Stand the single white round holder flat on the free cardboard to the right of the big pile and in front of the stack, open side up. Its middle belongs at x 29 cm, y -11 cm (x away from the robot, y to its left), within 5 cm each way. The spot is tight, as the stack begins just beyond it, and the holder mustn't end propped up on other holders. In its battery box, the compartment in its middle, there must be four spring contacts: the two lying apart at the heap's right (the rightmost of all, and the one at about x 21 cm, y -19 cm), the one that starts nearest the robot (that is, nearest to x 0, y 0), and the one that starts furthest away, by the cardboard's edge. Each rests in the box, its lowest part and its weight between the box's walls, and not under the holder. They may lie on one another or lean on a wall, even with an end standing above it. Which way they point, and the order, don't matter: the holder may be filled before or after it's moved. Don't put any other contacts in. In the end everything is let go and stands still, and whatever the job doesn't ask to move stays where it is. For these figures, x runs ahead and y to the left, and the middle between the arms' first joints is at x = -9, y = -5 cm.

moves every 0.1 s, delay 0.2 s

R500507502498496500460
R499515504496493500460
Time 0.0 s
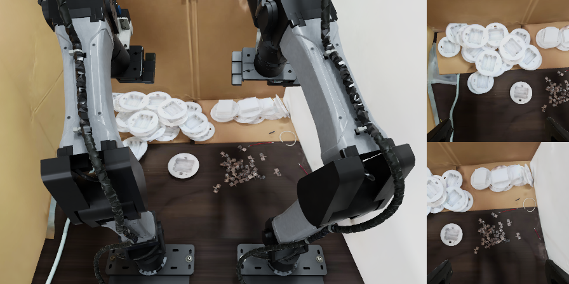C549 R525607383501588548600500498093 L454606385503587550600498497093

R499529507493487499460
R497538510491481499475
R496530510493483499485
R495531512494483499500
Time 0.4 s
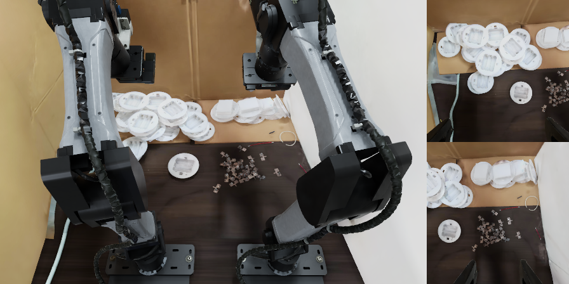C549 R526614384497591542600500506032 L454606385503587550600498497093

R494532512495482500500
R495539512494482499500
R495542514493482499500
R495542514494481498500
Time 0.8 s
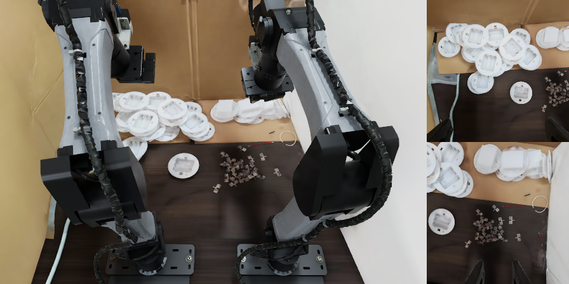C549 R526625387493594533598500520030 L454606385503587550600498497093

R495541514495481498500
R496541513495481498500
R496542514495481498500
R496542514494482498500
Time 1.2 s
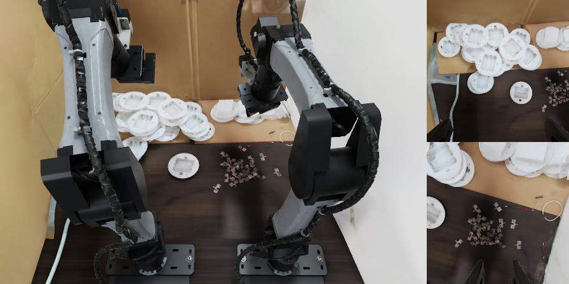C549 R524639391490597524593500537030 L454606385503587550600498497093

R496543512494482497500
R497544511494481496500
R497543509494481496500
R497544508494481496500
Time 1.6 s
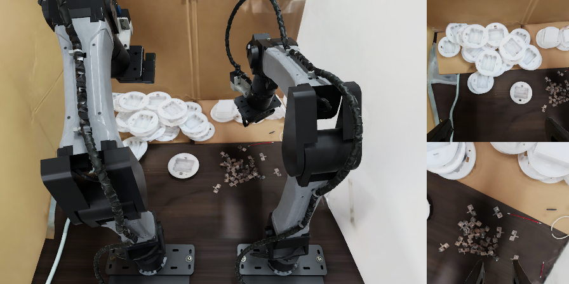C549 R524653395490598515586500551030 L454606385503587550600498497093

R498543506494481495500
R499541504494482495500
R499529502496487496500
R499524499496486495500
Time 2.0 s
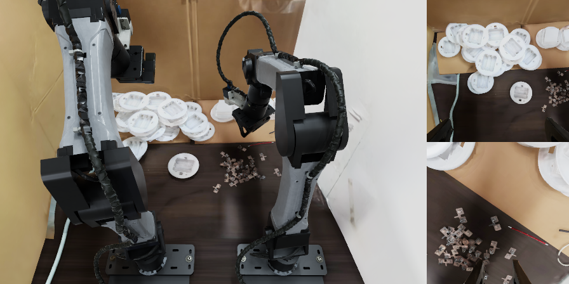C549 R523666398492599508576501564030 L454606385503587550600498497093

R500521497496486495500
R500523495494486494500
R501522494493488495500
R501517493494490495500
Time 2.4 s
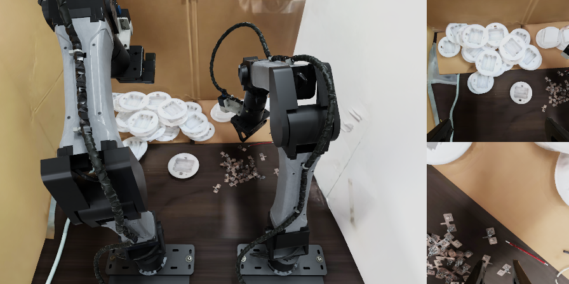C549 R523672400495600506568499573030 L454606385503587550600498497093

R501513494495491496500
R500511494496491496500
R500513494495491496500
R500512493495492496500
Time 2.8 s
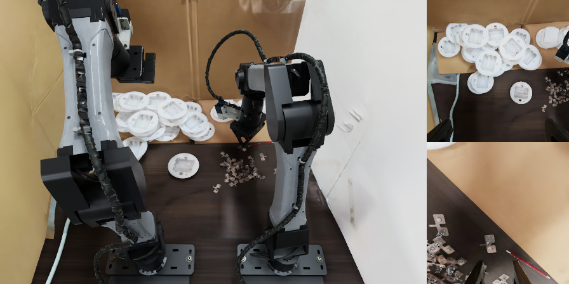C549 R523676400498600503562499579030 L454606385503587550600498497093

R501512493495494497500
R501511494496496498500
R501509493496497498500
R501507492496498498500
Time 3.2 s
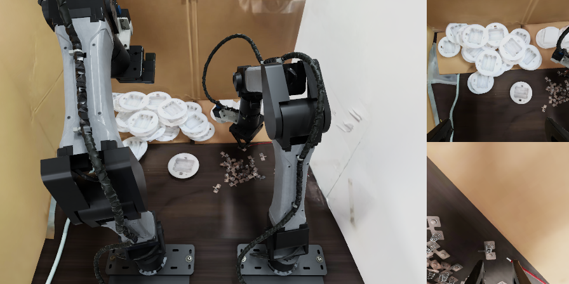C549 R523678401499600502558499581030 L454606385503587550600498497093

R501506491496498498500
R501506490495498498500
R500506490495498498500
R500506490495498499500
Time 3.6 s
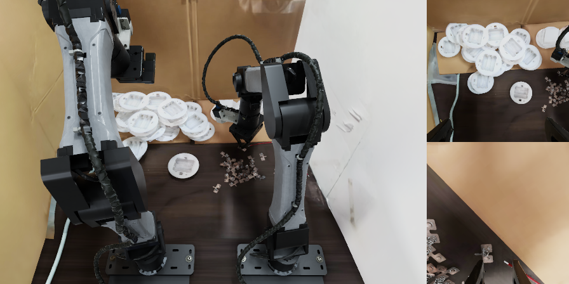C549 R523679401500600503558498581030 L454606385503587550600498497093

R500505490495498499500
R501504491496499499500
R501502494497500499500
R501501496
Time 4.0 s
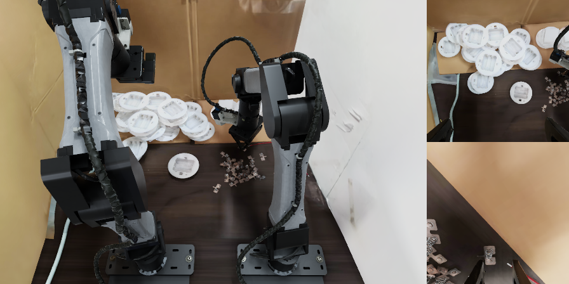C549 R523680399501600500557500582030 L454606385503587550600498497093

hold
hold
hold
hold
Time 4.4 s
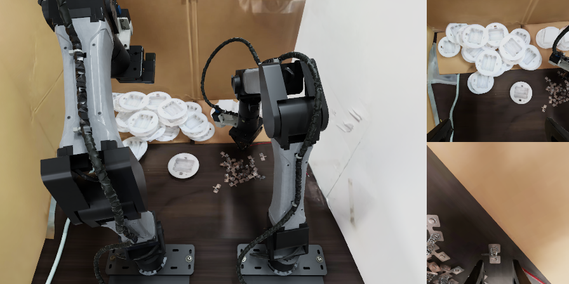C549 R523680399501600499557501582030 L454606385503587550600498497093

R500502500499500500493
R500505499498500500493
R500509498
R500510498497500500500
R501512497496500500500
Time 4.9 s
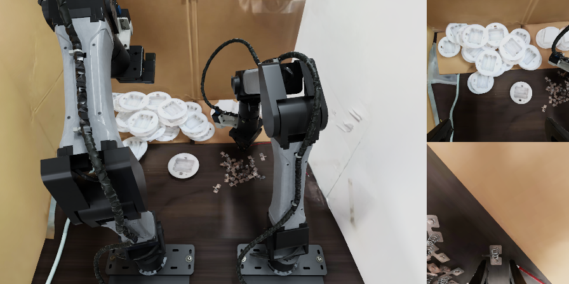C549 R523681398501600497557502582023 L454606385503587550600498497093

R501516495495500499500
R500510498497500500500
R500504500500500500500
R500504500500500500484
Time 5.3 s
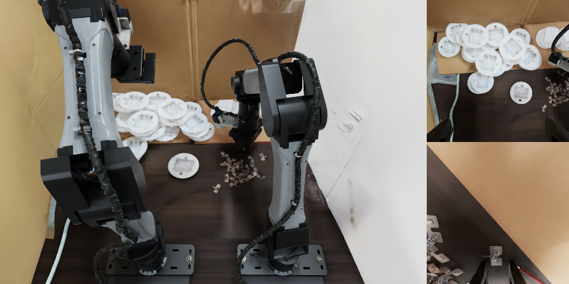C549 R523681398501600497557502582023 L454606385503587550600498497093

R500504500500500500484
R500504498499500501493
R499504498
R499504498
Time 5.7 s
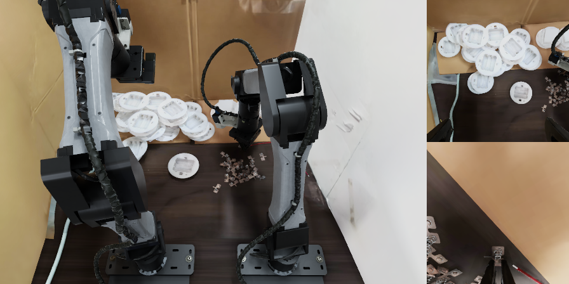C549 R523681399502600497557501582008 L454606385503587550600498497093

R499504498
R499492502503500501500
R498480505507500502500
R496471505507504503500
R494461504507508503500
R480462501508515503500
R467466497508521503500
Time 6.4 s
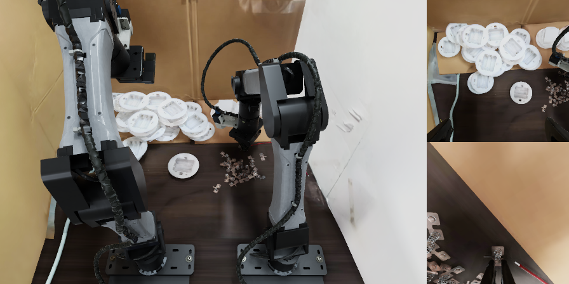C549 R523679397501600498558501581008 L454606385503587550600498497093

R469473498507518503500
R468480494506520504500
R468483492506523504500
R471484493506522503500
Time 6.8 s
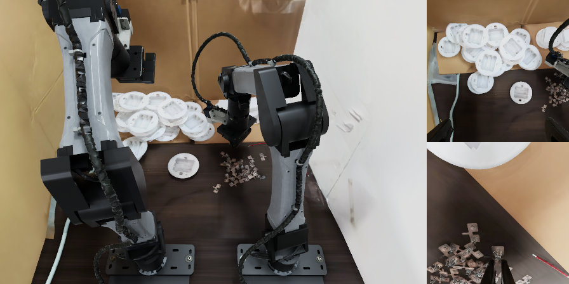C549 R513675395500600501568500573008 L454606385503587550600498497093

R465483495508522503500
R463483496509525504500
R469483498509523504500
R466482498509524504500
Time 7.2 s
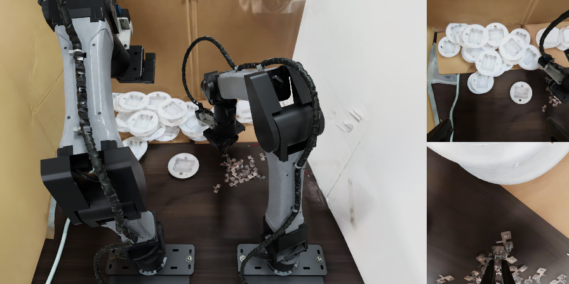C549 R503675389500600500580500560008 L454606385503587550600498497093

R464482499510526504500
R467483501510523504500
R464483500510524504500
R464483501511525503500
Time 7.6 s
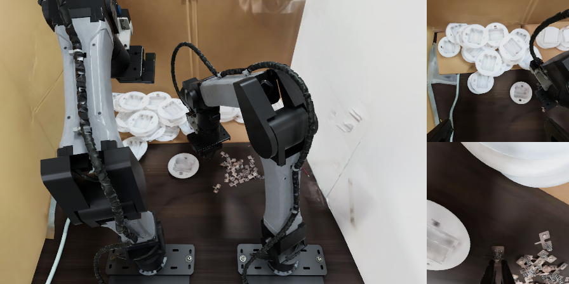C549 R492675383500600501589499545008 L454606385503587550600498497093

R468482504511523503500
R467483506511523503500
R472486509510524503500
R474488509509522503500
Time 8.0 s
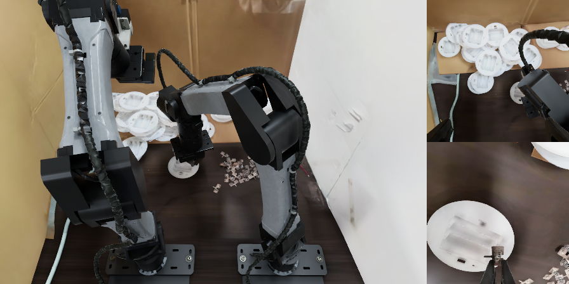C549 R483674378500600505596498529008 L454606385503587550600498497093

R480488509508518503500
R484491510509518503500
R488493512509519503500
R488495512509518502500
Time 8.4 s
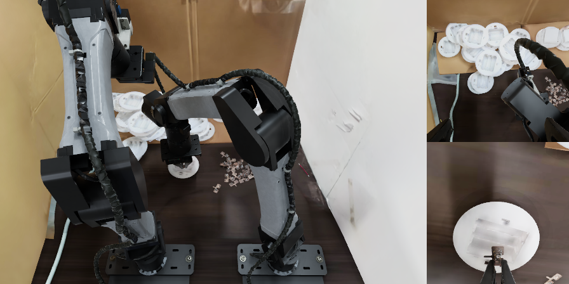C549 R478675376501600507599498513008 L454606385503587550600498497093

R490496513509516502500
R492497513509515502500
R493497514509514502500
R494496513509512502500
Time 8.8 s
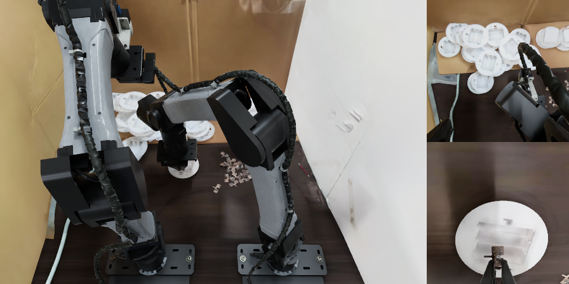C549 R476677376503600508600497499009 L454606385503587550600498497093

R496497511507509501500
R497497511507506501500
R497496511506504501500
R497495510506503501500
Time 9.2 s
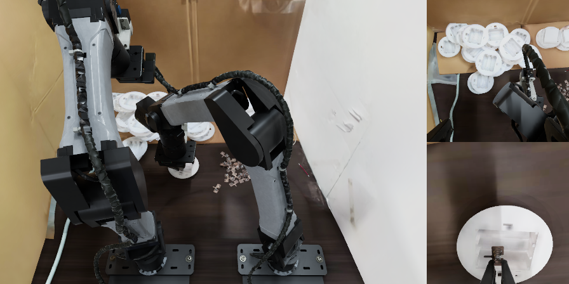C549 R475678377503599510600498490009 L454606385503587550600498497093

R497493510506502501500
R497492510506502501500
R497492510506502501500
R497492510506502501500
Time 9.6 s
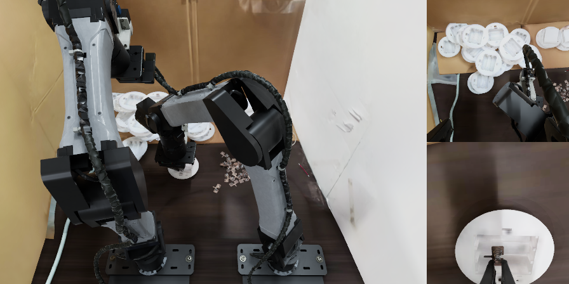C549 R475678377503599510599498490009 L454606385503587550600498497093

R497492509505502501500
R497493507504501501500
R497493505503501502500
R496493504503500502500
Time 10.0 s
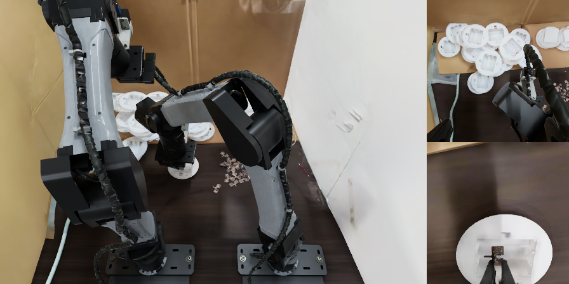C549 R476678378504599513599497488009 L454606385503587550600498497093

R496494503
R497494502
R498494502
R498495502
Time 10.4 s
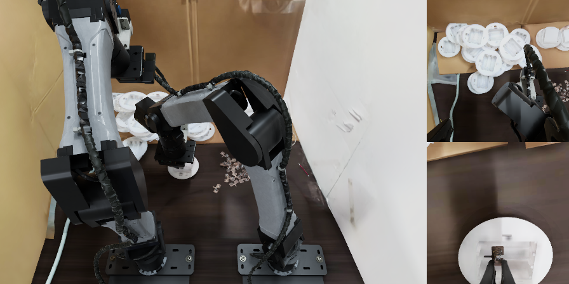C549 R475678379504599515599498488009 L454606385503587550600498497093

R499497501
hold
hold
hold
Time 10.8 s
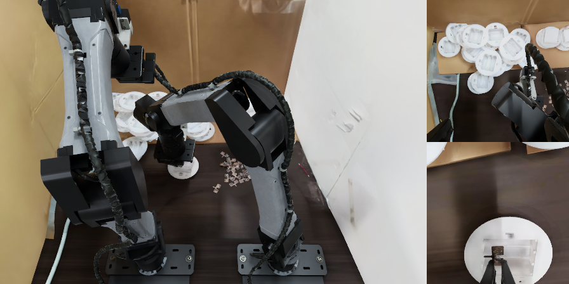C549 R475677379503599516599499488009 L454606385503587550600498497093

R501505499498500499500
R503510498497500497500
R503513497496500497500
R504516496496500496500
R505517496496500496507
R504516496496500496507
R504514496496500496506
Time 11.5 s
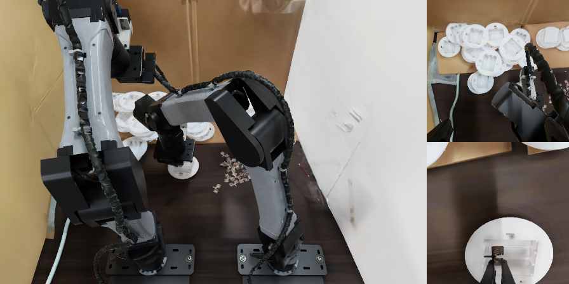C549 R474677379503599516599499488010 L454606385503587550600498497093

R504513497496500496500
R504513497497500497500
R504512496497500497500
R501495499500500501500
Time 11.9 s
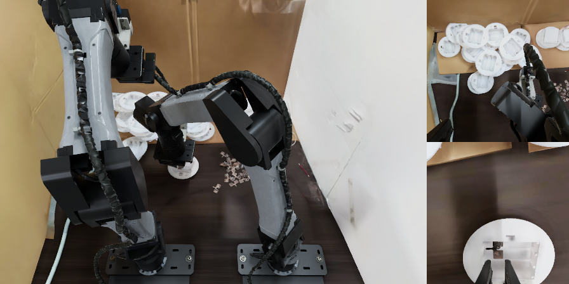C549 R474678379504599515599498488015 L454606385503587550600498497093

R497477502504500505500
R503473502504500505500
R509472501504500505500
R519480499502501502500
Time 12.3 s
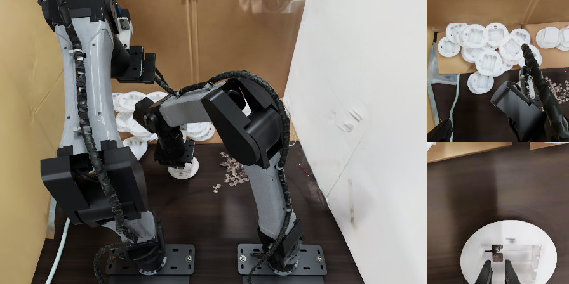C549 R474677379503599516599499488015 L454606385503587550600498497093

R528491496
R533498494498500498500
R532498494498500498500
R521496495
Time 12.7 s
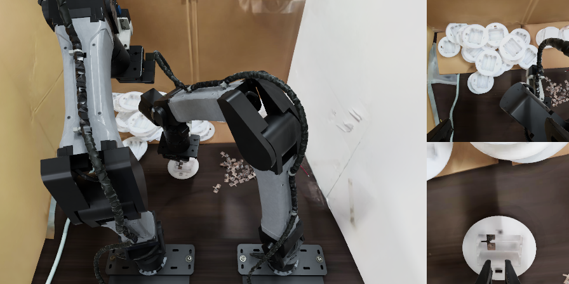C549 R480673379502598518599501486015 L454606385503587550600498497093

R514501496499499500526
R510507496499499500526
R509509496499499500513
R506509498
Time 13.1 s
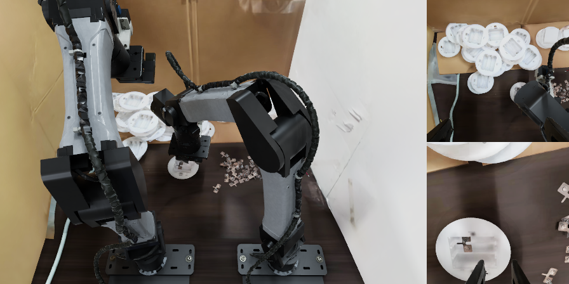C549 R485674379504599516599499485041 L454606385503587550600498497093

R502508500
R501509500
R501509500
R500510499
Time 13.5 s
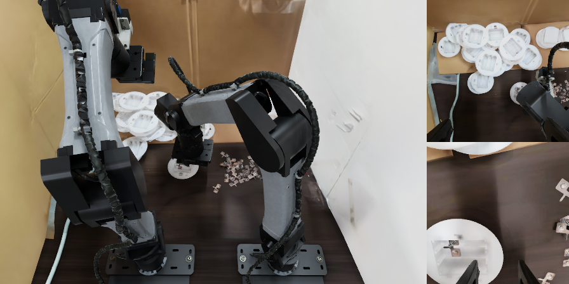C549 R486676378504599516599499486041 L454606385503587550600498497093

R498510499
R499510498
R500508497
R501505497
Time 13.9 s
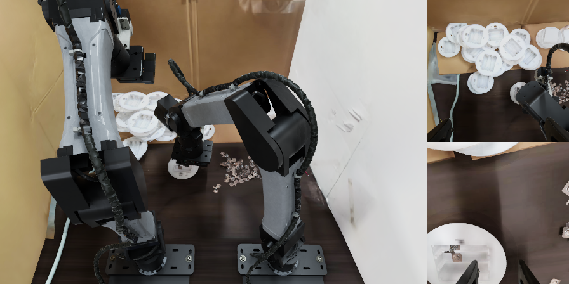C549 R486678379503599516599499486041 L454606385503587550600498497093

R502505497
R502505497
R502504497
R500502498
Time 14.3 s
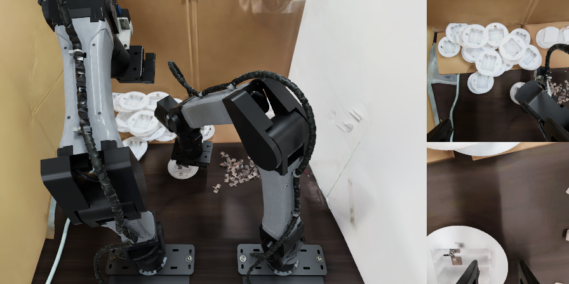C549 R486678379503599517599499486041 L454606385503587550600498497093

R499501499
R499501499
hold
hold
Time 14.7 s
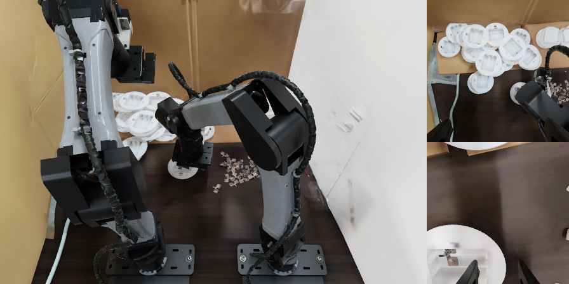C549 R486679378503599516599499486041 L454606385503587550600498497093

hold
hold
R501500500499500500468
R500500500499500500468
R500500500499500500484
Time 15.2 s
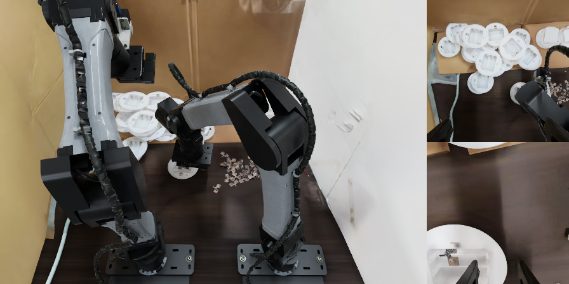C549 R486679378503599516599499486025 L454606385503587550600498497093

R499499500500500500494
R499499500500500500494
R499499500500500500493
R498489503503500502490
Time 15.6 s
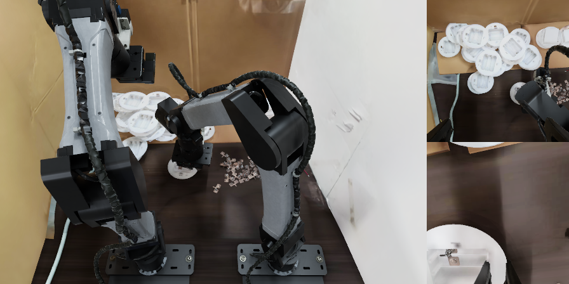C549 R486679378503599516599499486016 L454606385503587550600498497093

R496479505505500505490
R505472507505499504490
R514465508504498504490
R528470513503497502490
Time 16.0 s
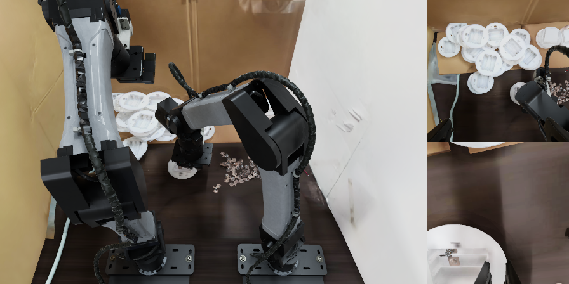C549 R486678378501599516599501486016 L454606385503587550600498497093

R537479516502496501490
R540487517501494500490
R540491516500492500490
R540492514500491499490
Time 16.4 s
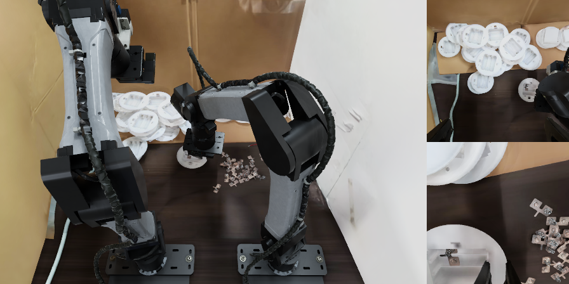C549 R497672384500598518599503486016 L454606385503587550600498497093

R539492515501490500490
R526492509501492500490
R525492511502491500490
R527492515502491500490
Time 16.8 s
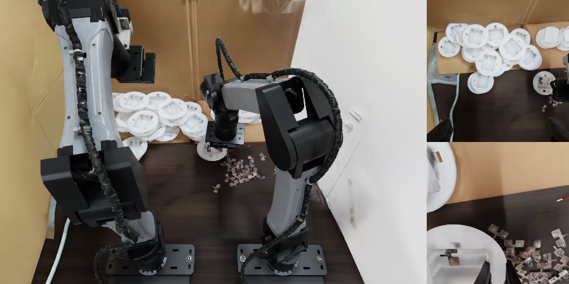C549 R510672390500599516599501489016 L454606385503587550600498497093

R532492520501492500490
R529494531502493500490
R519496539501491500490
R511499539501491500490
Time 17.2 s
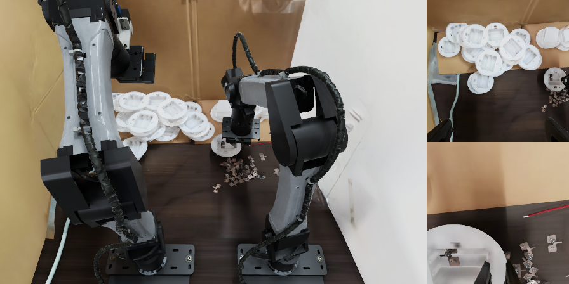C549 R521671394500599515600500494016 L454606385503587550600498497093

R505498527501493500490
R502500520501494500490
R500502517501495500490
R500503520501496500490
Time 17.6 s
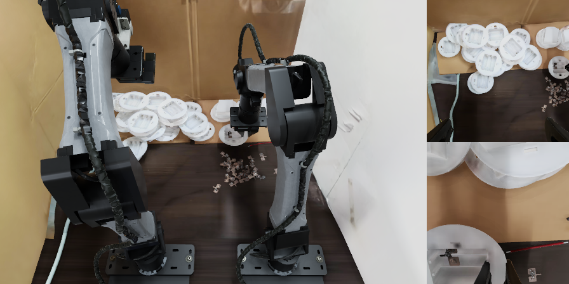C549 R523673404500599515600500501016 L454606385503587550600498497093

R500503519
R500499514
R500499510
R500500507
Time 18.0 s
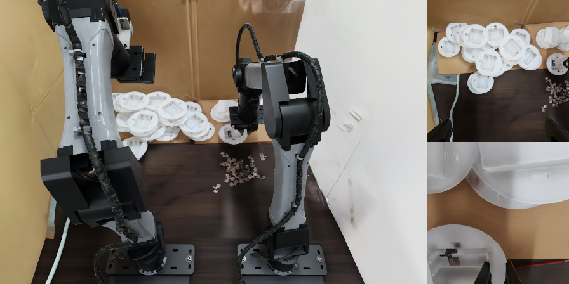C549 R523676409500599513600499504017 L454606385503587550600498497093

R500503507
R500504507
R498505506
R497505506
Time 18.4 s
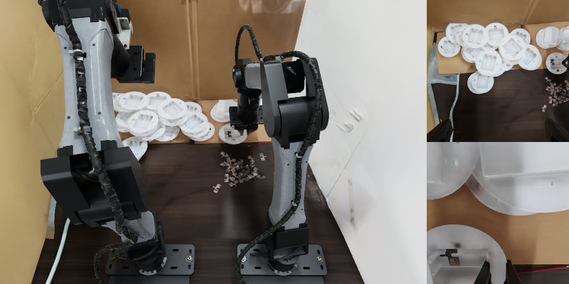C549 R523677409500599513600499505017 L454606385503587550600498497093

R497504504
R497503503
R498502502
R499502502
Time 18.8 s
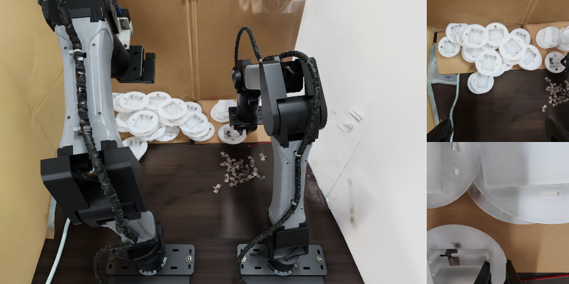C549 R523678410500599514600500505017 L454606385503587550600498497093

R499502501
R499502501
hold
hold
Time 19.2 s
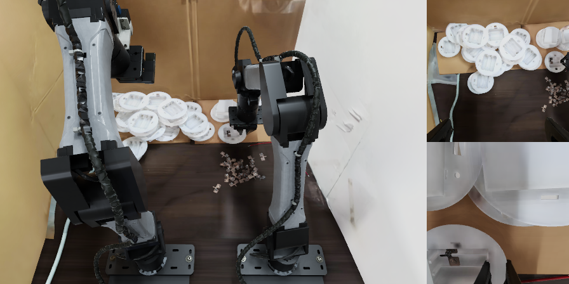C549 R523678411499599515600500505017 L454606385503587550600498497093

hold
R500501498
R500501498
R501501498
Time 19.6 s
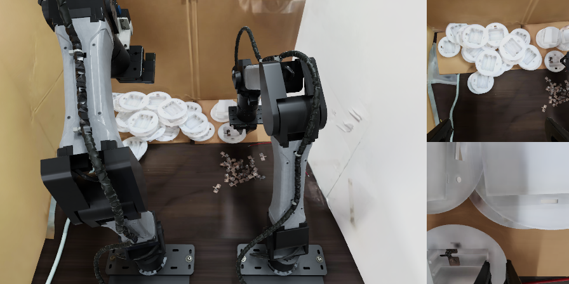C549 R523678411499599516600500504017 L454606385503587550600498497093

R501501498
R500501498
R500501498499500500514
R500501498499500500513
R501501498499500500510
R500497502
R500497502
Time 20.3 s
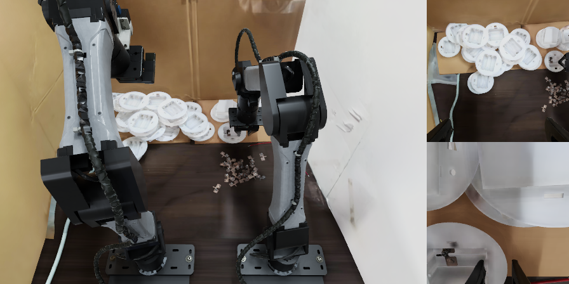C549 R523679410500599514600500504029 L454606385503587550600498497093

R499497502
R499485506505500500500
R499473509508500501500
R503466501507499501500
R508460494506498501500
R514465481503496501500
R521478469499494500500
R523489463497494499500
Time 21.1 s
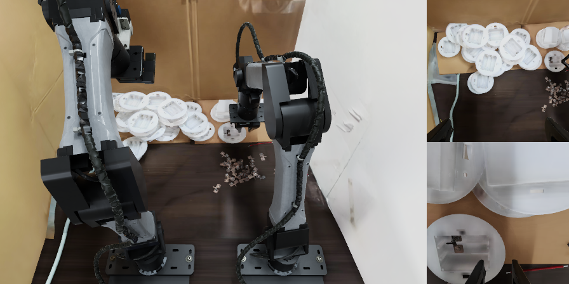C549 R524672410499598519600501505029 L454606385503587550600498497093

R522493462496493499500
R521491463497492500500
R521489465498492500500
R522490464498491500500
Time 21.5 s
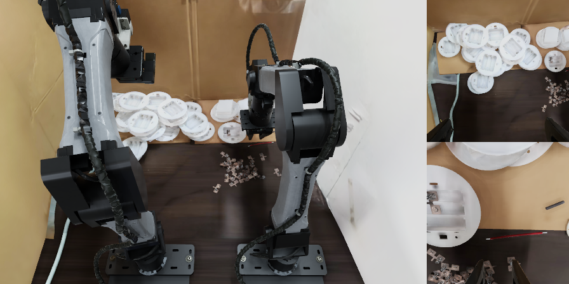C549 R533671396499599512600500508029 L454606385503587550600498497093

R521491463498491500500
R520492463497491500500
R520496463497490499500
R519499465497490499500
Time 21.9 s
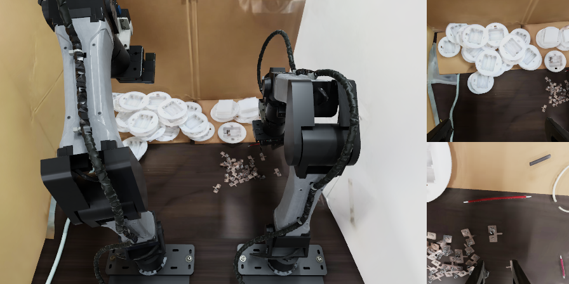C549 R540670386499600508599500512029 L454606385503587550600498497093

R517502467497490499500
R510507479497491499500
R505510490498491499500
R502512497498492499500
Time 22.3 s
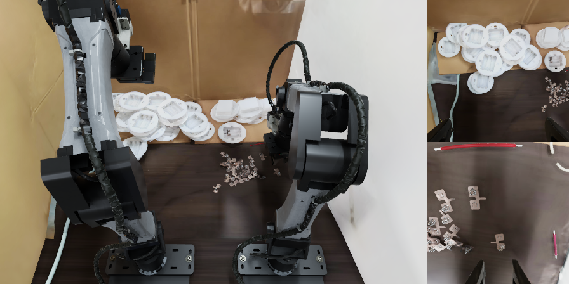C549 R545672376499600503598501518029 L454606385503587550600498497093

R502513500499493499500
R501510501499495499500
R501508501500496498500
R502507502500496498500
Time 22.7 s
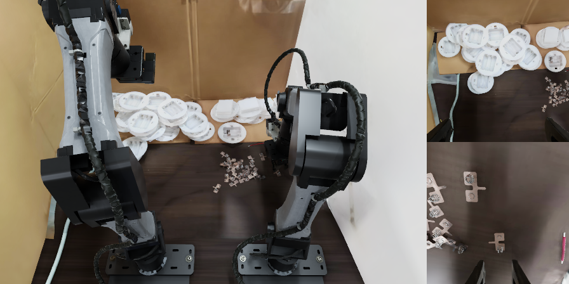C549 R545676374498600499597502523029 L454606385503587550600498497093

R502508501500496498500
R502507500500496498500
R501506500500496499500
R501506501501497499500
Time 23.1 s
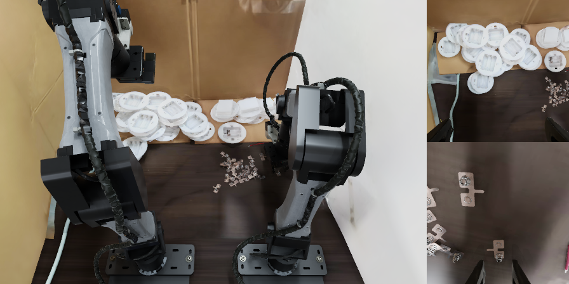C549 R546679375499600498597502524029 L454606385503587550600498497093

R501504501501497499500
R501502500501497499500
hold
hold
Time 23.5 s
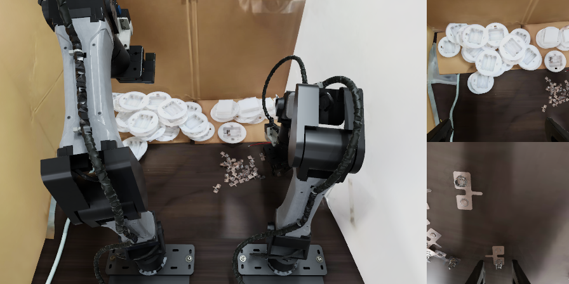C549 R546680375499600498597502525029 L454606385503587550600498497093

hold
hold
R500502498499498499500
R500505497498499499500
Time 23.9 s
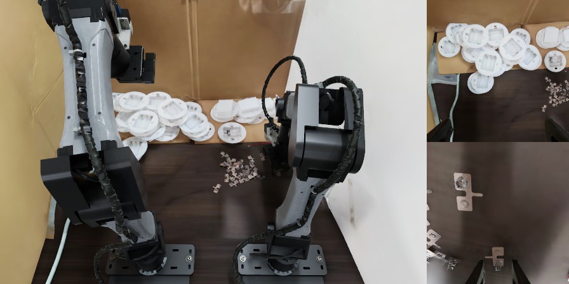C549 R546680375499600498597501526029 L454606385503587550600498497093

R500507496497499500500
R499508496496500500500
R499509495495500500500
R499511494494500501500
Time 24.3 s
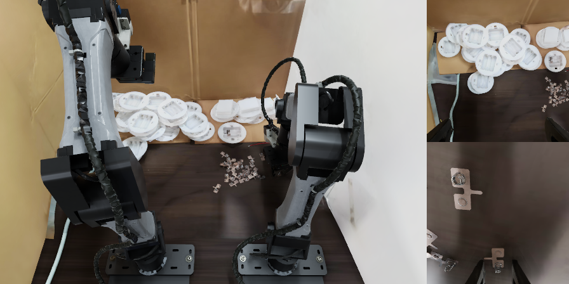C549 R546681374499600497596501527029 L454606385503587550600498497093

R499507496496500501500
R499504498499500500500
R499504498499500500479
R500504498499500500479
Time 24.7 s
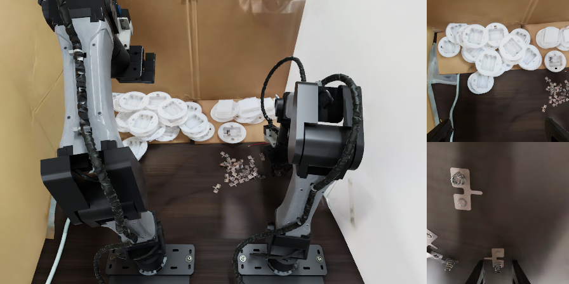C549 R546681374500600496596502527029 L454606385503587550600498497093

R498504497499500501490
R497504496
R497504496
R497504496
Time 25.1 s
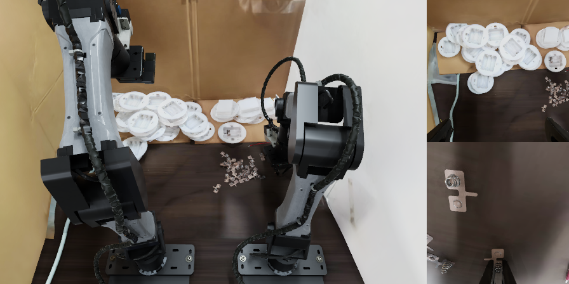C549 R547681375501600496596500527010 L454606385503587550600498497093

R498492501504500501500
R499480507510500500500
R496468509509500500500
R494458513508500500500
R483466520503500501500
R474477526
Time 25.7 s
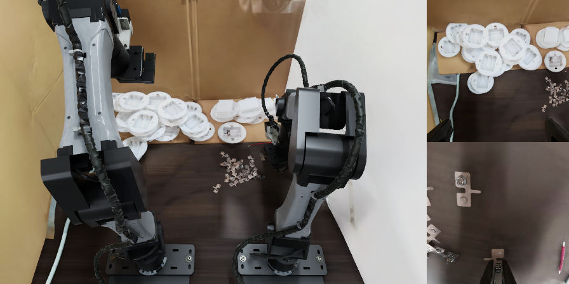C549 R546676376502600503596497528010 L454606385503587550600498497093

R471487526
R470494525497503501500
R471495527498504501500
R470494530499504501500
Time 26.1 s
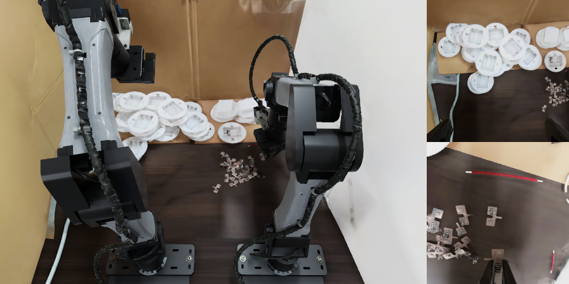C549 R536671386501600503595498531010 L454606385503587550600498497093

R470493531500504501500
R469493531499504500500
R470494530499504500500
R469494530499503500500
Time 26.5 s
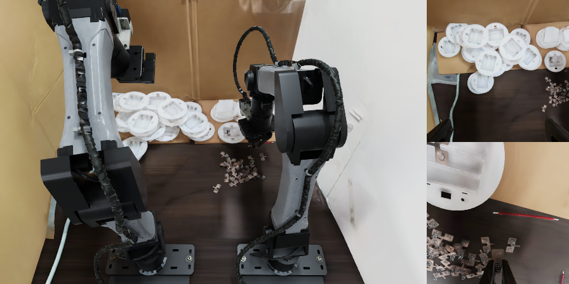C549 R527671395501600502595498532010 L454606385503587550600498497093

R472495527498503500500
R474494524498504501500
R482494516498504501500
R486497511498503500500
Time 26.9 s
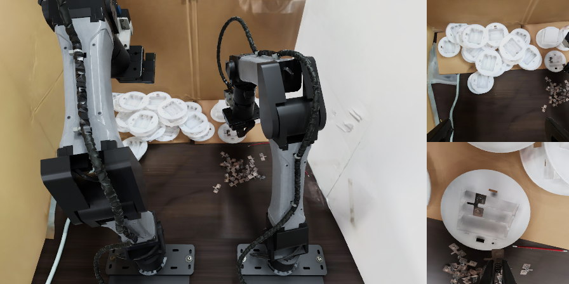C549 R517671405501600501595498532010 L454606385503587550600498497093

R488499509498503500500
R487501510
R488501510
R492499507
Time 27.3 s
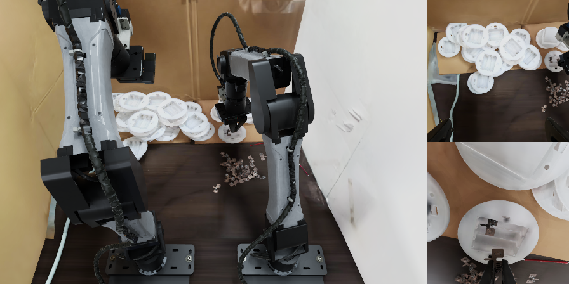C549 R514672409502600500595499531010 L454606385503587550600498497093

R495499505
R496501503499502501500
R497503503
R496504504
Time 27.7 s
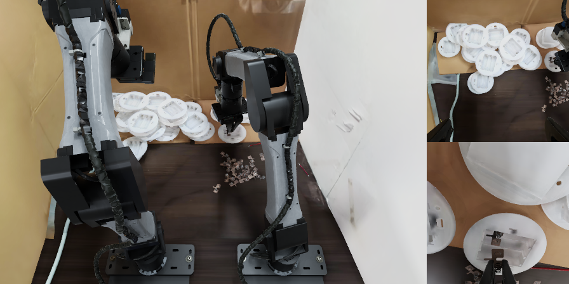C549 R512674410502600499595499531010 L454606385503587550600498497093

R496503504
R496503505
R496501505
R497501504
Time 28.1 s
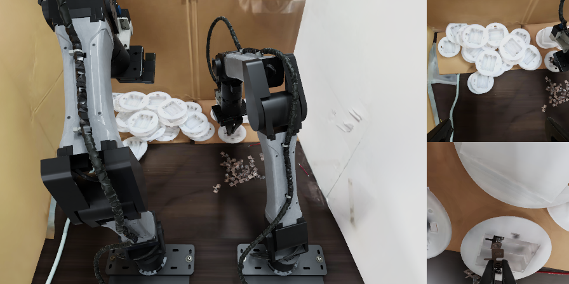C549 R512676410502600498595499531010 L454606385503587550600498497093

R497500503
R497500502
R497500502
R497500502
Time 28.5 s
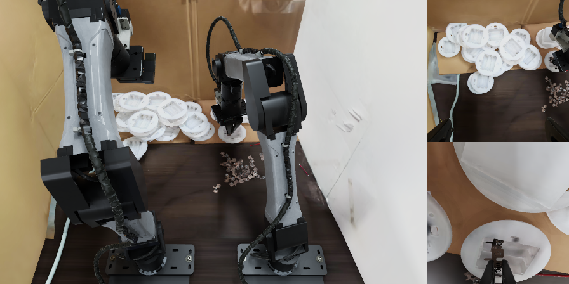C549 R512676410502600498595499531010 L454606385503587550600498497093

R498500502
R498499502
R498498502
R499498502
R499498502
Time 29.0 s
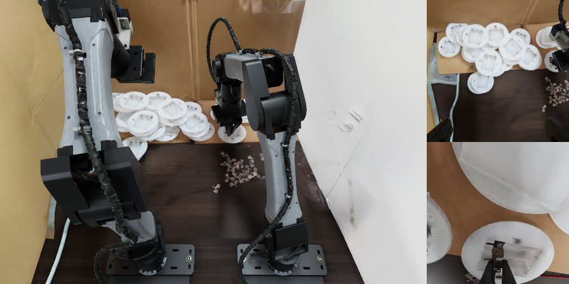C549 R512676410501600497596500529010 L454606385503587550600498497093

R499498502
R499498502
R499499501
R500499501
hold
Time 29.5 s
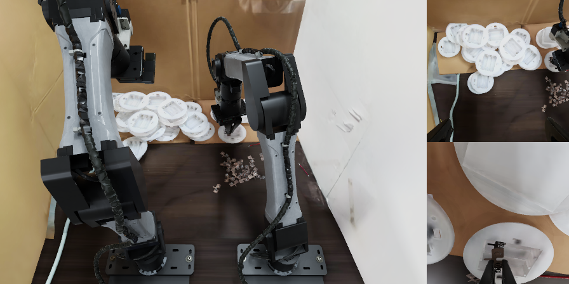C549 R511676411501600498596500529010 L454606385503587550600498497093

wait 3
R501505498498499499500
R501509497497499499500
R502511497497499499500
R502511496496500499500
R501507497498500499506
R501505497498500499506
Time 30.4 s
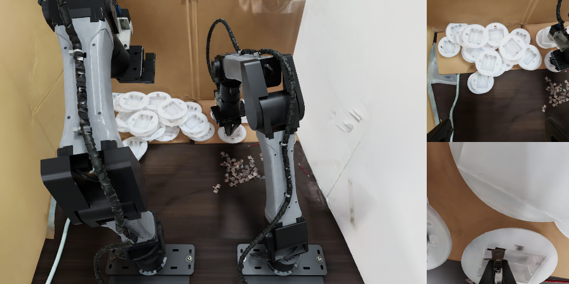C549 R511678410501600496596500529010 L454606385503587550600498497093

R501503498499499499505
R501503498
R501502498
R501502498
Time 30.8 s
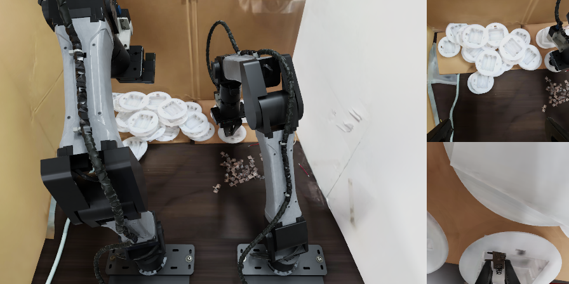C549 R511679410501600496596500529015 L454606385503587550600498497093

R500488501503500501500
R499474504507500502500
R506468498507501502500
R513463492506501502500
R524469481504502501500
R532481472501503500500
R535491470500503500500
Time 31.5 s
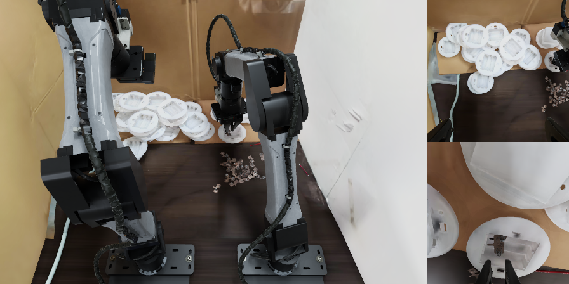C549 R513672409500600501596500529015 L454606385503587550600498497093

R534493472500502500500
R533492474502502500500
R532491476503501500500
R532494476503502500513
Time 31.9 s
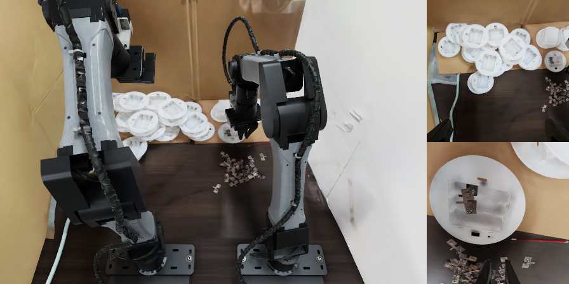C549 R524671398501600497597500524015 L454606385503587550600498497093

R530498478504501500513
R527501480503501500507
R518507488503501500500
R509510497503500500500
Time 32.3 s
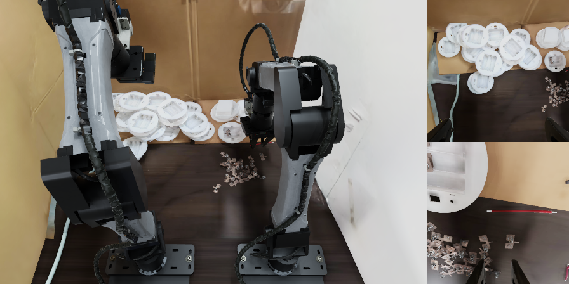C549 R533672390501600496598500521028 L454606385503587550600498497093

R504512501503500500500
R503511501503501500500
R503510500
R503510499
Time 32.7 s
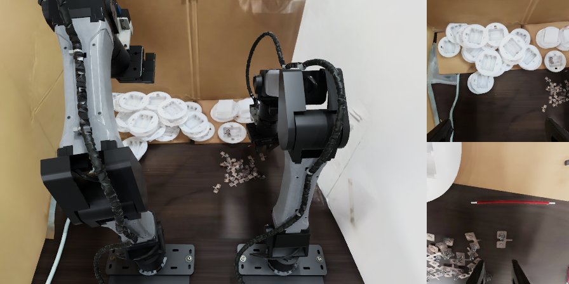C549 R535675389500600498598500520028 L454606385503587550600498497093

R503510499
R503511498500502500500
R503510497
R503509497
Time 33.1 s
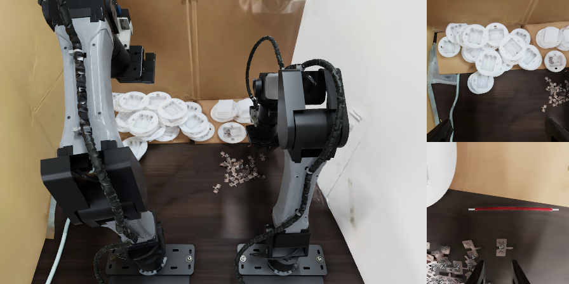C549 R535678389500600499598500520028 L454606385503587550600498497093

R503508497
R503507497
R503505497
R503504497
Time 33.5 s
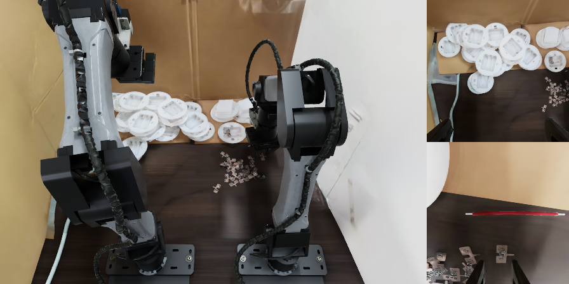C549 R535679389500600499598500520028 L454606385503587550600498497093

R504503497
R504503496
R503503496
R503502496
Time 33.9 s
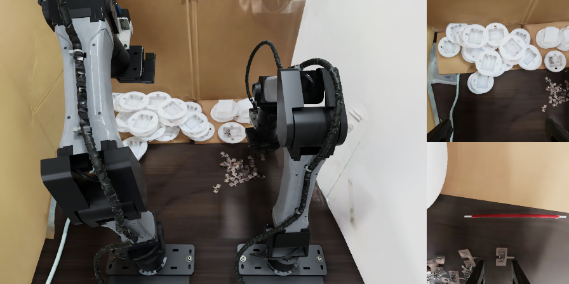C549 R535680390500600499598500520028 L454606385503587550600498497093

R502501498
hold
hold
hold
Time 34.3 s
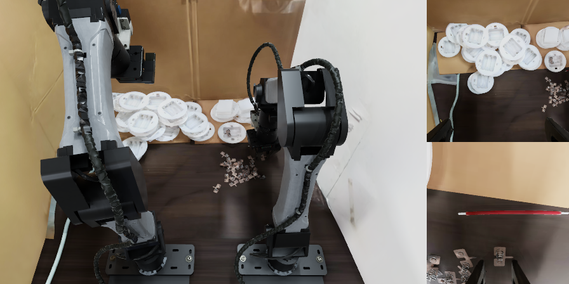C549 R536681389500600498598500519028 L454606385503587550600498497093

hold
R500501499499500500500
R500504498498500500500
R500507497497500500500
R500509496496500500500
R500510495495500500500
R500512494495500500500
R500507497497500500500
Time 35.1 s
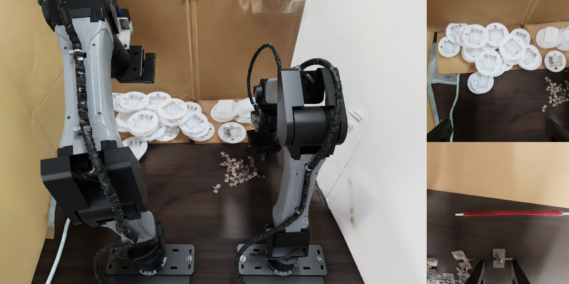C549 R536681388500600497598500518028 L454606385503587550600498497093

R500502499499500500500
R500502499499500500479
R500503498499500500479
R500503498499500500490
R500503498
R500503498
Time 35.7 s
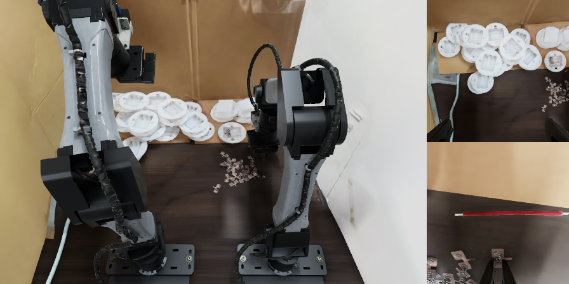C549 R536681388501600497598500518010 L454606385503587550600498497093

R500503498
R500491503503500500500
R500479507508500500500
R497467510508500500500
R494456513507500500500
R483462522504499500500
R474473528501499500500
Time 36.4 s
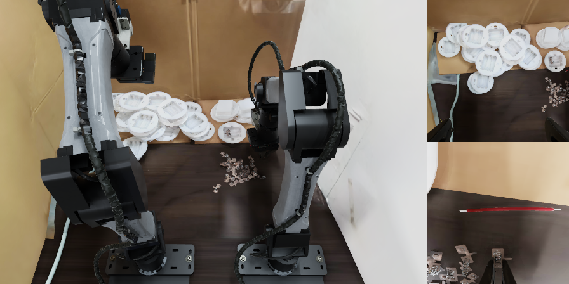C549 R536676390500600501598499518010 L454606385503587550600498497093

R468485527
R467496524496500500500
R470497523496501500500
R472494524
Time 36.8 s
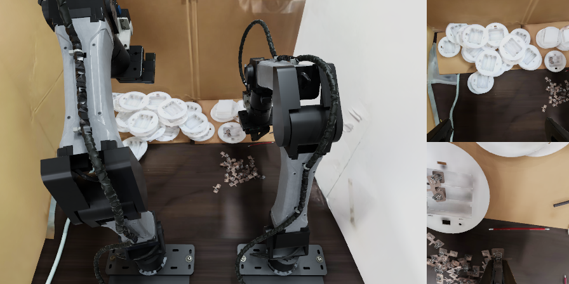C549 R527671400500600503598499520010 L454606385503587550600498497093

R479492517
R482495513498500500500
R485498510
R484500512
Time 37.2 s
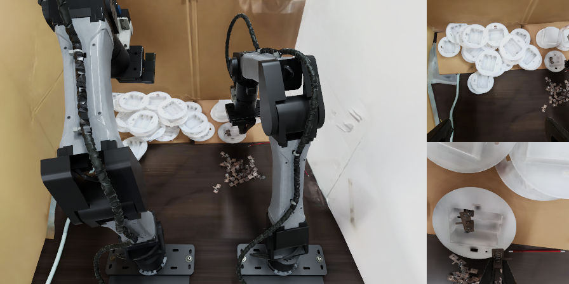C549 R520671406500600501598500519010 L454606385503587550600498497093

R485500509498500500500
R489497507
R492498505
R494500502
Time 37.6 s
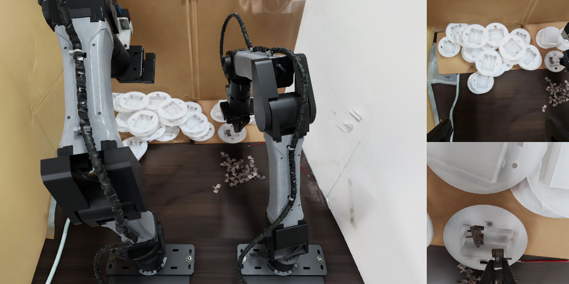C549 R517673410501600499598500519010 L454606385503587550600498497093

R495503502499499500500
R495504502
R495505502
R494503503
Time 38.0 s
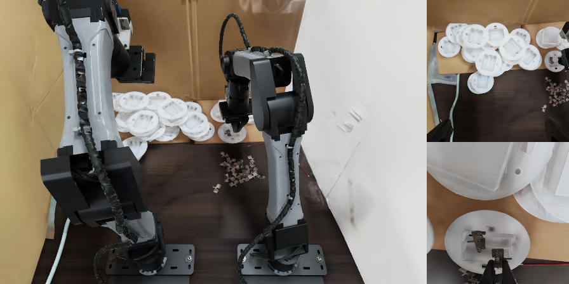C549 R517675410501600498598500518010 L454606385503587550600498497093

R494501503
R495501502
R495501501
R495501501
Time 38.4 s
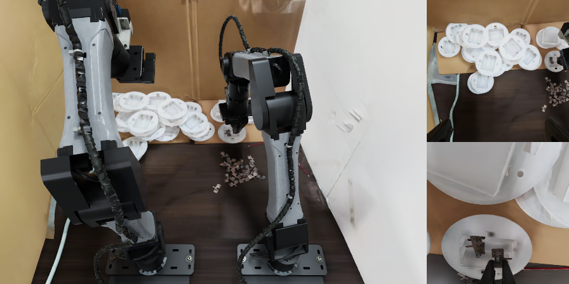C549 R517675410501600498598500518010 L454606385503587550600498497093

R495500500
R495500500
R496500500
R498499501
hold
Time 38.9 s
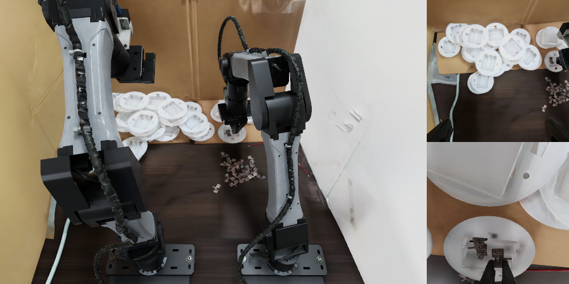C549 R516676410501600498598500519010 L454606385503587550600498497093

R500499501
R500498502
R500498502
R500498502
R500498501
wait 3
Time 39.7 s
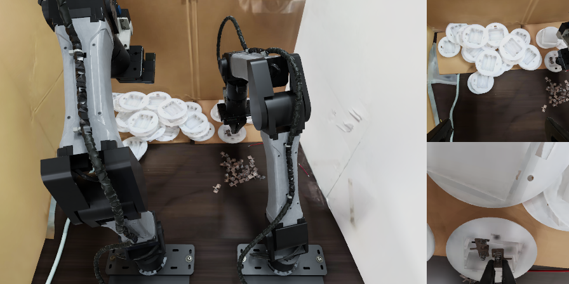C549 R515676410501600498598500519010 L454606385503587550600498497093

R500504499498500500500
R501509498497500499500
R501512496496500499500
R501513495496500499500
R501508496497500499506
R501505497498500500506
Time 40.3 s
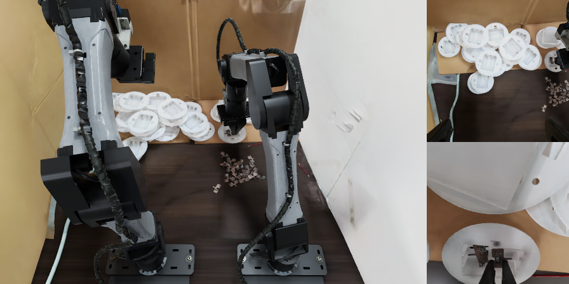C549 R516678410501600496598500519010 L454606385503587550600498497093

R500502497499500500505
R501502497
R501502497
R501502498
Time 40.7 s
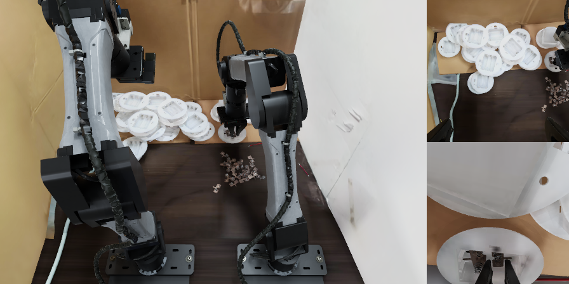C549 R516679410502600495598499519015 L454606385503587550600498497093

R500487501504500501500
R499471505508500502500
R496466495508503502500
R493461484507506501500
R490471469504509501500
R487483459501512500500
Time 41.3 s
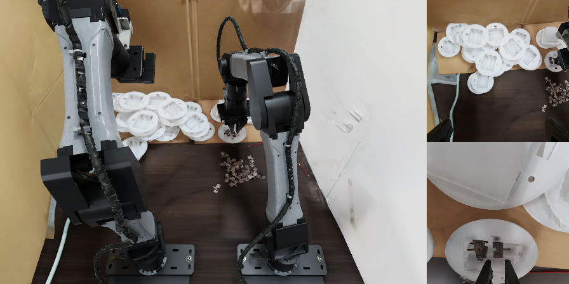C549 R515673409500600500598500517015 L454606385503587550600498497093

R488492455500514500500
R487494458501516500500
R487492461503516501500
R486491463504517501500
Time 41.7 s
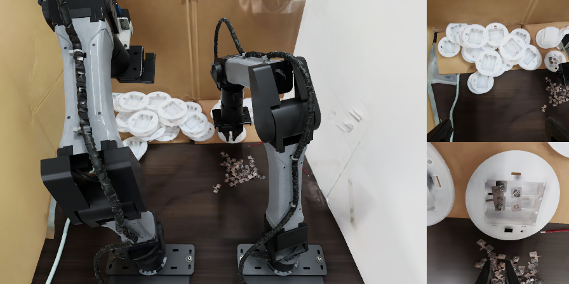C549 R511671394501600496600499508015 L454606385503587550600498497093

R491492477505513501500
R491493477504514501500
R490495473504515501500
R488496463503515501500
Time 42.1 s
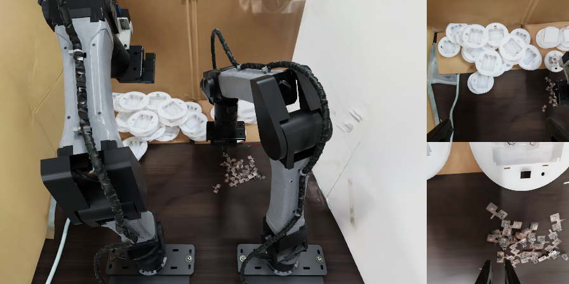C549 R507670383501600497600498496015 L454606385503587550600498497093

R491494474504512501500
R491495475504514501513
R491497472503515501513
R490499465502515501507
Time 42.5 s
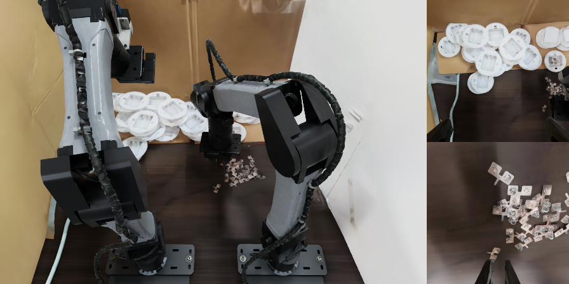C549 R503669372501600497599498486021 L454606385503587550600498497093

R492497474503512501500
R496505487503514502500
R499513495502514501500
R500518497502514501500
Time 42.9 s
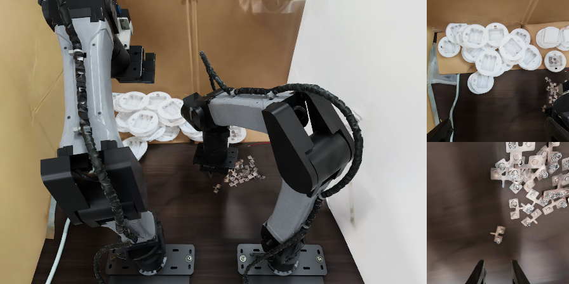C549 R501670362502600497597498476028 L454606385503587550600498497093

R497517498502511502500
R497513500502508502500
R497511501502507501500
R498510502502507501500
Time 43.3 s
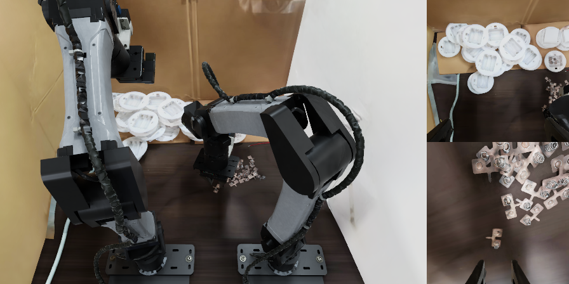C549 R501675361501600497594498465028 L454606385503587550600498497093

R499511501501506500500
R500512501501506500500
R500511501501505500500
R500510500501503501500
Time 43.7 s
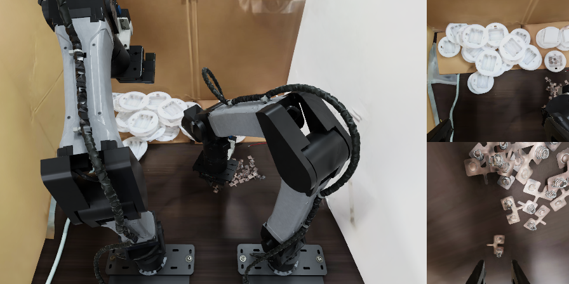C549 R500678361501600497592498460028 L454606385503587550600498497093

R500507500
R500504500
R500503501
R501502500
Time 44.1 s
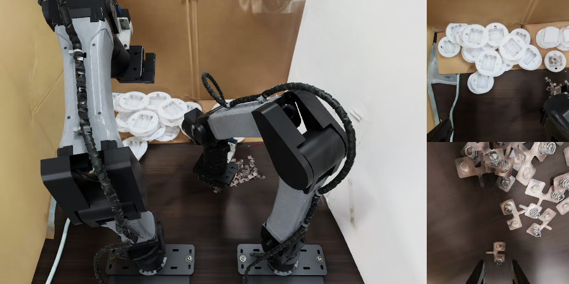C549 R500680361500600498591499458028 L454606385503587550600498497093

R501502500
R501502500
R501502500
hold
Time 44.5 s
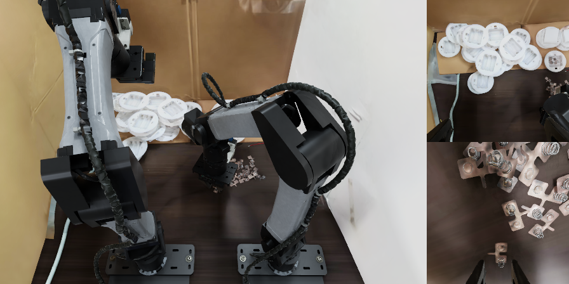C549 R500680361500600498591499458028 L454606385503587550600498497093

hold
hold
hold
R502502499499500498500
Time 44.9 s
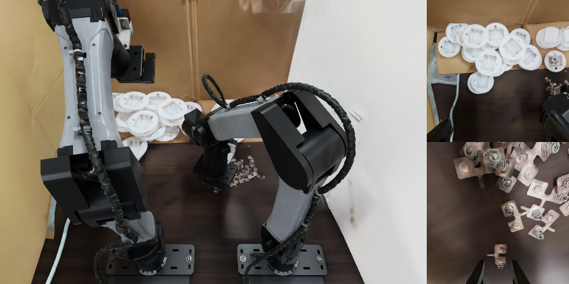C549 R500680361500600498591500458028 L454606385503587550600498497093

R503505498498500497500
R504507497497500497500
R504508497497500497500
R504508496497500497500
R504510495496500496500
R503507497498500497500
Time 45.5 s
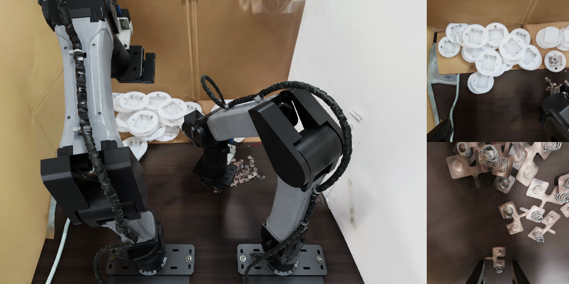C549 R500681361501600496590498457028 L454606385503587550600498497093

R502503498499500498500
R502503498500500499479
R502504498500500499479
R504504497499500498490
R505503496498499497500
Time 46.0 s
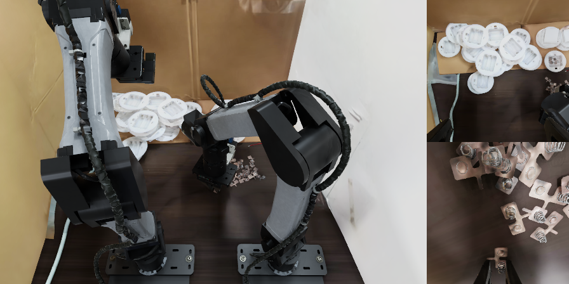C549 R500681361500600497590499457009 L454606385503587550600498497093

R505503496498499497500
R505503496498499497500
R501492501503499501500
R498480505508499505500
R499467508507498504500
R499456513506496504500
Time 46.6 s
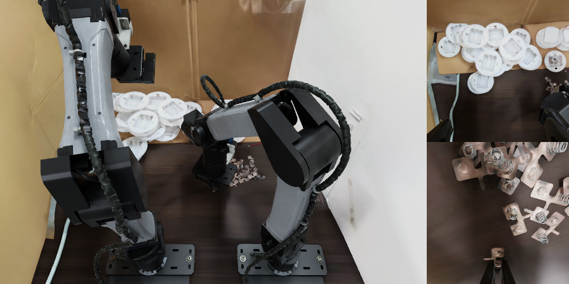C549 R500681361500600498590499457009 L454606385503587550600498497093

R503463527504493502500
R508474538503490501500
R513484540501489500500
R513491541500487500500
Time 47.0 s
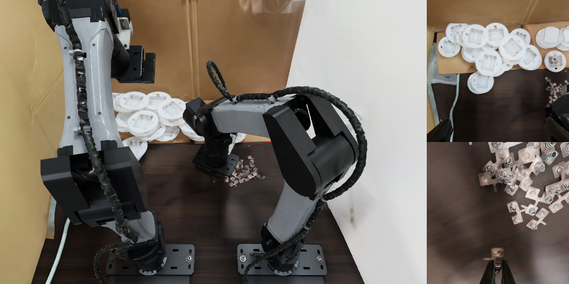C549 R501672367497600502591504460009 L454606385503587550600498497093

R512491543501486500500
R511490545502486501500
R510490546502486501500
R511490546502486501500
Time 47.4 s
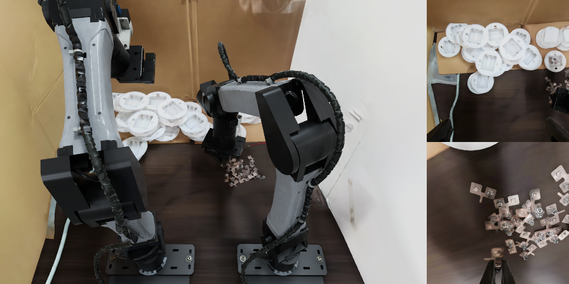C549 R506672380499600499594501467009 L454606385503587550600498497093

R511491545501486501500
R512491545501486501500
R512491544501486501500
R511490540501487501500
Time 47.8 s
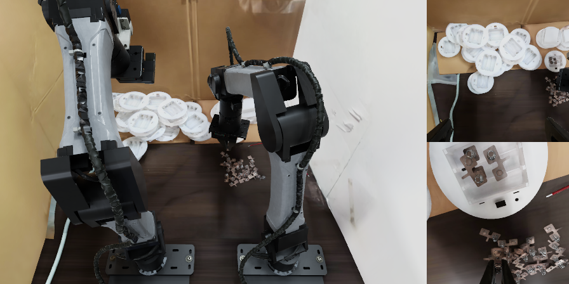C549 R511672394499600498597500476009 L454606385503587550600498497093

R508490528501489501500
R506493522501489500500
R505495519501490500500
R505497521501491500500
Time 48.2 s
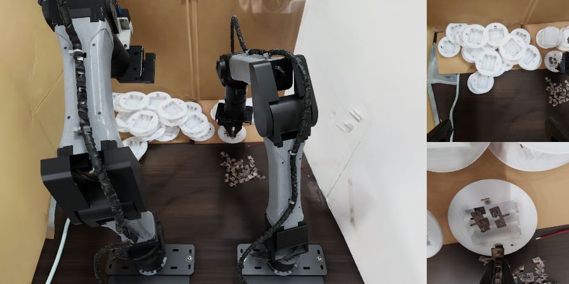C549 R514672403500600498599500486009 L454606385503587550600498497093

R505497520502492500500
R504494516502494501500
R502495512502494501500
R501497510503494501500
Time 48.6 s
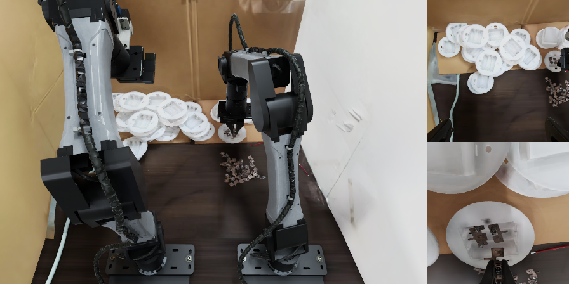C549 R516674407501600496600499492009 L454606385503587550600498497093

R500500509503495501500
R500501509503495501500
R500503509503496501500
R500504507502497501500
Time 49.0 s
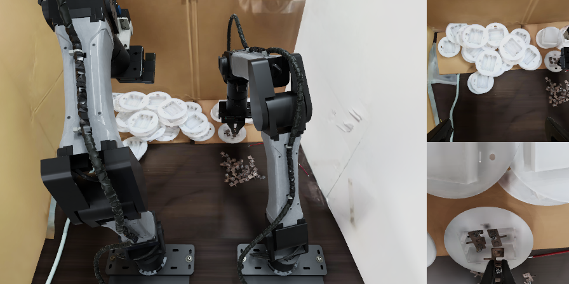C549 R516674408501600496600499497009 L454606385503587550600498497093

R500502507
R500500507
R500498507503499501500
R500497507503499501500
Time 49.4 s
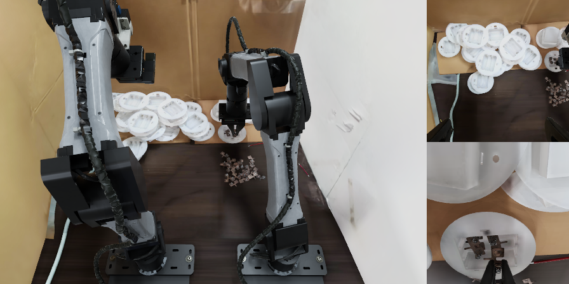C549 R516676408501600496600499498009 L454606385503587550600498497093

R500497507503499501500
R500496507503499501500
R500496506
R500496505
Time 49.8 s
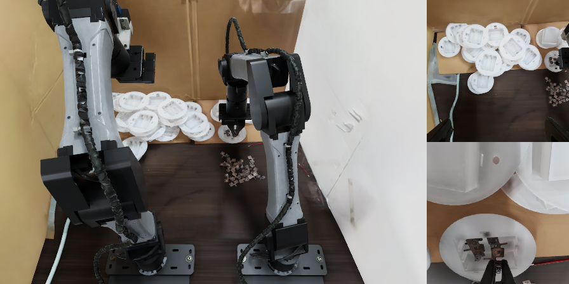C549 R516676409501600496600499499009 L454606385503587550600498497093

R499496504
R499496503
R499496503
R499496503
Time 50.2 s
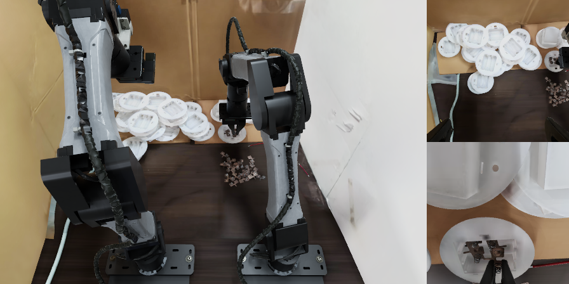C549 R516676410501600498600499499009 L454606385503587550600498497093

R499496502
R499497502
R499498501
R499498501
R499498501
R499498501
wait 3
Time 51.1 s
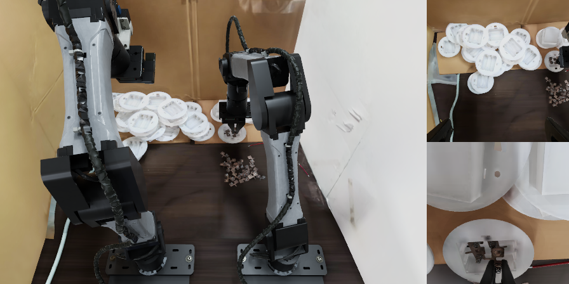C549 R516676410501600498600499499009 L454606385503587550600498497093

hold
R500504498498500500500
R500508497
R500511496496500500500
R501513496496500500500
R501513496496500499507
R501513496496500499507
R501513496496500499505
R501512496496500500500
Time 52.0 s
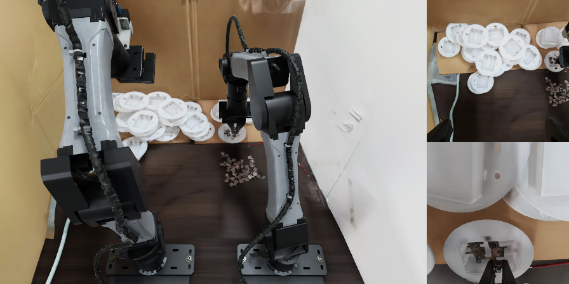C549 R516676410501600498600499499015 L454606385503587550600498497093

R501512496496500500500
R501512496496500500500
R500496500501500500500
R499477504506500501500
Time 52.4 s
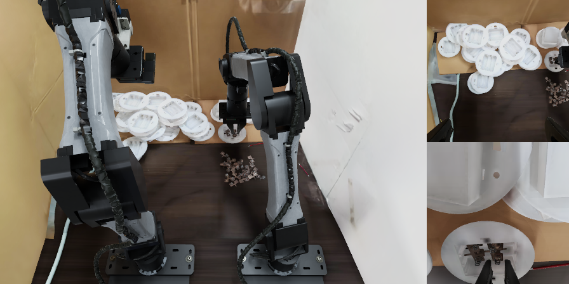C549 R516678410501600496600499499015 L454606385503587550600498497093

R500460501508500501500
R502446498510500501500
R507435489511500501500
R511432481511500500500
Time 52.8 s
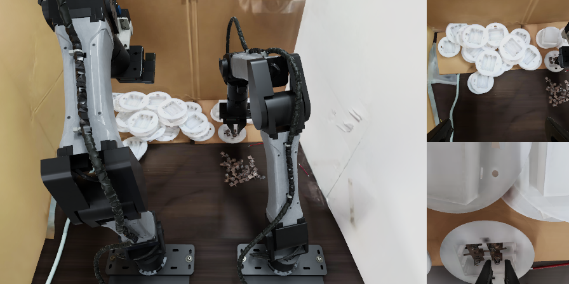C549 R516673410500600500600500499015 L454606385503587550600498497093

R514442476509500499535
R516455473506500498535
R513477479501500498518
R509491485
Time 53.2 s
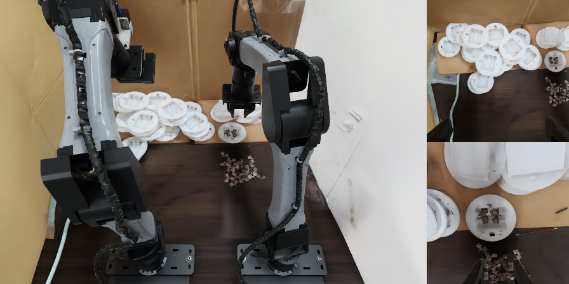C549 R518653406498599513600502499049 L454606385503587550600498497093

R506498491
R504498493
R504498494
R504498495
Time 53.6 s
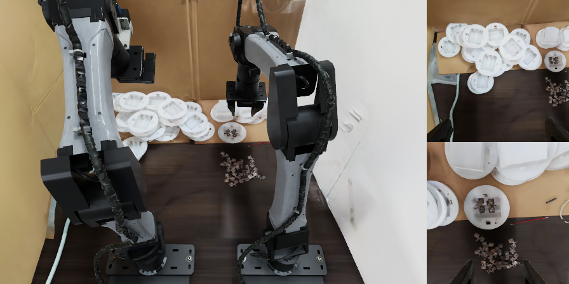C549 R520651404498599512600502499049 L454606385503587550600498497093

R504498495
R503497497
R502496499
R501497500
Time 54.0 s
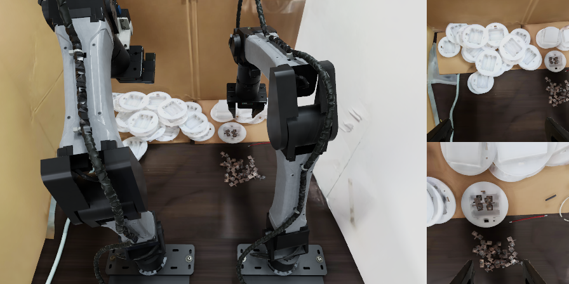C549 R520651403500599511600501499049 L454606385503587550600498497093

hold
hold
hold
hold
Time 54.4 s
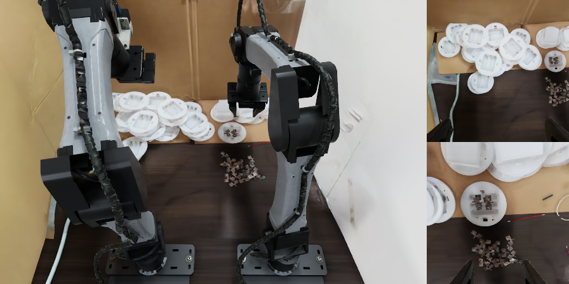C549 R521650403500599512600500499049 L454606385503587550600498497093

hold
hold
hold
hold
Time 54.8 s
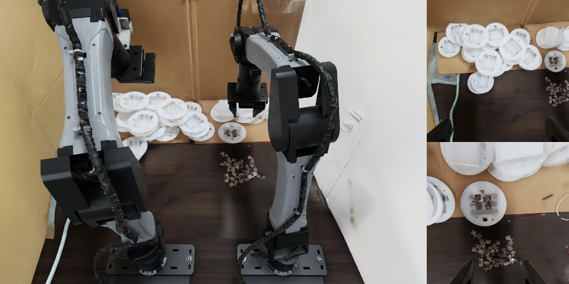C549 R521651403500599512600500499049 L454606385503587550600498497093

hold
hold
hold
hold
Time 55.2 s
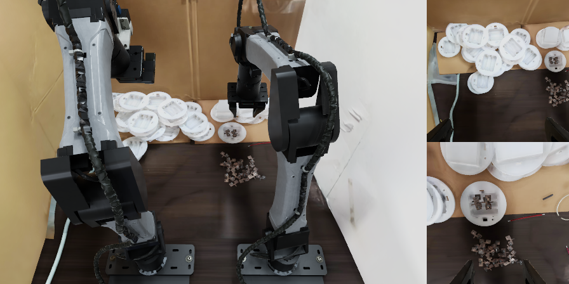C549 R521651403500599512600500499049 L454606385503587550600498497093

hold
hold
hold
hold
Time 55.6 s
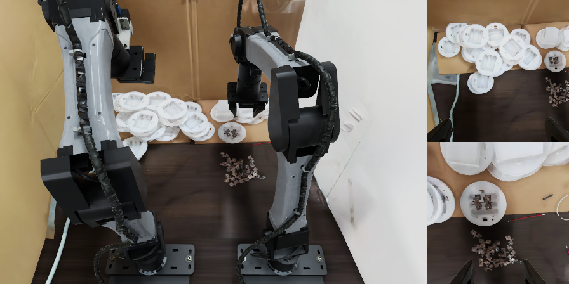C549 R521651403500599512600500499050 L454606385503587550600498497093

done
